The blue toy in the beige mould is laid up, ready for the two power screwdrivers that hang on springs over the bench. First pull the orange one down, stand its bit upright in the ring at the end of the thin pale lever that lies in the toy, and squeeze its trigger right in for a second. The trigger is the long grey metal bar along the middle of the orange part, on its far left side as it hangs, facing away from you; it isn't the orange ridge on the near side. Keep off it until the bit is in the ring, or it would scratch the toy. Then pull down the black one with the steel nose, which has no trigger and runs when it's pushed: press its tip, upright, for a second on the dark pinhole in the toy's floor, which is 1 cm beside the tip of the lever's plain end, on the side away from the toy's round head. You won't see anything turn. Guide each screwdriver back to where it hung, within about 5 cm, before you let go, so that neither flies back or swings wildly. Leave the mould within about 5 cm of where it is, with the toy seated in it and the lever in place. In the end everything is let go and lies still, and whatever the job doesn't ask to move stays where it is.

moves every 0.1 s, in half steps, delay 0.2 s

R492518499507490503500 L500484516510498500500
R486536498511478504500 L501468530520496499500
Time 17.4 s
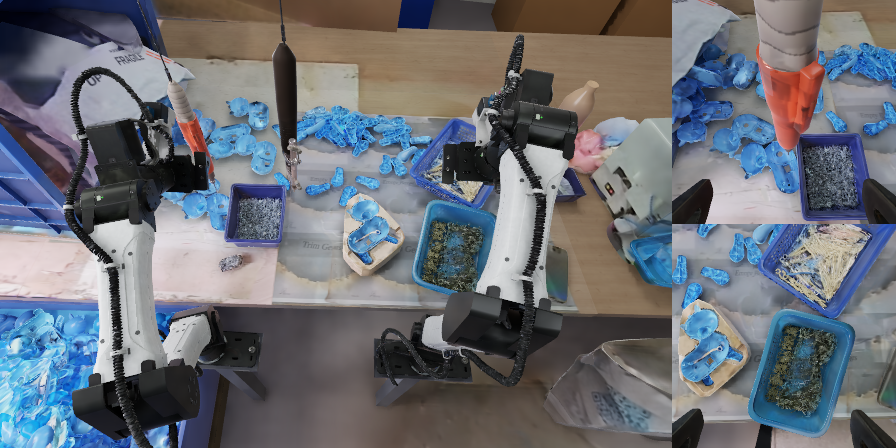C558 R569629366503589546600499495094 L430630372501555583600502497094

R469558499524458509500 L501438559538492500500
R462556504540444512500 L498414581555486500500
R453556509551432515500 L496394596566484498500
R448552520557426514500 L491380600572480497500
R445550526559422513500 L487382589568480498500
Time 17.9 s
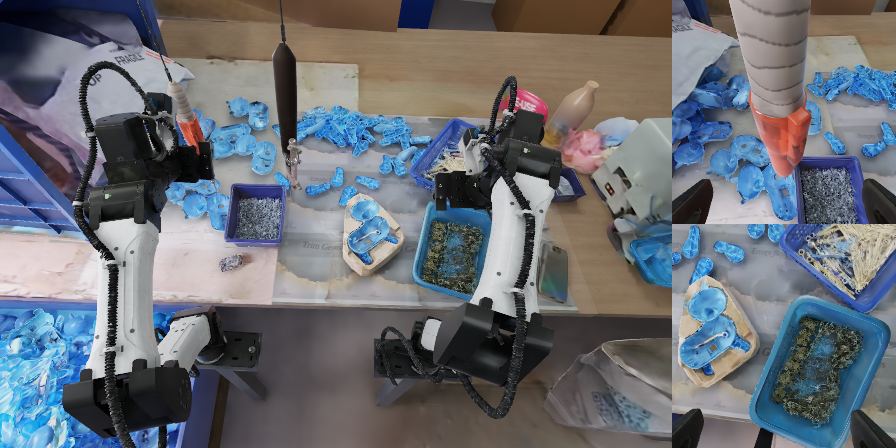C558 R566645362489588546599507510094 L432626379500544590600502498094

R443550525561420513500 L487384573564482498500
R443548523565420513500 L486408543548486499500
R442548517565420514500 L489432522536490499500
R450538518559428513500 L493452507524492498500
R458528516552438512500 L497468505516496498500
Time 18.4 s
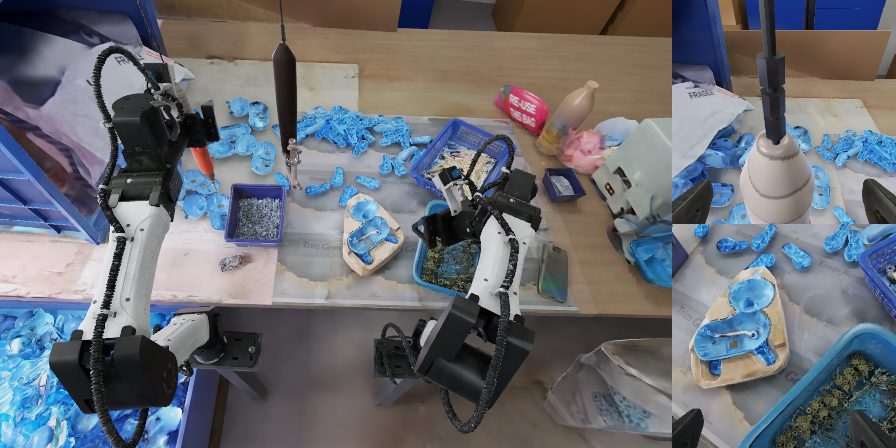C558 R557665362457573553586514550094 L431613394493517598600502506094

R472502514544458508500 L496474503512496498500
R481484509535474505500 L496478503512498498500
R489476506525486504500 L498482502510498499500
R490480503517492506500 L500488502506498499500
R490484500511494506500 L500494500
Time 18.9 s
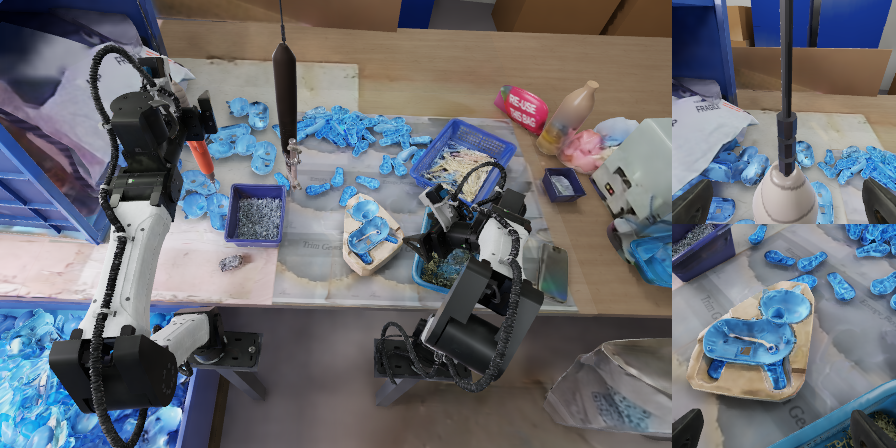C558 R551672364439560552568505574094 L430609394491510599600501509094

R490486500509496507500
R492488499507496507500
R494490499503498506500
R498494498
R498496498
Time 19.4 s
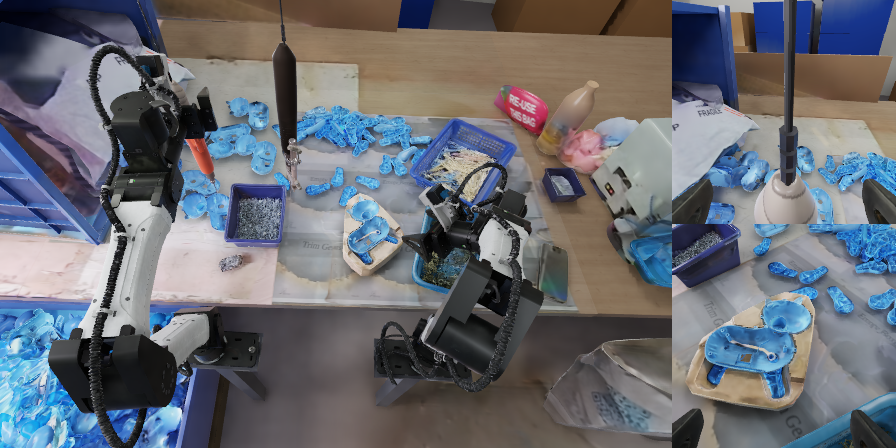C558 R550670364436556553565502576094 L430608394490507599600501510094

hold
hold
hold
L500502500500502500460
L500502500500502500460
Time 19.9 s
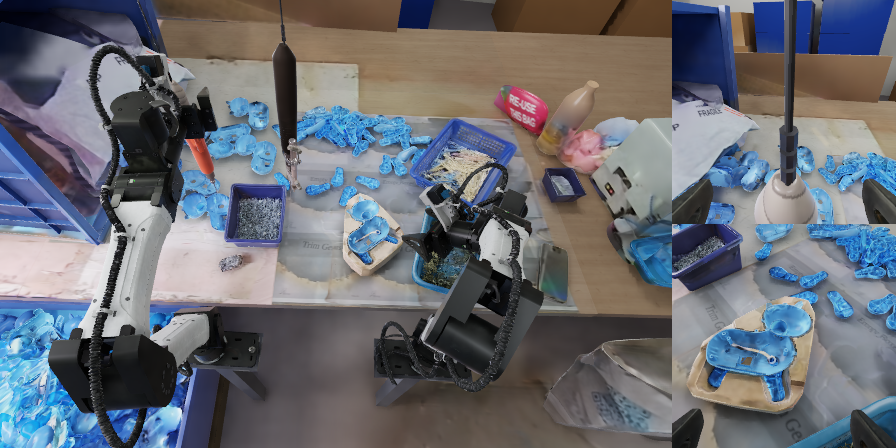C558 R550670364436555554565502576094 L430608394490507599600501510094

L500502500500502500460
L502502500500502500460
L502502500500500500460
L502502500500500500471
L500502500500500500471
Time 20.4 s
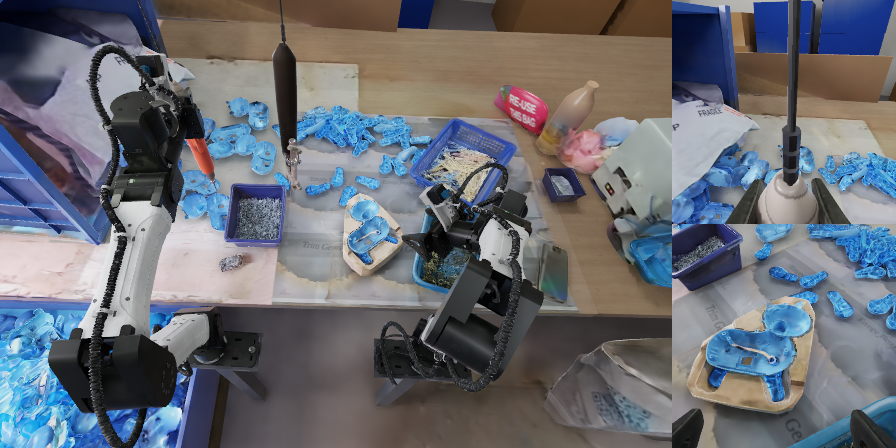C558 R550670364436555554565502576094 L430608394490507599600501510031

L500502500500500500471
R501500496 L525506478498506498490
R505500491 L550510454498512498490
R508498485 L592514423498522498490
R511498480 L617514401496530499490
R507498481 L628522394494532501490
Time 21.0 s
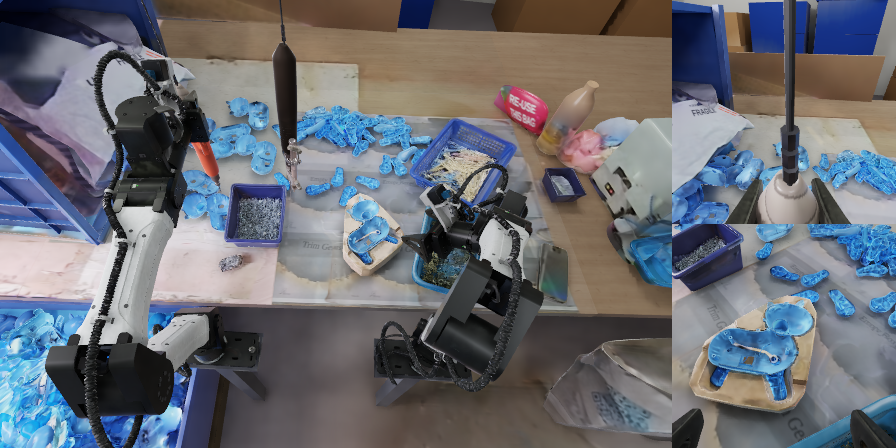C558 R550670363436555553565503576094 L435608392495507600600500505031

R506496483 L624534396490530503490
R500494488504496497500 L619542401489528508490
R499494494504496497500 L615542406492526511490
R497494496506496497500 L616536410496522515490
R500494498 L620530413501522518490
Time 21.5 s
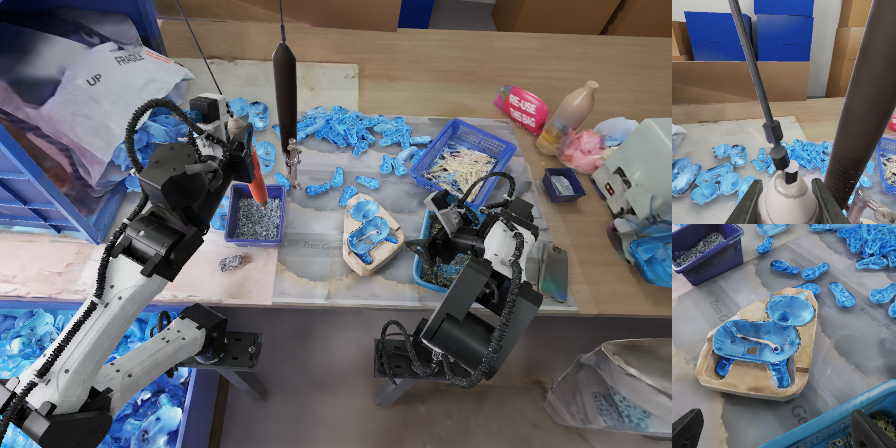C558 R552670360436556553566504575094 L466607370524501597597497476031

R500494498 L628528426505522519490
R500496498 L641532442507526521490
R500496500 L654540489507536521490
R500496500 L669542521509552521490
R500496502 L668538554508564515490
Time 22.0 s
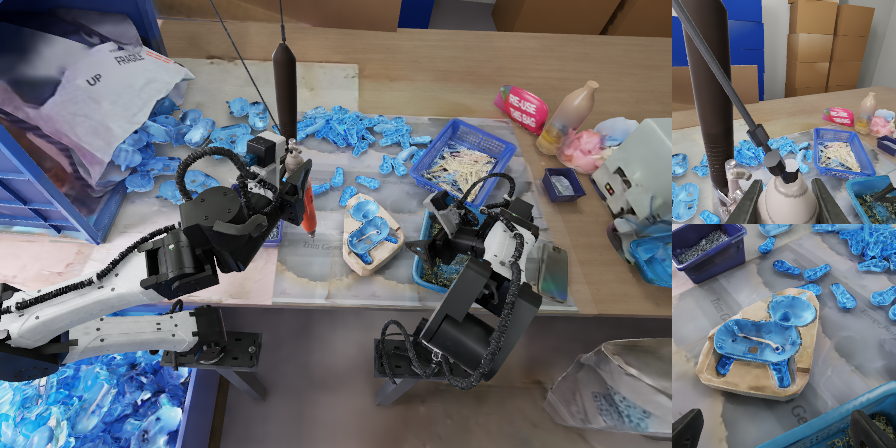C558 R552670360436556553565502576094 L492607353544498590590497456031

L672534565506576511490
L672534555503586508490
L674534539501596504490
L659554494493588509490
L641574458489576518490
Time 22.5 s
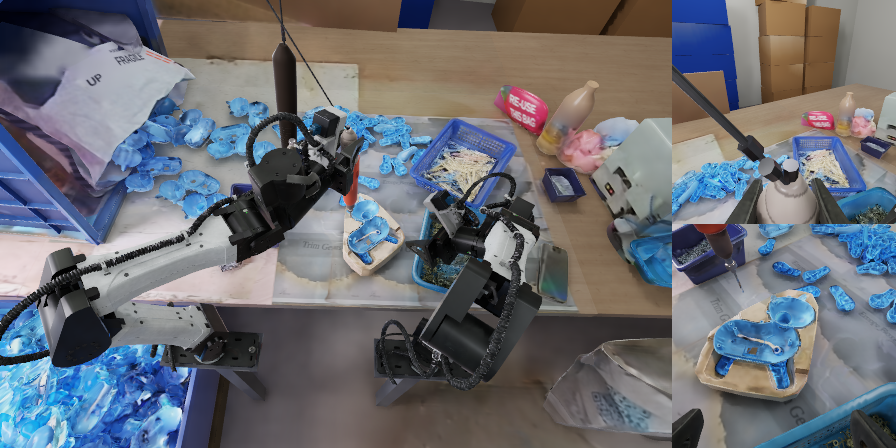C558 R552669360436555554565501576094 L515611374560495580580500440031

L614592426484562525490
L591610421480552529490
L573606432480542529490
L560602444482536529490
L552598454484532529490
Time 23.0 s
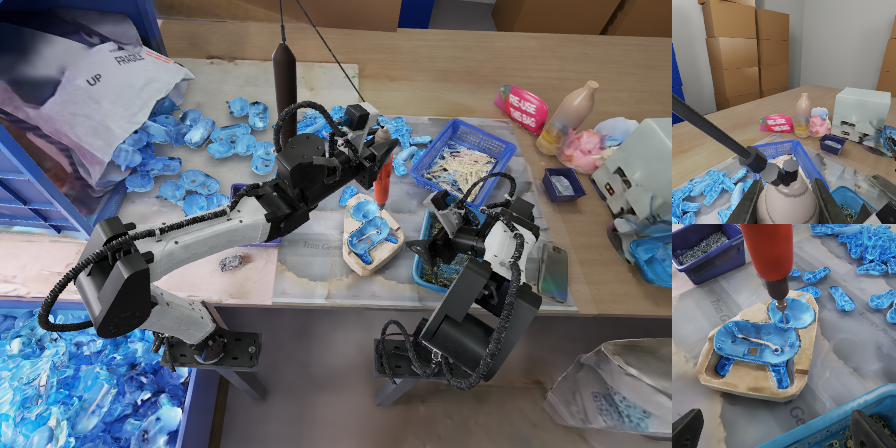C558 R552669360436555554565501576094 L529614375577493563563499422031

L550598456484530529490
L550596458484530529490
L550596458484528529490
L550596458484528529490
L550596458484528529490
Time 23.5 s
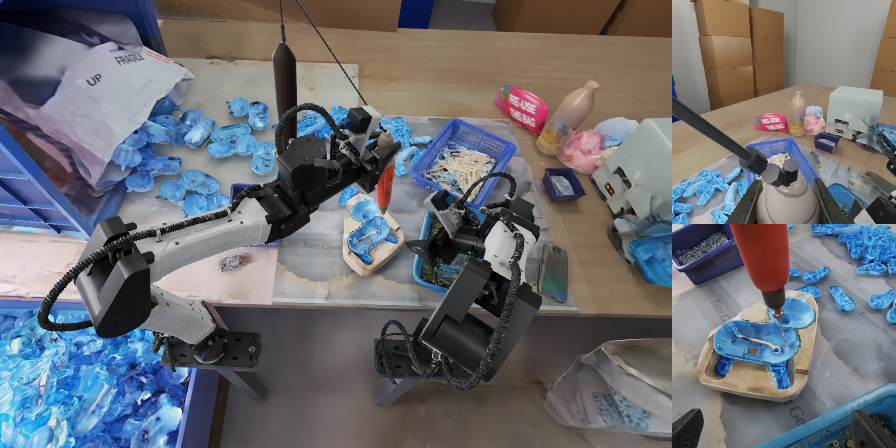C558 R552669360436555554565501576094 L530615374579494561561499421031

L553616462481528533490
L553638464478526540490
L553654466474526542490
L553664466473526547490
L553668466471526547490
L553668466471526547490
L549654462472526545490
L544642459474526542490
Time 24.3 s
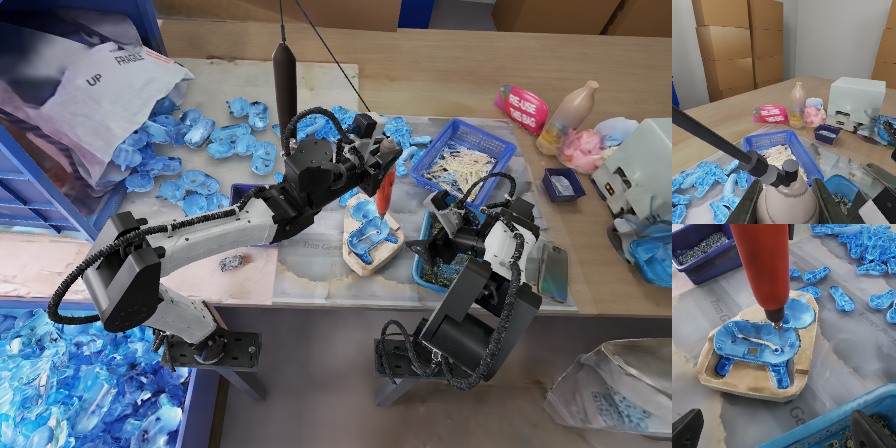C558 R552669360436555554565501576094 L532621375579498561561499421031

L542634455476526540490
L540630456476526540490
L540630456476526540490
L540630456476526540490
L540630456476526540490
L540630456478526540490
L538640454474526540490
L537652452472526543490
L537654452472526545490
L537650452472526543490
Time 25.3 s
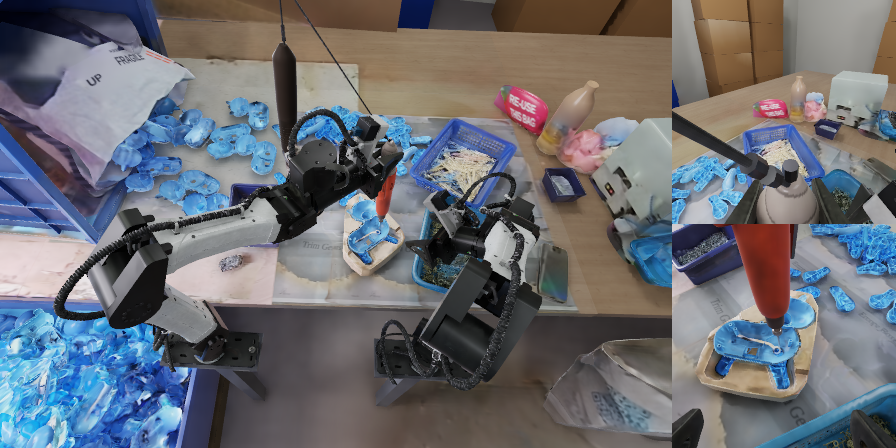C558 R552669360436555554565501576094 L533624376579501561561499421031

L540650454472526543490
L541658453470528545490
L541656453472528545490
L540650454472528543490
L537648452472528543490
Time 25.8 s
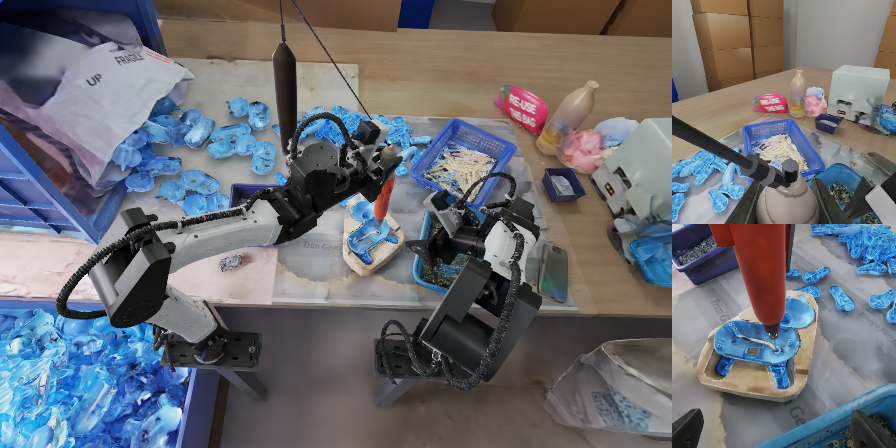C558 R552669360436555554565501576094 L533626376579503561561499421031

L537648452472528543490
L537648452472528543490
L537648452472528543490
L537648452472528543490
L537648452472528543490
R487492508505496509500 L537648452472528543490
R476486516513490516500 L537648452472528543490
R456472531523482529500 L537648452472528543490
R442462543532476540500 L537648452472528543490
R430458547537470543500 L537648452472528543490
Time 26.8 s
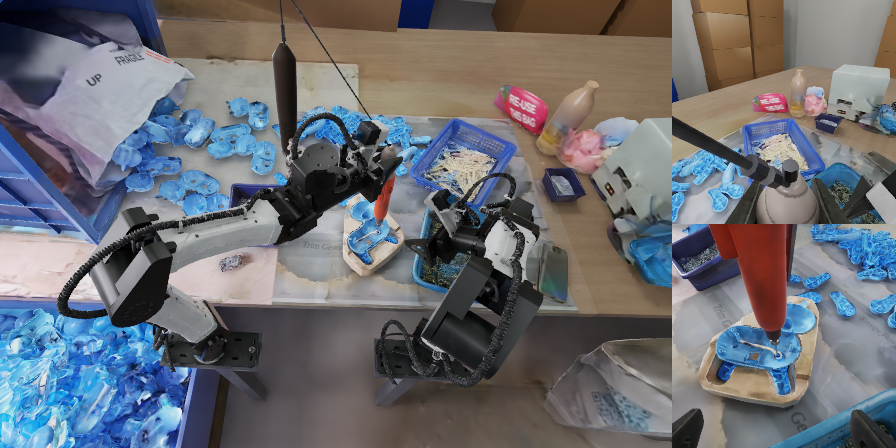C558 R551668361433551554563502577094 L533627376579503561561499421031

R430460547537470545500 L537648452472528543490
R425470542525462535487 L537648452472528543490
R423478540515456522487 L537648452472528543490
R435482538510456513486 L537648452472528543490
R446484530513462506493 L537648452472528543490
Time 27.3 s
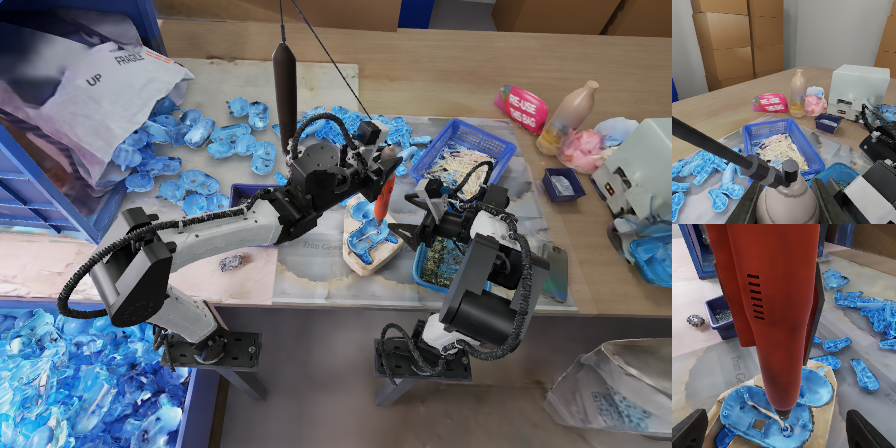C558 R538663369414525544546503589085 L533627376579503561561499421031

R464492505507476505500 L537648452472528543490
R476500487501486504500 L537646452472528543490
R485500482496494503500 L537648452472528543490
R488500488496496503500 L537648452472528543490
R488500490496496503500 L537646452472528543490
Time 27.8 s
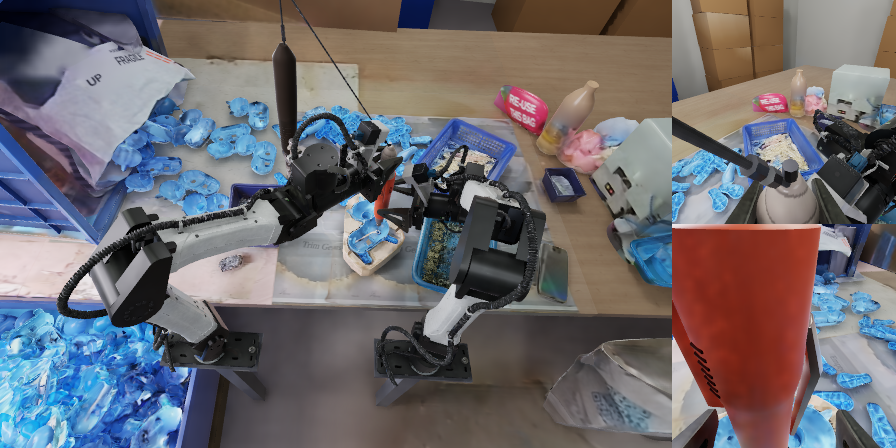C558 R531661376407521529530498596075 L533627376579503561561499421031

R488500490 L537648452472528543490
R491500491 L537648452472528543490
R493500493 L537646452472528543490
R497500496 L537648452472528543490
L537648452472528543490
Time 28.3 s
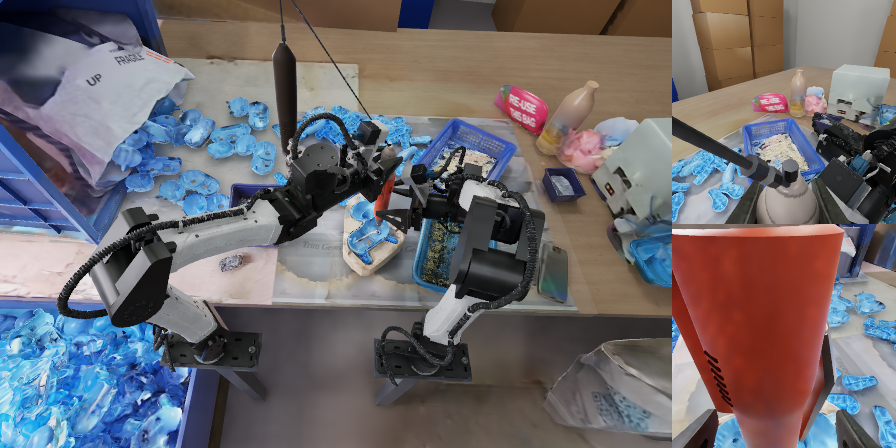C558 R530661375406520528528499596075 L533627376579503561561499421031

L537648452472528543490
L537646452472528543490
L537646452472528543490
R500502500500500500481 L537646452472528543490
R500502498500500500481 L537648452472528543490
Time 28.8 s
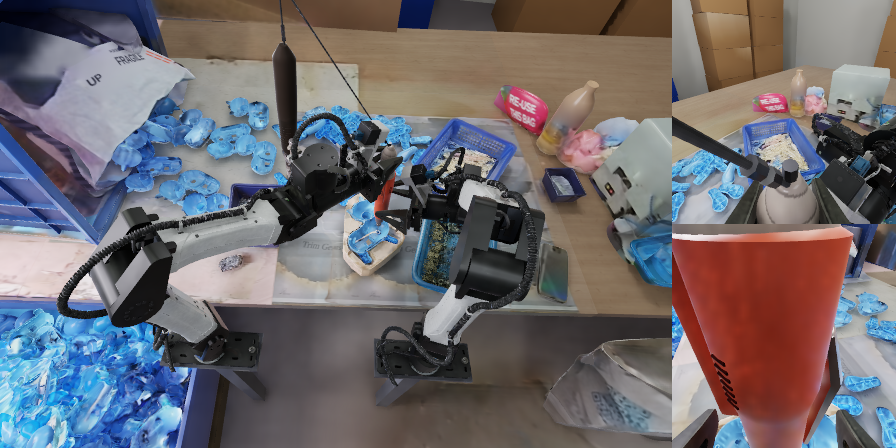C558 R529661374406520527528500596075 L533627376579503561561499421031

R500502498500500500460 L537648452472526543490
R500502498500500500466 L537648452472528543490
R500502498500500500481 L537648452472528543490
R498500498500500500488 L537648452472526543490
R500500498500500500488 L537648452472526543490
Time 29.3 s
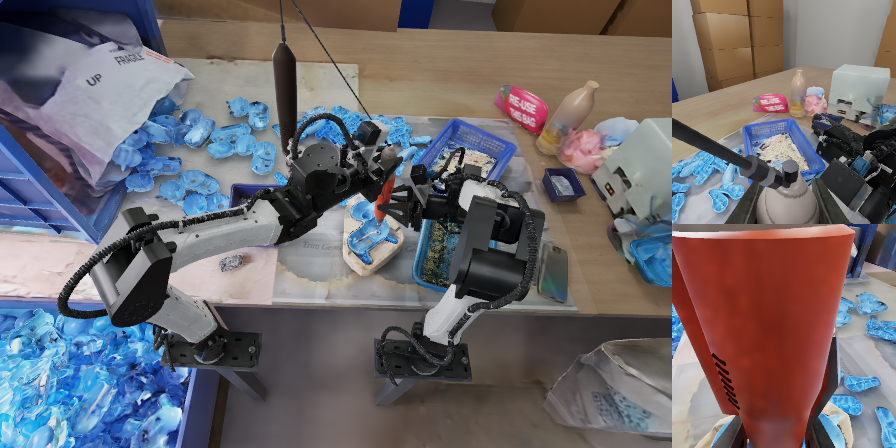C558 R529661374406520527528499596036 L533626376579503561561500421031

R500502498500500500488 L537648452472526543490
L537648452472526543490
L537648452472528543490
L537648452472526543490
L537648452472526543490
L537648452472526543490
L537648452472526543490
L537648452472526543490
L537648452472526543490
L537648452472526543490
L537648452472526543490
L537646452472526543490
L537648452472526543490
L537646452472526543490
L537646452472526543490
L537646452472526543490
L537646452472526543490
R500500498500500500522 L537646452472526543490
R498500498500500500522 L537646452472526543490
R500498500500500500516 L537646452472526543490
R501492506 L537646452472526543490
R501492508 L537648452472526543490
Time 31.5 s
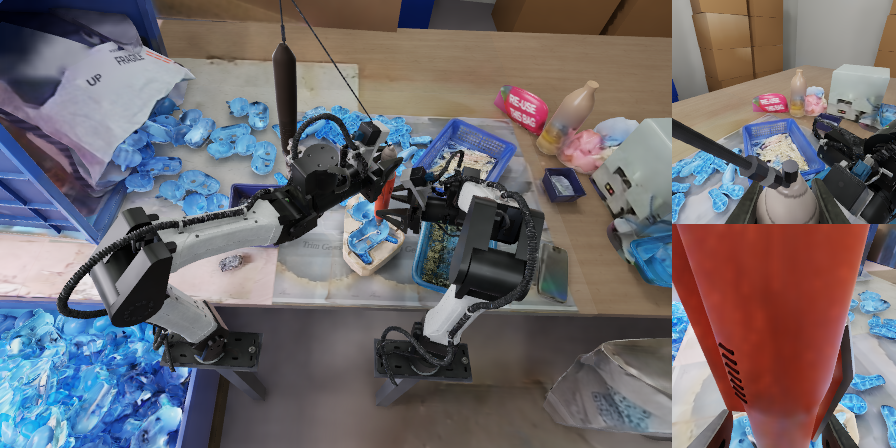C558 R529662373406520527528501596056 L533627376579503561561500421031

R501492506 L537646452472526543490
R520492501504514499518 L537646452472526543490
R540492494504528499518 L537646452472526543490
R558494481502544500523 L535624450475526538490
R574494481502554498515 L531602449479526534490
R565496490502546498513 L526568444484526527490
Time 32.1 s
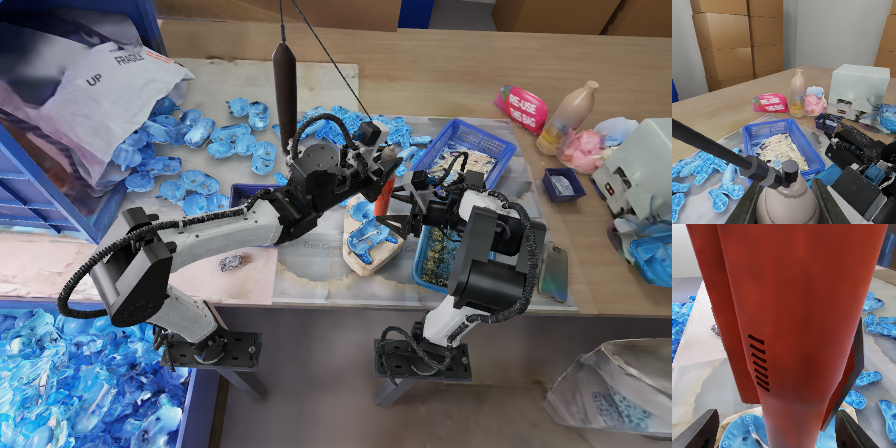C558 R531662371408519533534501594077 L533627376579503561561500421031

R553498502501536496505 L521534440489526522490
R535508503495524493500 L489472441496524511490
R521518495490518489500 L459418445502520502490
R513526480485516482500 L434428423503500506490
R509534466481516479500 L417456403500480512490
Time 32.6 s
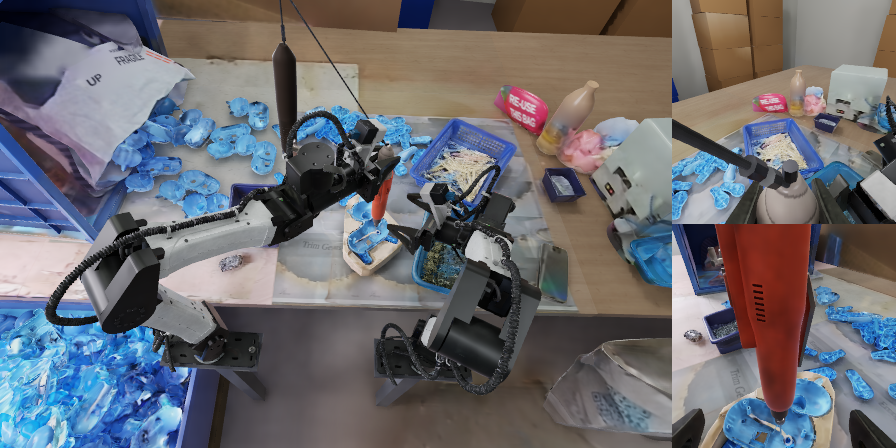C558 R539659366417518553553499584092 L530623374579503561561500421031

R507542454476516475500 L406492389497466519490
R506548448472516474500 L393524395491456524490
R506552446470514474500 L369542439488444528490
R504554443470514474500 L348542470488434528490
R505554443468514475500 L335536519487434524490
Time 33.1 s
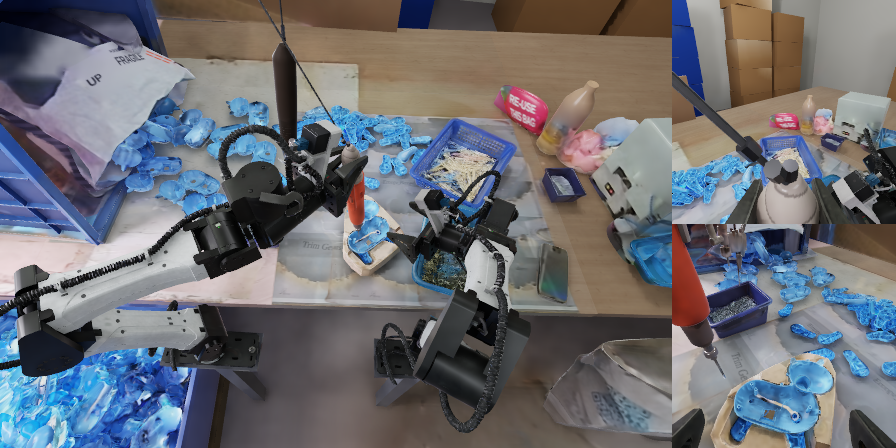C558 R539660360423531556558498581092 L511605354568494573573497431031

R505554441468514475500 L331528548489442518490
R506550448470512476500 L341520575490450516490
R507548454473512480500 L351512583490458512490
R507540469478510485500 L379504583491472507490
R509534480482508491500 L403492581492486503490
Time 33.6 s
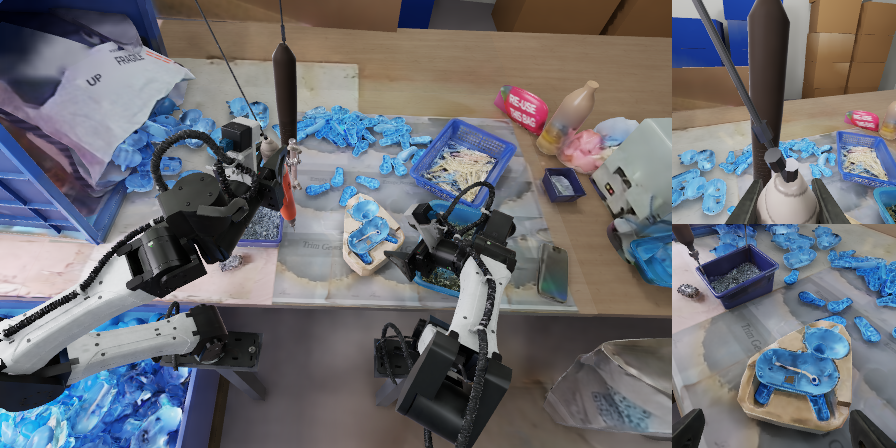C558 R538665351431547556562498578092 L475605361529499596596498471031

R508528489485506494500 L417482581496494503490
R509526493487506496500 L420476585500496502490
R509524493489504496500 L418476585502494502490
R509522495489504496500 L412468586506492501490
R507518495491504497500 L432468569506494501490
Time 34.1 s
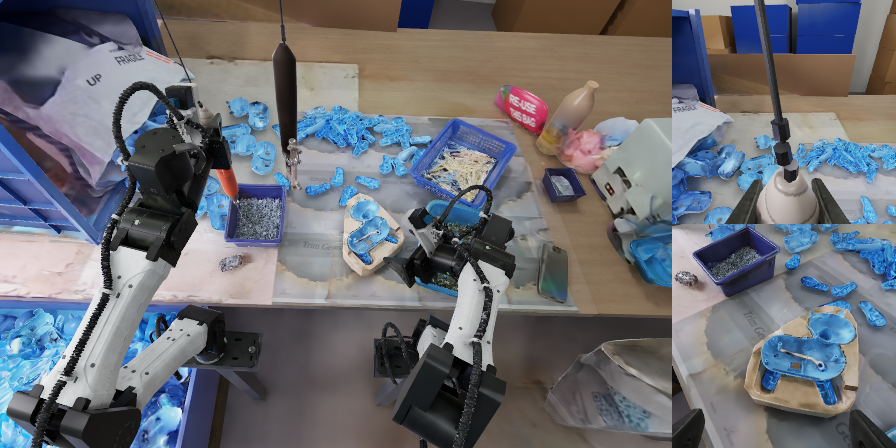C558 R538667349434552555564499577092 L445609380499507600600501501031

R506514497495502497500 L451470552508496501490
R504508497 L480474527506502501490
L492476515504502501490
L495478509
L495478507
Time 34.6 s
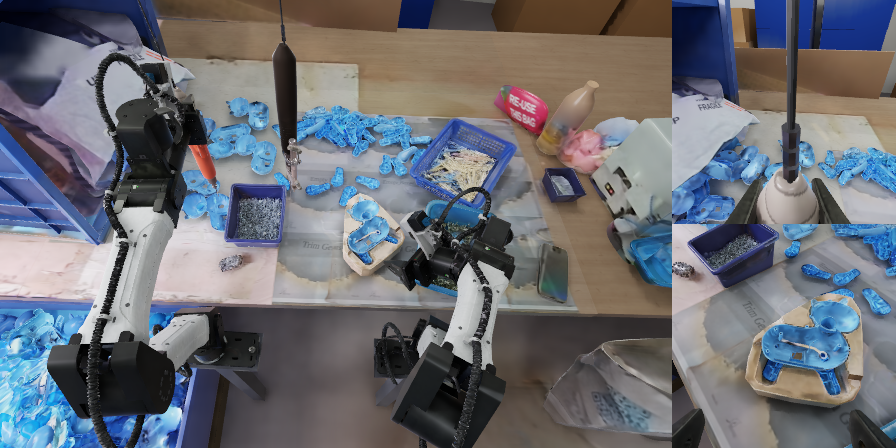C558 R539669348436555554565501576092 L431610393490509599599501510031

L497478505
L497478505
L501478504
L500478502
L500478502
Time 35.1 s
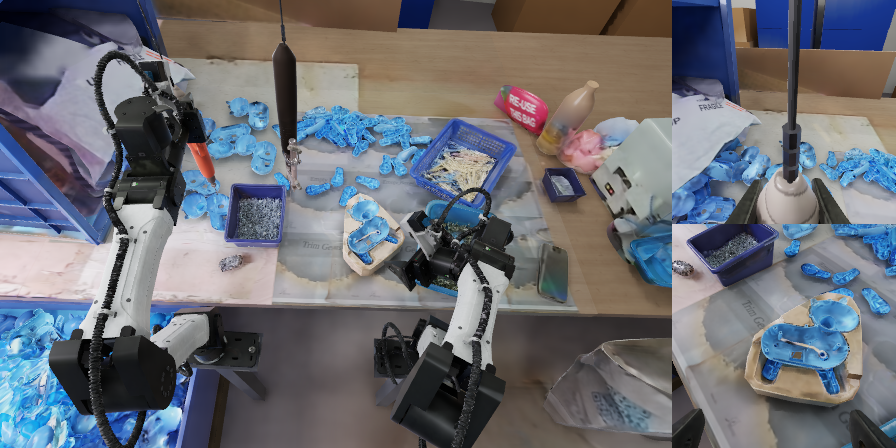C558 R539670348437555554565500576092 L430610394489509599599500511031

L500478502
L500480500
L502484498
L501488496
L502492498
L502494498
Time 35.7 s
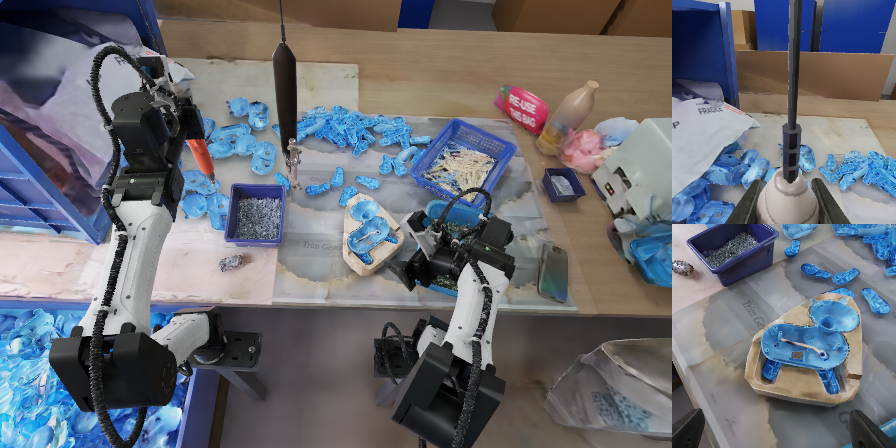C558 R539670348437555554565500576092 L430609395490508599599500510031

L502496498
L502496498
hold
L502496498
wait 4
L500498498502500500540
L500498498502500500540
L500498498502500500533
hold
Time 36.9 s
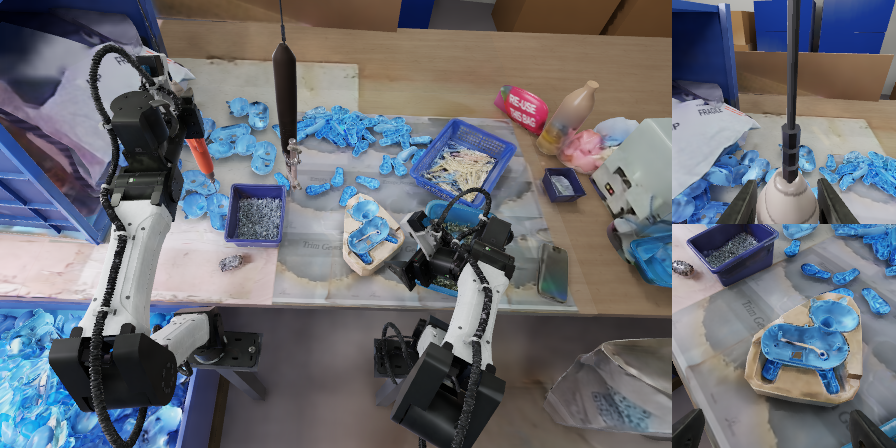C558 R539670348437555554565500576092 L430608395490508599600501510053

hold
hold
hold
L501502482500500498524
L502504461500500498524
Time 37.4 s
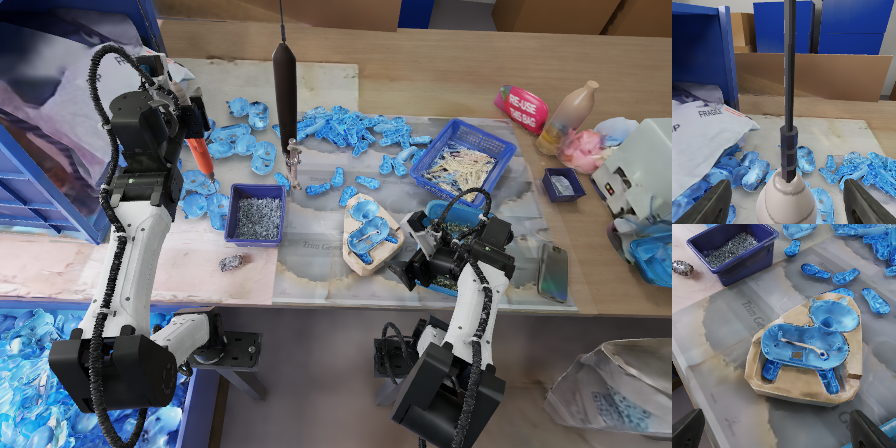C558 R539670348437555554565500576092 L430607394490507599600501509071

L508506430498500498513
L511524409491500497500
L538546415484510498500
L565562432478520499500
L604570468474538502500
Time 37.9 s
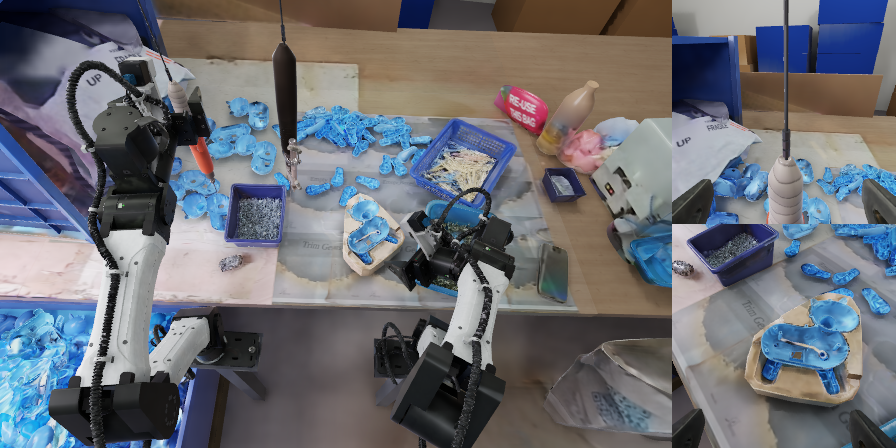C558 R539670348436555554565500576092 L431599381491497600600501509093

L627572495471548506500
L639566509473552510500
L644562517475554512500
L641552525480554513500
L638538530484556515500
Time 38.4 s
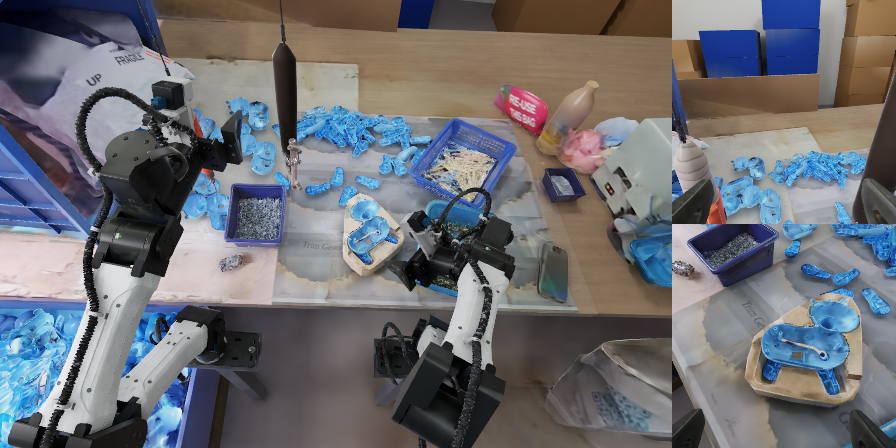C558 R539669348436555554565500576092 L455599372522497597597502478093

L614522544491538509500
L595508554497524505500
L569504556500510502500
L547500556
L521492535
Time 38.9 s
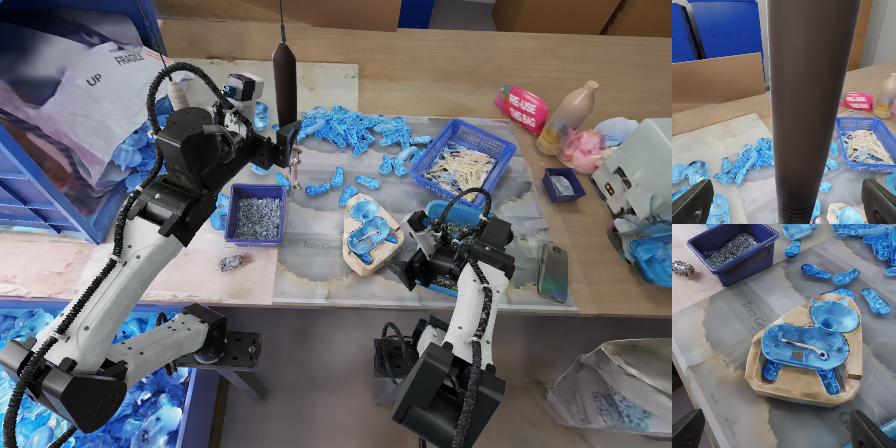C558 R539669348436555554565500576092 L479606380548509587587505451093

L510492523
L504496512
L504500512
L504504512
L504506512
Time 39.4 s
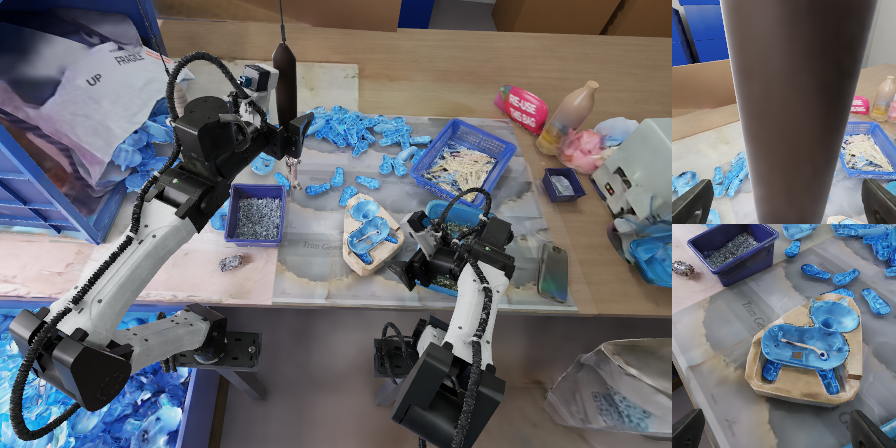C558 R539669348436555554565500576092 L483605384550507586586505450093

L503506510
L501508508
L499504506
hold
hold
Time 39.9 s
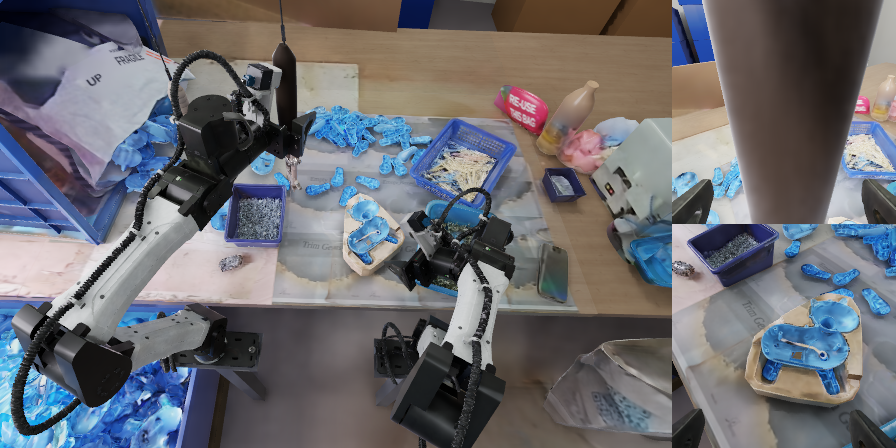C558 R539669348436555554565500576092 L484606385550508586586505450093

hold
hold
hold
L500502500500500500460
L502502500500500500460
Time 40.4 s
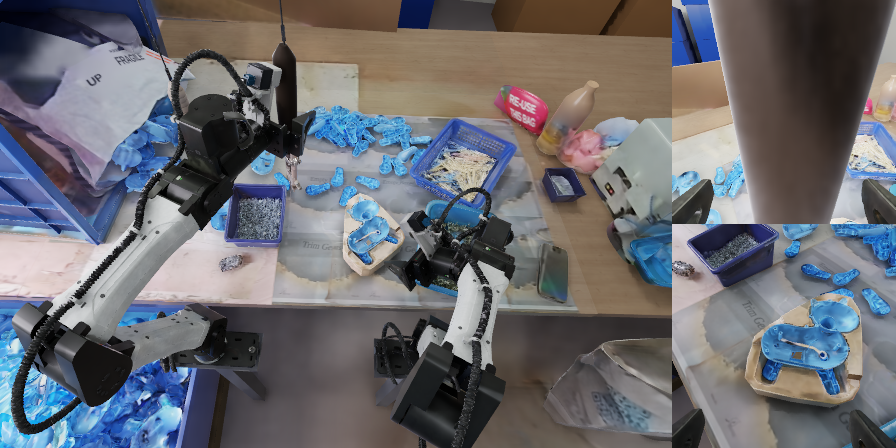C558 R539669348436555554565500576092 L483606386549508587587505451093

L500502500500500500460
L500502500500500500460
L500502500500500500460
L500502500500500500466
L500502500500500500466
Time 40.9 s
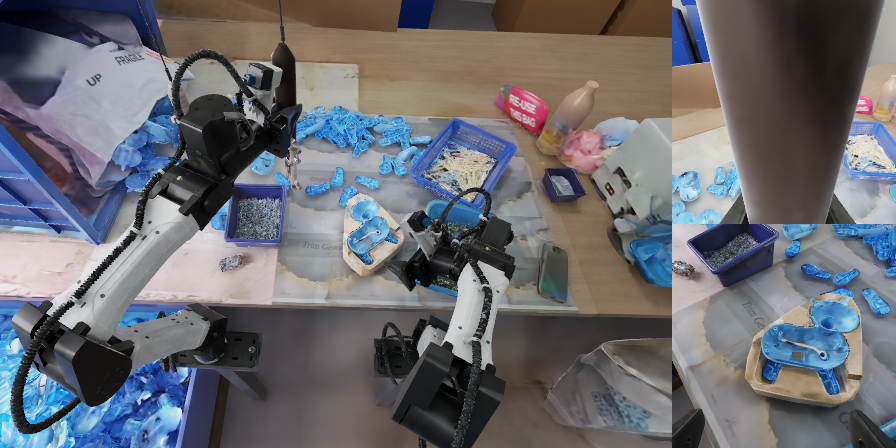C558 R539669348436555554565500576092 L484606385549508587587506451035

L500502500500500500466
L517508491502500498490
L536514482501498496490
L568526469504498489490
L585536461506496487490
L591548460506492487490
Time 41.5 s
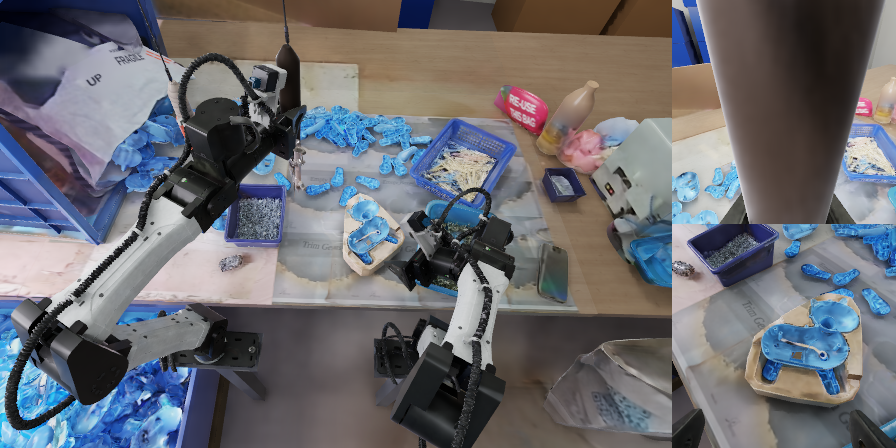C558 R539669348436555554565500576092 L487605384548506587587505451035

L586552465504486487490
L582556469504484487490
L580562470506484487490
L569568473502488498490
L557574475497494507490
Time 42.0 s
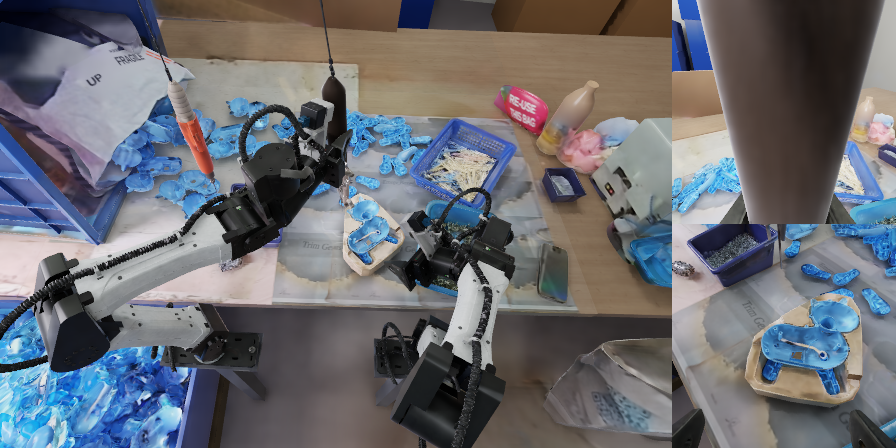C558 R539669348436555554565500576092 L508610374548495588588497452035

L536566482494498515490
L524566486495502519490
L521566489493506521490
L523566489493508521490
L526566488493510521490
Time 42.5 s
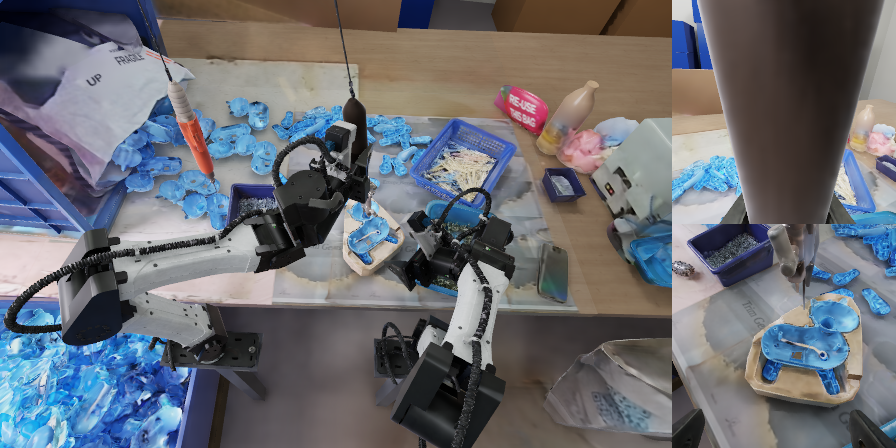C558 R539669348436555554565500576092 L515615371542491590590493457035

L526566488493510523490
L526564488493510523490
L526564488491510524490
L526564488491510524490
L525564488491510524490
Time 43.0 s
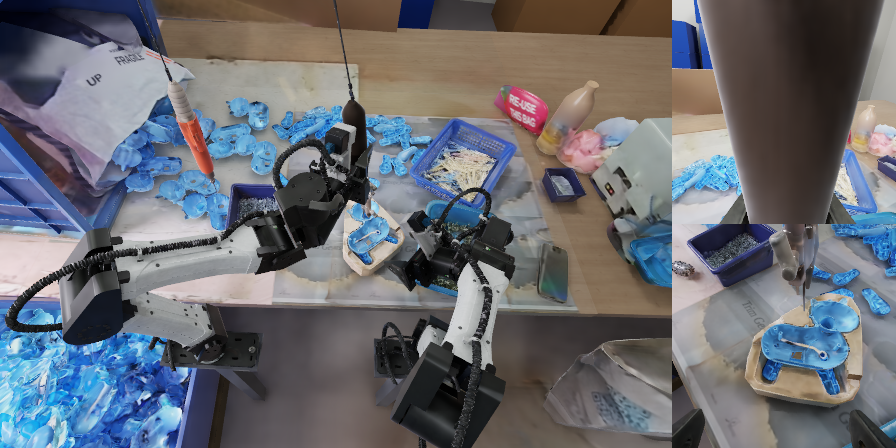C558 R539669348436555554565500576092 L515616371542491590590493457035

L525562490493510523490
L523560490493510523490
L521554493493508521490
L518540495495508519490
L514528496496508515490
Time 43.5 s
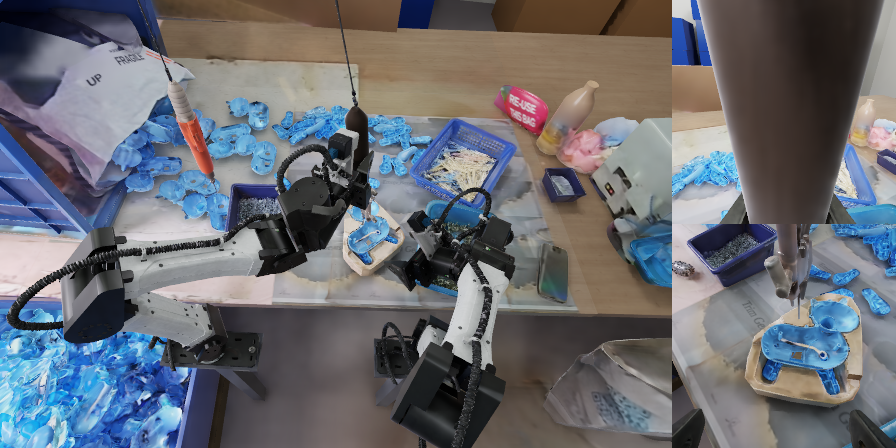C558 R539669348436555554565500576092 L516619370543493590590494457035

L510520497498506512490
L506518497498504510490
L502514500497502509490
L500510500
L500506500
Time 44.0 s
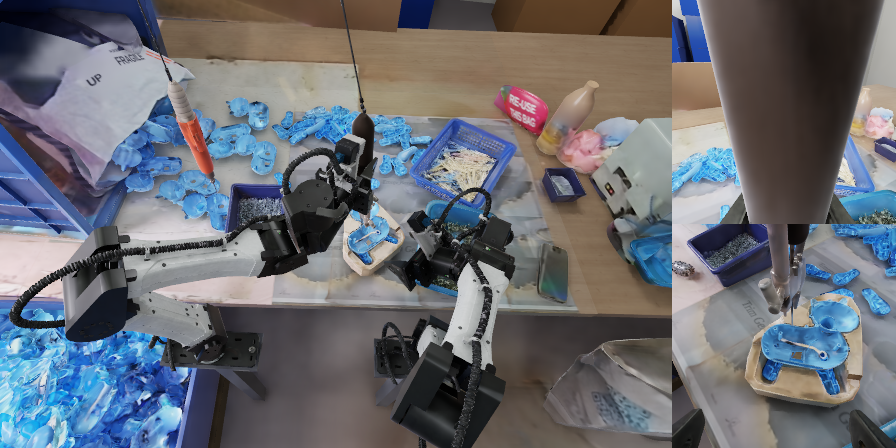C558 R539669348436555554565500576092 L518622369546496589589498454035

hold
hold
hold
hold
L502514500498500502490
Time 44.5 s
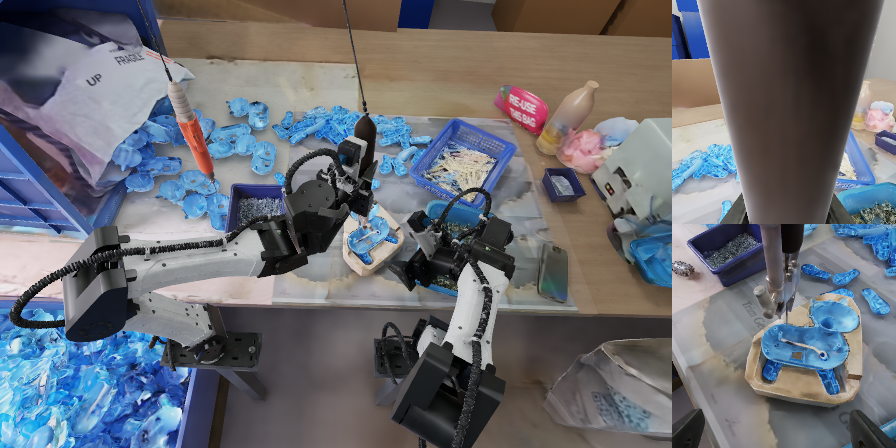C558 R539669348436555554565500576092 L518623369547498588588500453035

L508530497495502505490
L512542496493502509490
L515548494492504511490
L519548493493504509490
L517546493493504509490
L516540496493502509490
L514530496495502507490
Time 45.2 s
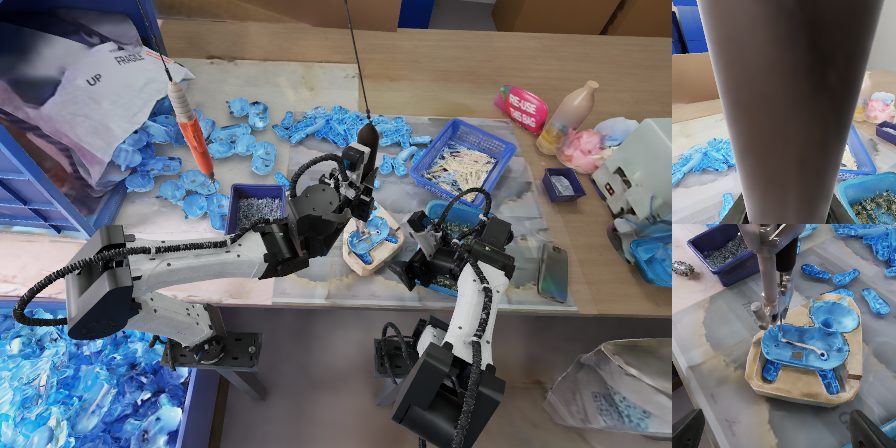C558 R539669348436555554565500576092 L519628369547502588588503452035

L512522496497502505490
L512520496
L512520496
L510518497
L510516497
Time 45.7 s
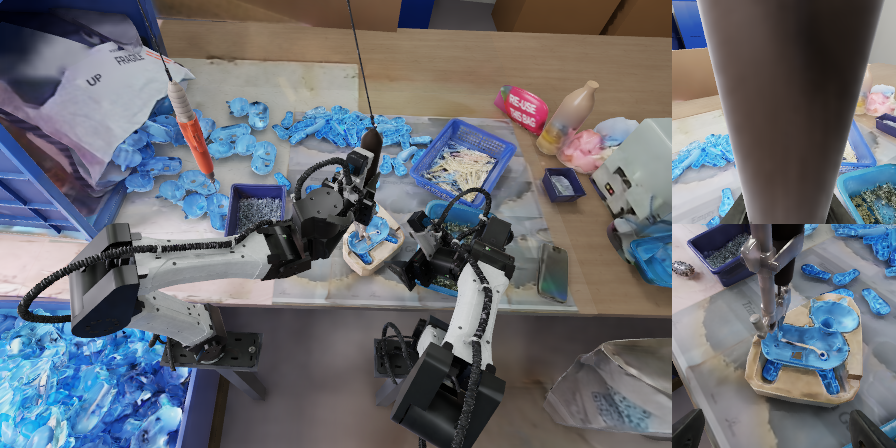C558 R539669348436555554565500576092 L521630369548504588588504452035

L508516497
L508516497
L508516497
L508516497
L508516499
L508516499
L508516497
L512522496497504507490
L515528494497504509490
L515534494496504511490
L518540495494504513490
L518550497494504517490
L520560499493504519490
L518554497492504517490
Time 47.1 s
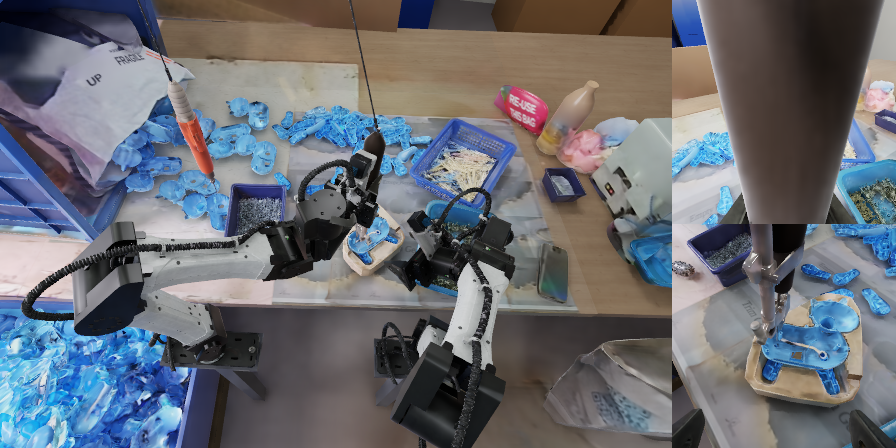C558 R539669348436555554565500576093 L522632368548505587587505451035

L514544496494504515490
L511558494491504520490
L509576493488506526490
L505604491483506537490
L502632488479506546490
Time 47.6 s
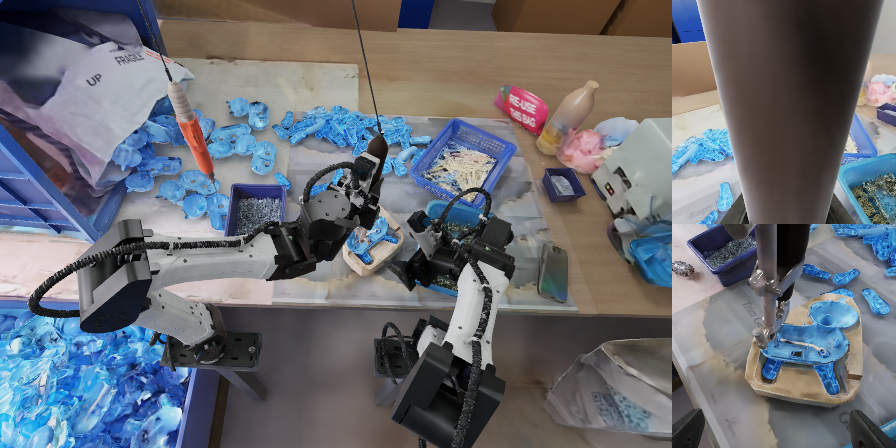C558 R539669348436555554565500576093 L523635369548507587587507451035

L498646486476506552490
L494656485474506555490
L494654485474506555490
L494654485474506555490
L494650485474506555490
L494652485474506555490
L494652485474506555490
L494652485474506555490
L494652485474506555490
L494652485474506555490
L494654485474506555490
L494652485474506555490
L494652485474506555490
L494652485474506555490
L494654485474506555490
L494652485474506555490
L494652485474506555490
L494652485474506555490
L498606488482506539490
L502558490489506524490
L505528491494504515490
L507506493499504506490
L500478490502504498490
L494450487506504487490
L494452487504504489490
L496456488504502489490
L507486491501504496490
L517512493498504502490
L517518493499504504490
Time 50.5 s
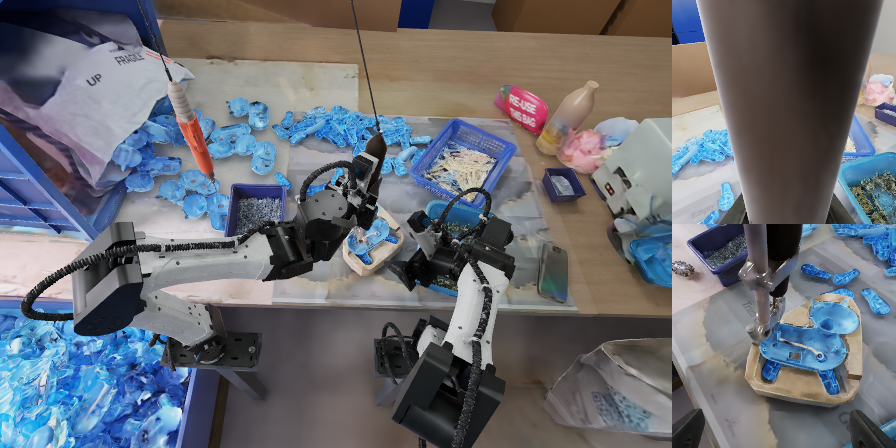C558 R539669348436555554565500576093 L522633368549507587586507450035

L519526493497504509490
L519532495497504509490
L520538499496504511490
L518536499496504511490
L516534498496502511490
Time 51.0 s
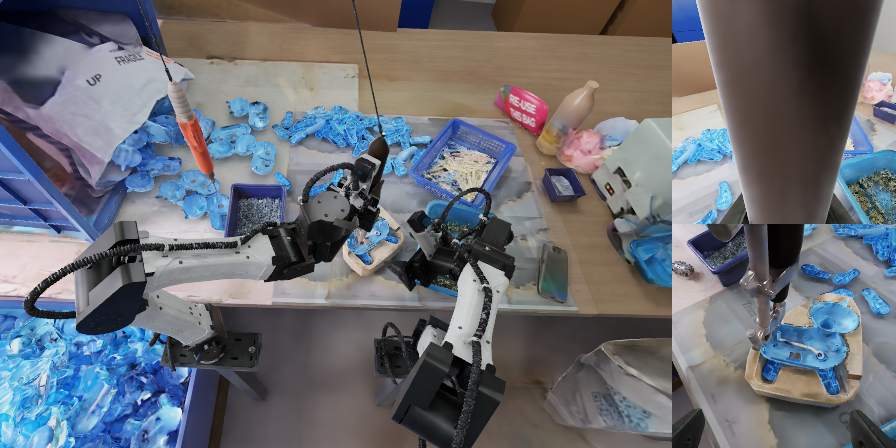C558 R539669348436555554565500576093 L523635368550508586586507450035

L514552496492504517490
L511570494489504524490
L507598493485504533490
L502624490480504543490
L498636488477504548490
L494650487476504552490
L494648487476504552490
L494648487476504552490
L494648487476504552490
L494648487476504552490
L494648487476504552490
L494648487476504552490
L494648487476504552490
L496648486476504552490
L494648487476504552490
L494648487476504552490
L494648487476504552490
L494648487476504552490
L494648487476504552490
L494648487476504552490
L494648487476504552490
L494648487476504552490
L500598490483504535490
L507548493491504520490
L507520493496504511490
L509496495500502502490
L503470491501502496490
L496442488506502487490
L483410496506502487490
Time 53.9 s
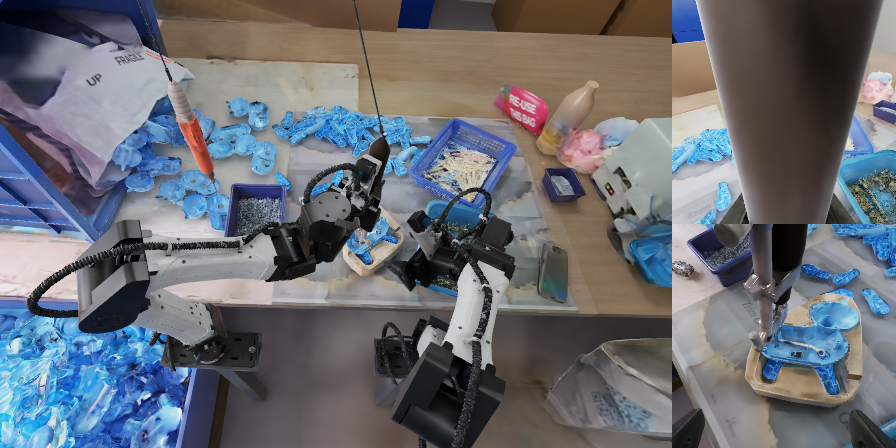C558 R539669348436555554565500576093 L523635368550508586586508450035

L470380504506502487490
L444374521504500487490
L418386535504498489490
L401404541505498491490
L396416546502496490490
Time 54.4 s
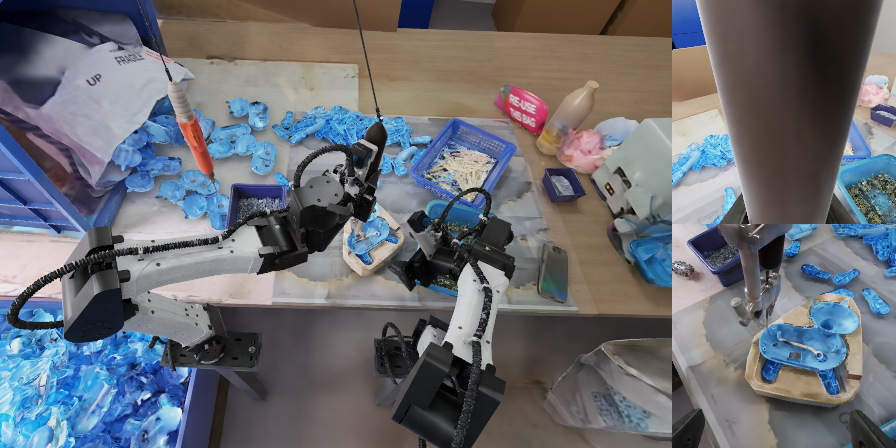C558 R539669348436555554565500576093 L519625368551509585585508448035

L397414544502498488490
L401408539504500485490
L400398537508500483490
L398390536511500480490
L417394525513500478490
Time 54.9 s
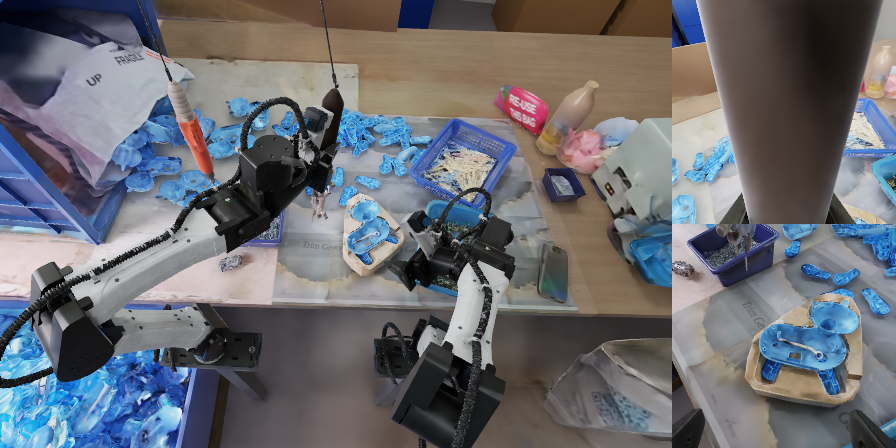C558 R539669348436555554565500576093 L499620379548516586586511450035

L437398514515498478490
L460404502517498477490
L466404501517496477490
L468404501519494479490
L464404503521490479490
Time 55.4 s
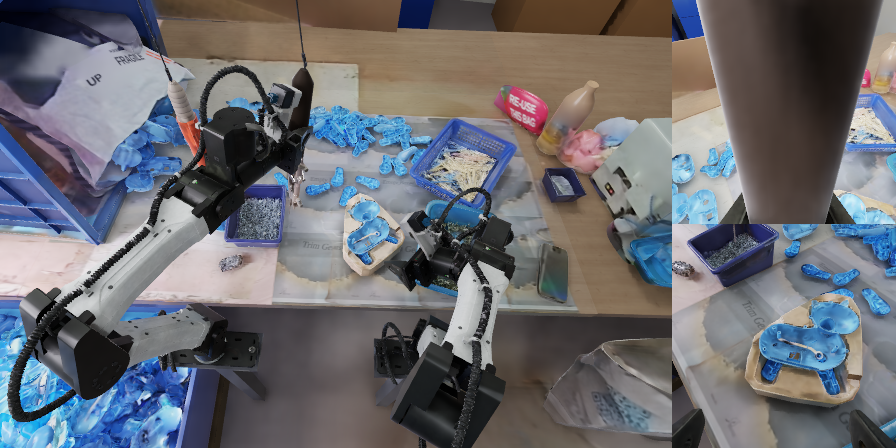C558 R539669348436555554565500576093 L488617385551520584584509447035

L466406505521486479490
L468408505523486476490
L468408505523484476490
L468408505523484476490
L470408504523486478490
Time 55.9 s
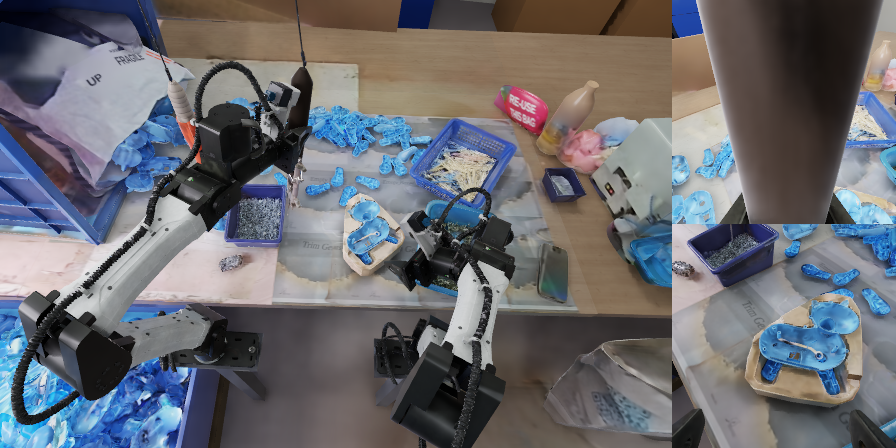C558 R539669348436555554565500576093 L488617384553521582583509444035

L474416502521488481490
L482430501520490485490
L488448502516492487490
L495462505513496492490
L499470506511498494490
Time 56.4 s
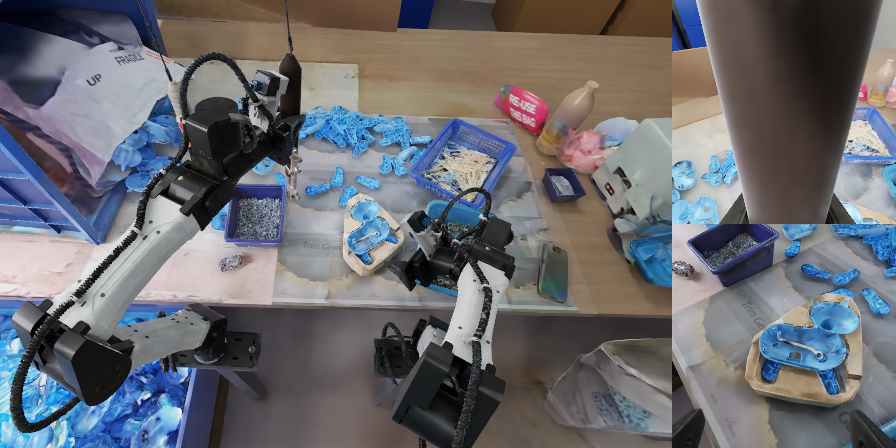C558 R539669348436555554565500576093 L485610384550514585585506448035

L501474504511500494490
L501480504510500497490
L500486502506500497490
L500494502
hold
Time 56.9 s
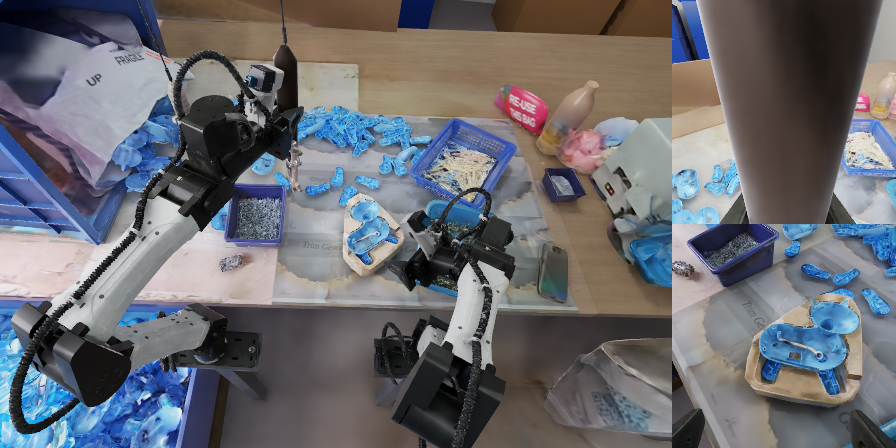C558 R539669348436555554565500576093 L484606385550508586586505450035

hold
hold
L502502502500500500532
L502502502500500500532
L502504502498500500528
L502514502
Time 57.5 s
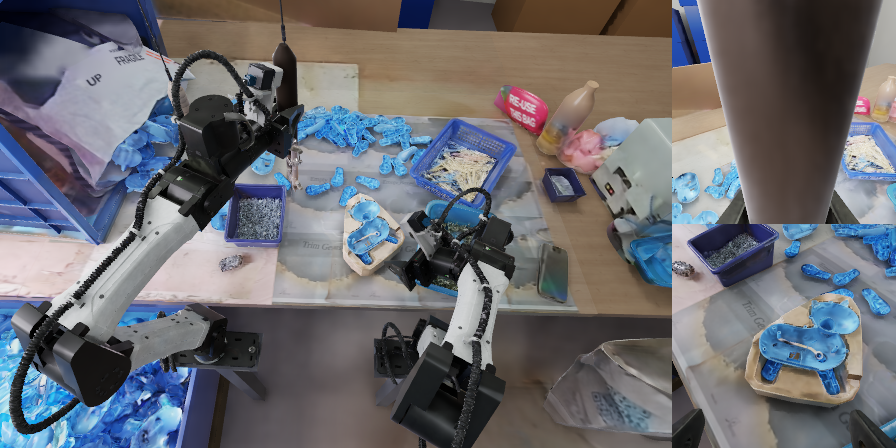C558 R539669348436555554565500576093 L484604385549506587587505450051

L502520502493500505500
L502522502493500505500
L502522502493500505500
L494518489493500505513
L488516474493502505513
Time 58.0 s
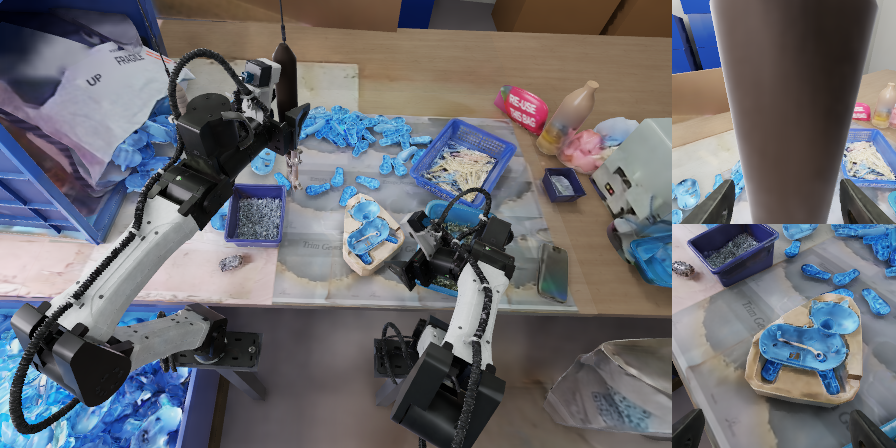C558 R539669348436555554565500576093 L484603385549504587587505451066

L474508451495502505513
L461496429498502502507
L456496420498502502510
L458508419495502505507
L470528436489504506507
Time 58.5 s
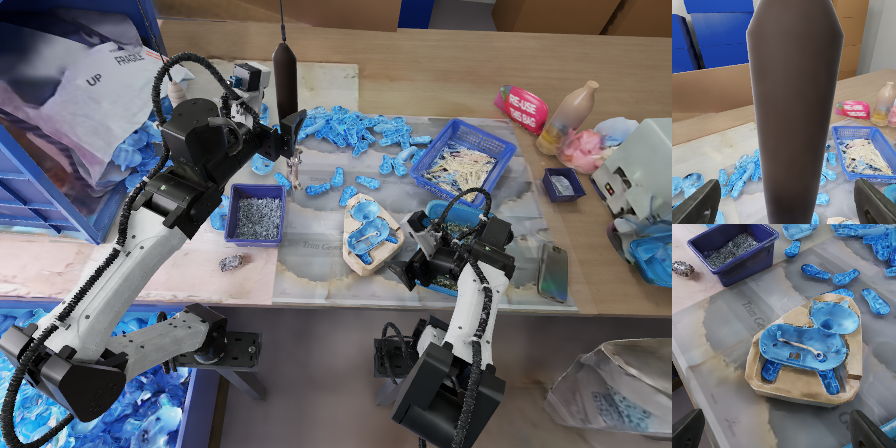C558 R539669348436555554565500576093 L479600378548503588587505452086

L478538451485504508500
L492542473485506508500
L502540486487506508500
L509534491489508506500
L509528491493508505500
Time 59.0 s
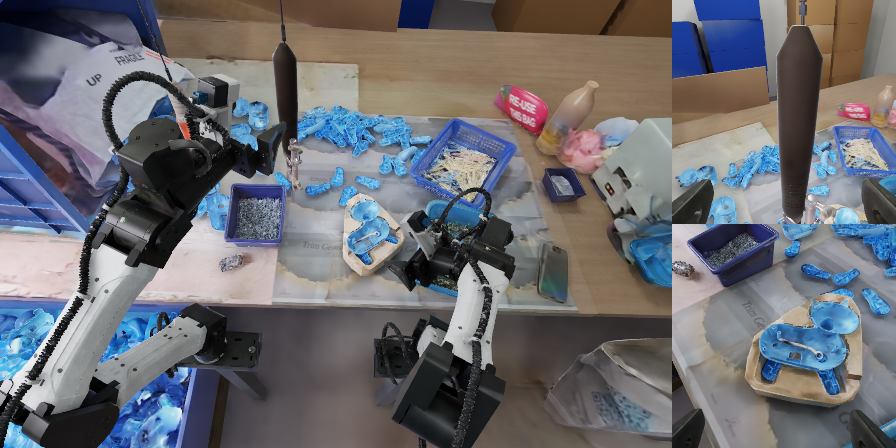C558 R539669348436555554565500576093 L472597368546503589589505454093

L509524493495508505500
L509522493495508505500
L507520493494506503500
L505518495496504503500
L504514497
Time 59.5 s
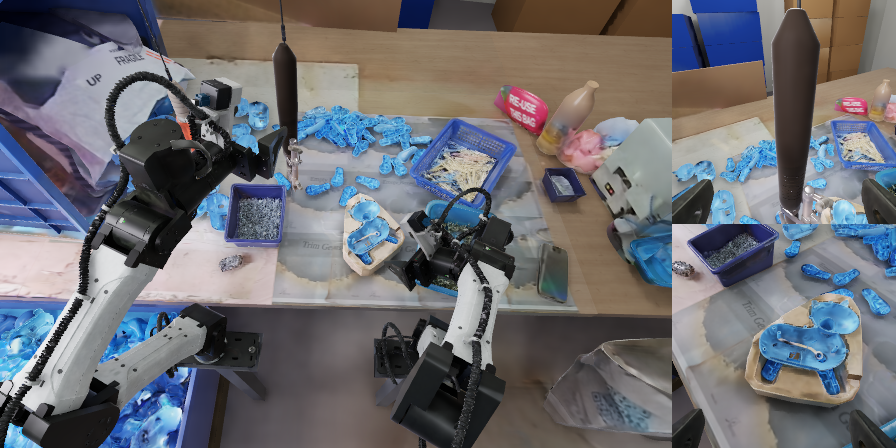C558 R539669348436555554565500576093 L473599367548505588588505452093

L502510500
hold
hold
hold
hold
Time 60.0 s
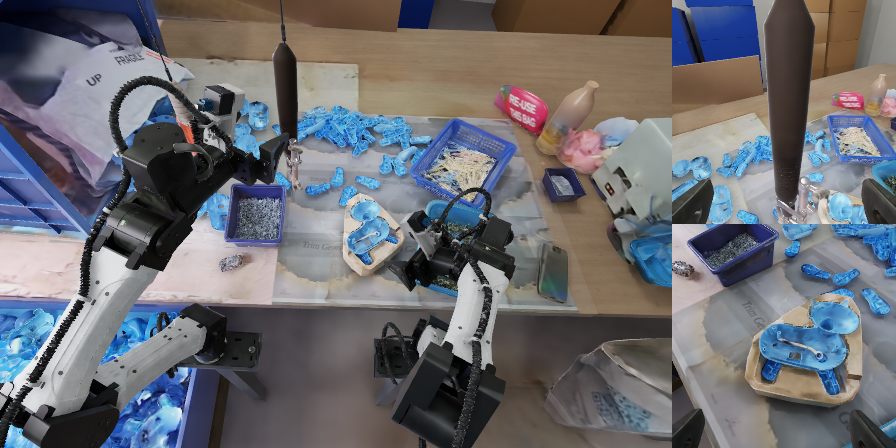C558 R539669348436555554565500576093 L473602367549508587587505451093

hold
hold
hold
hold
hold
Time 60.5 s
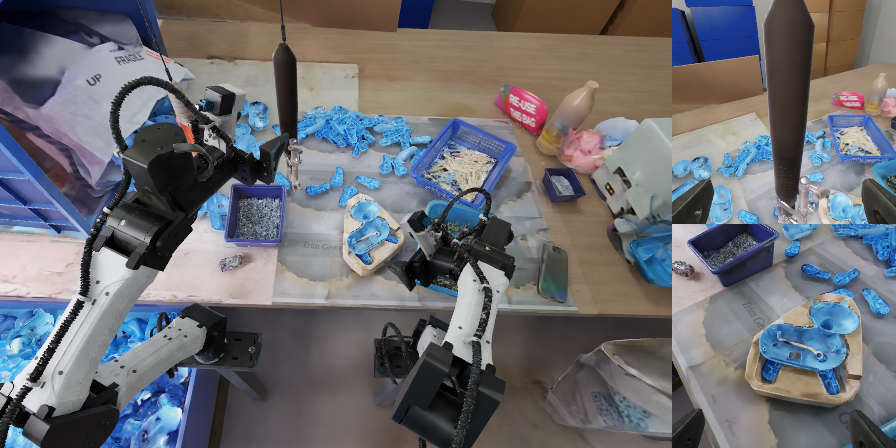C558 R539669348436555554565500576093 L473602367549508587587505451093

hold
hold
hold
hold
hold
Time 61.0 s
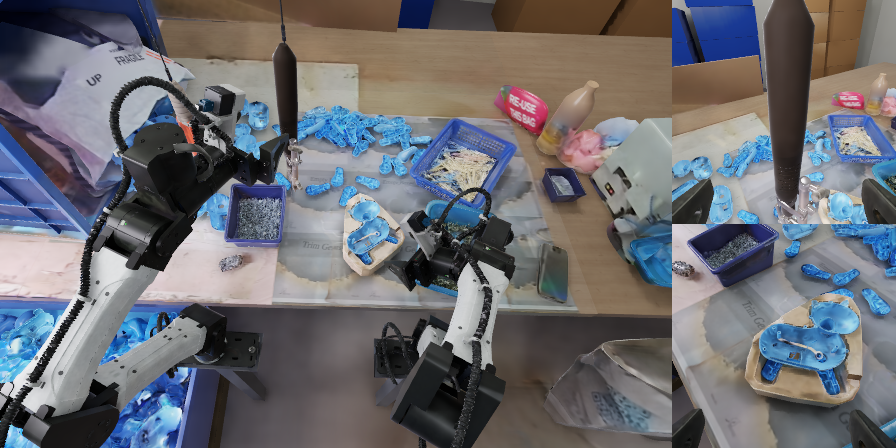C558 R539669348436555554565500576093 L473602367549508587587505451093

done
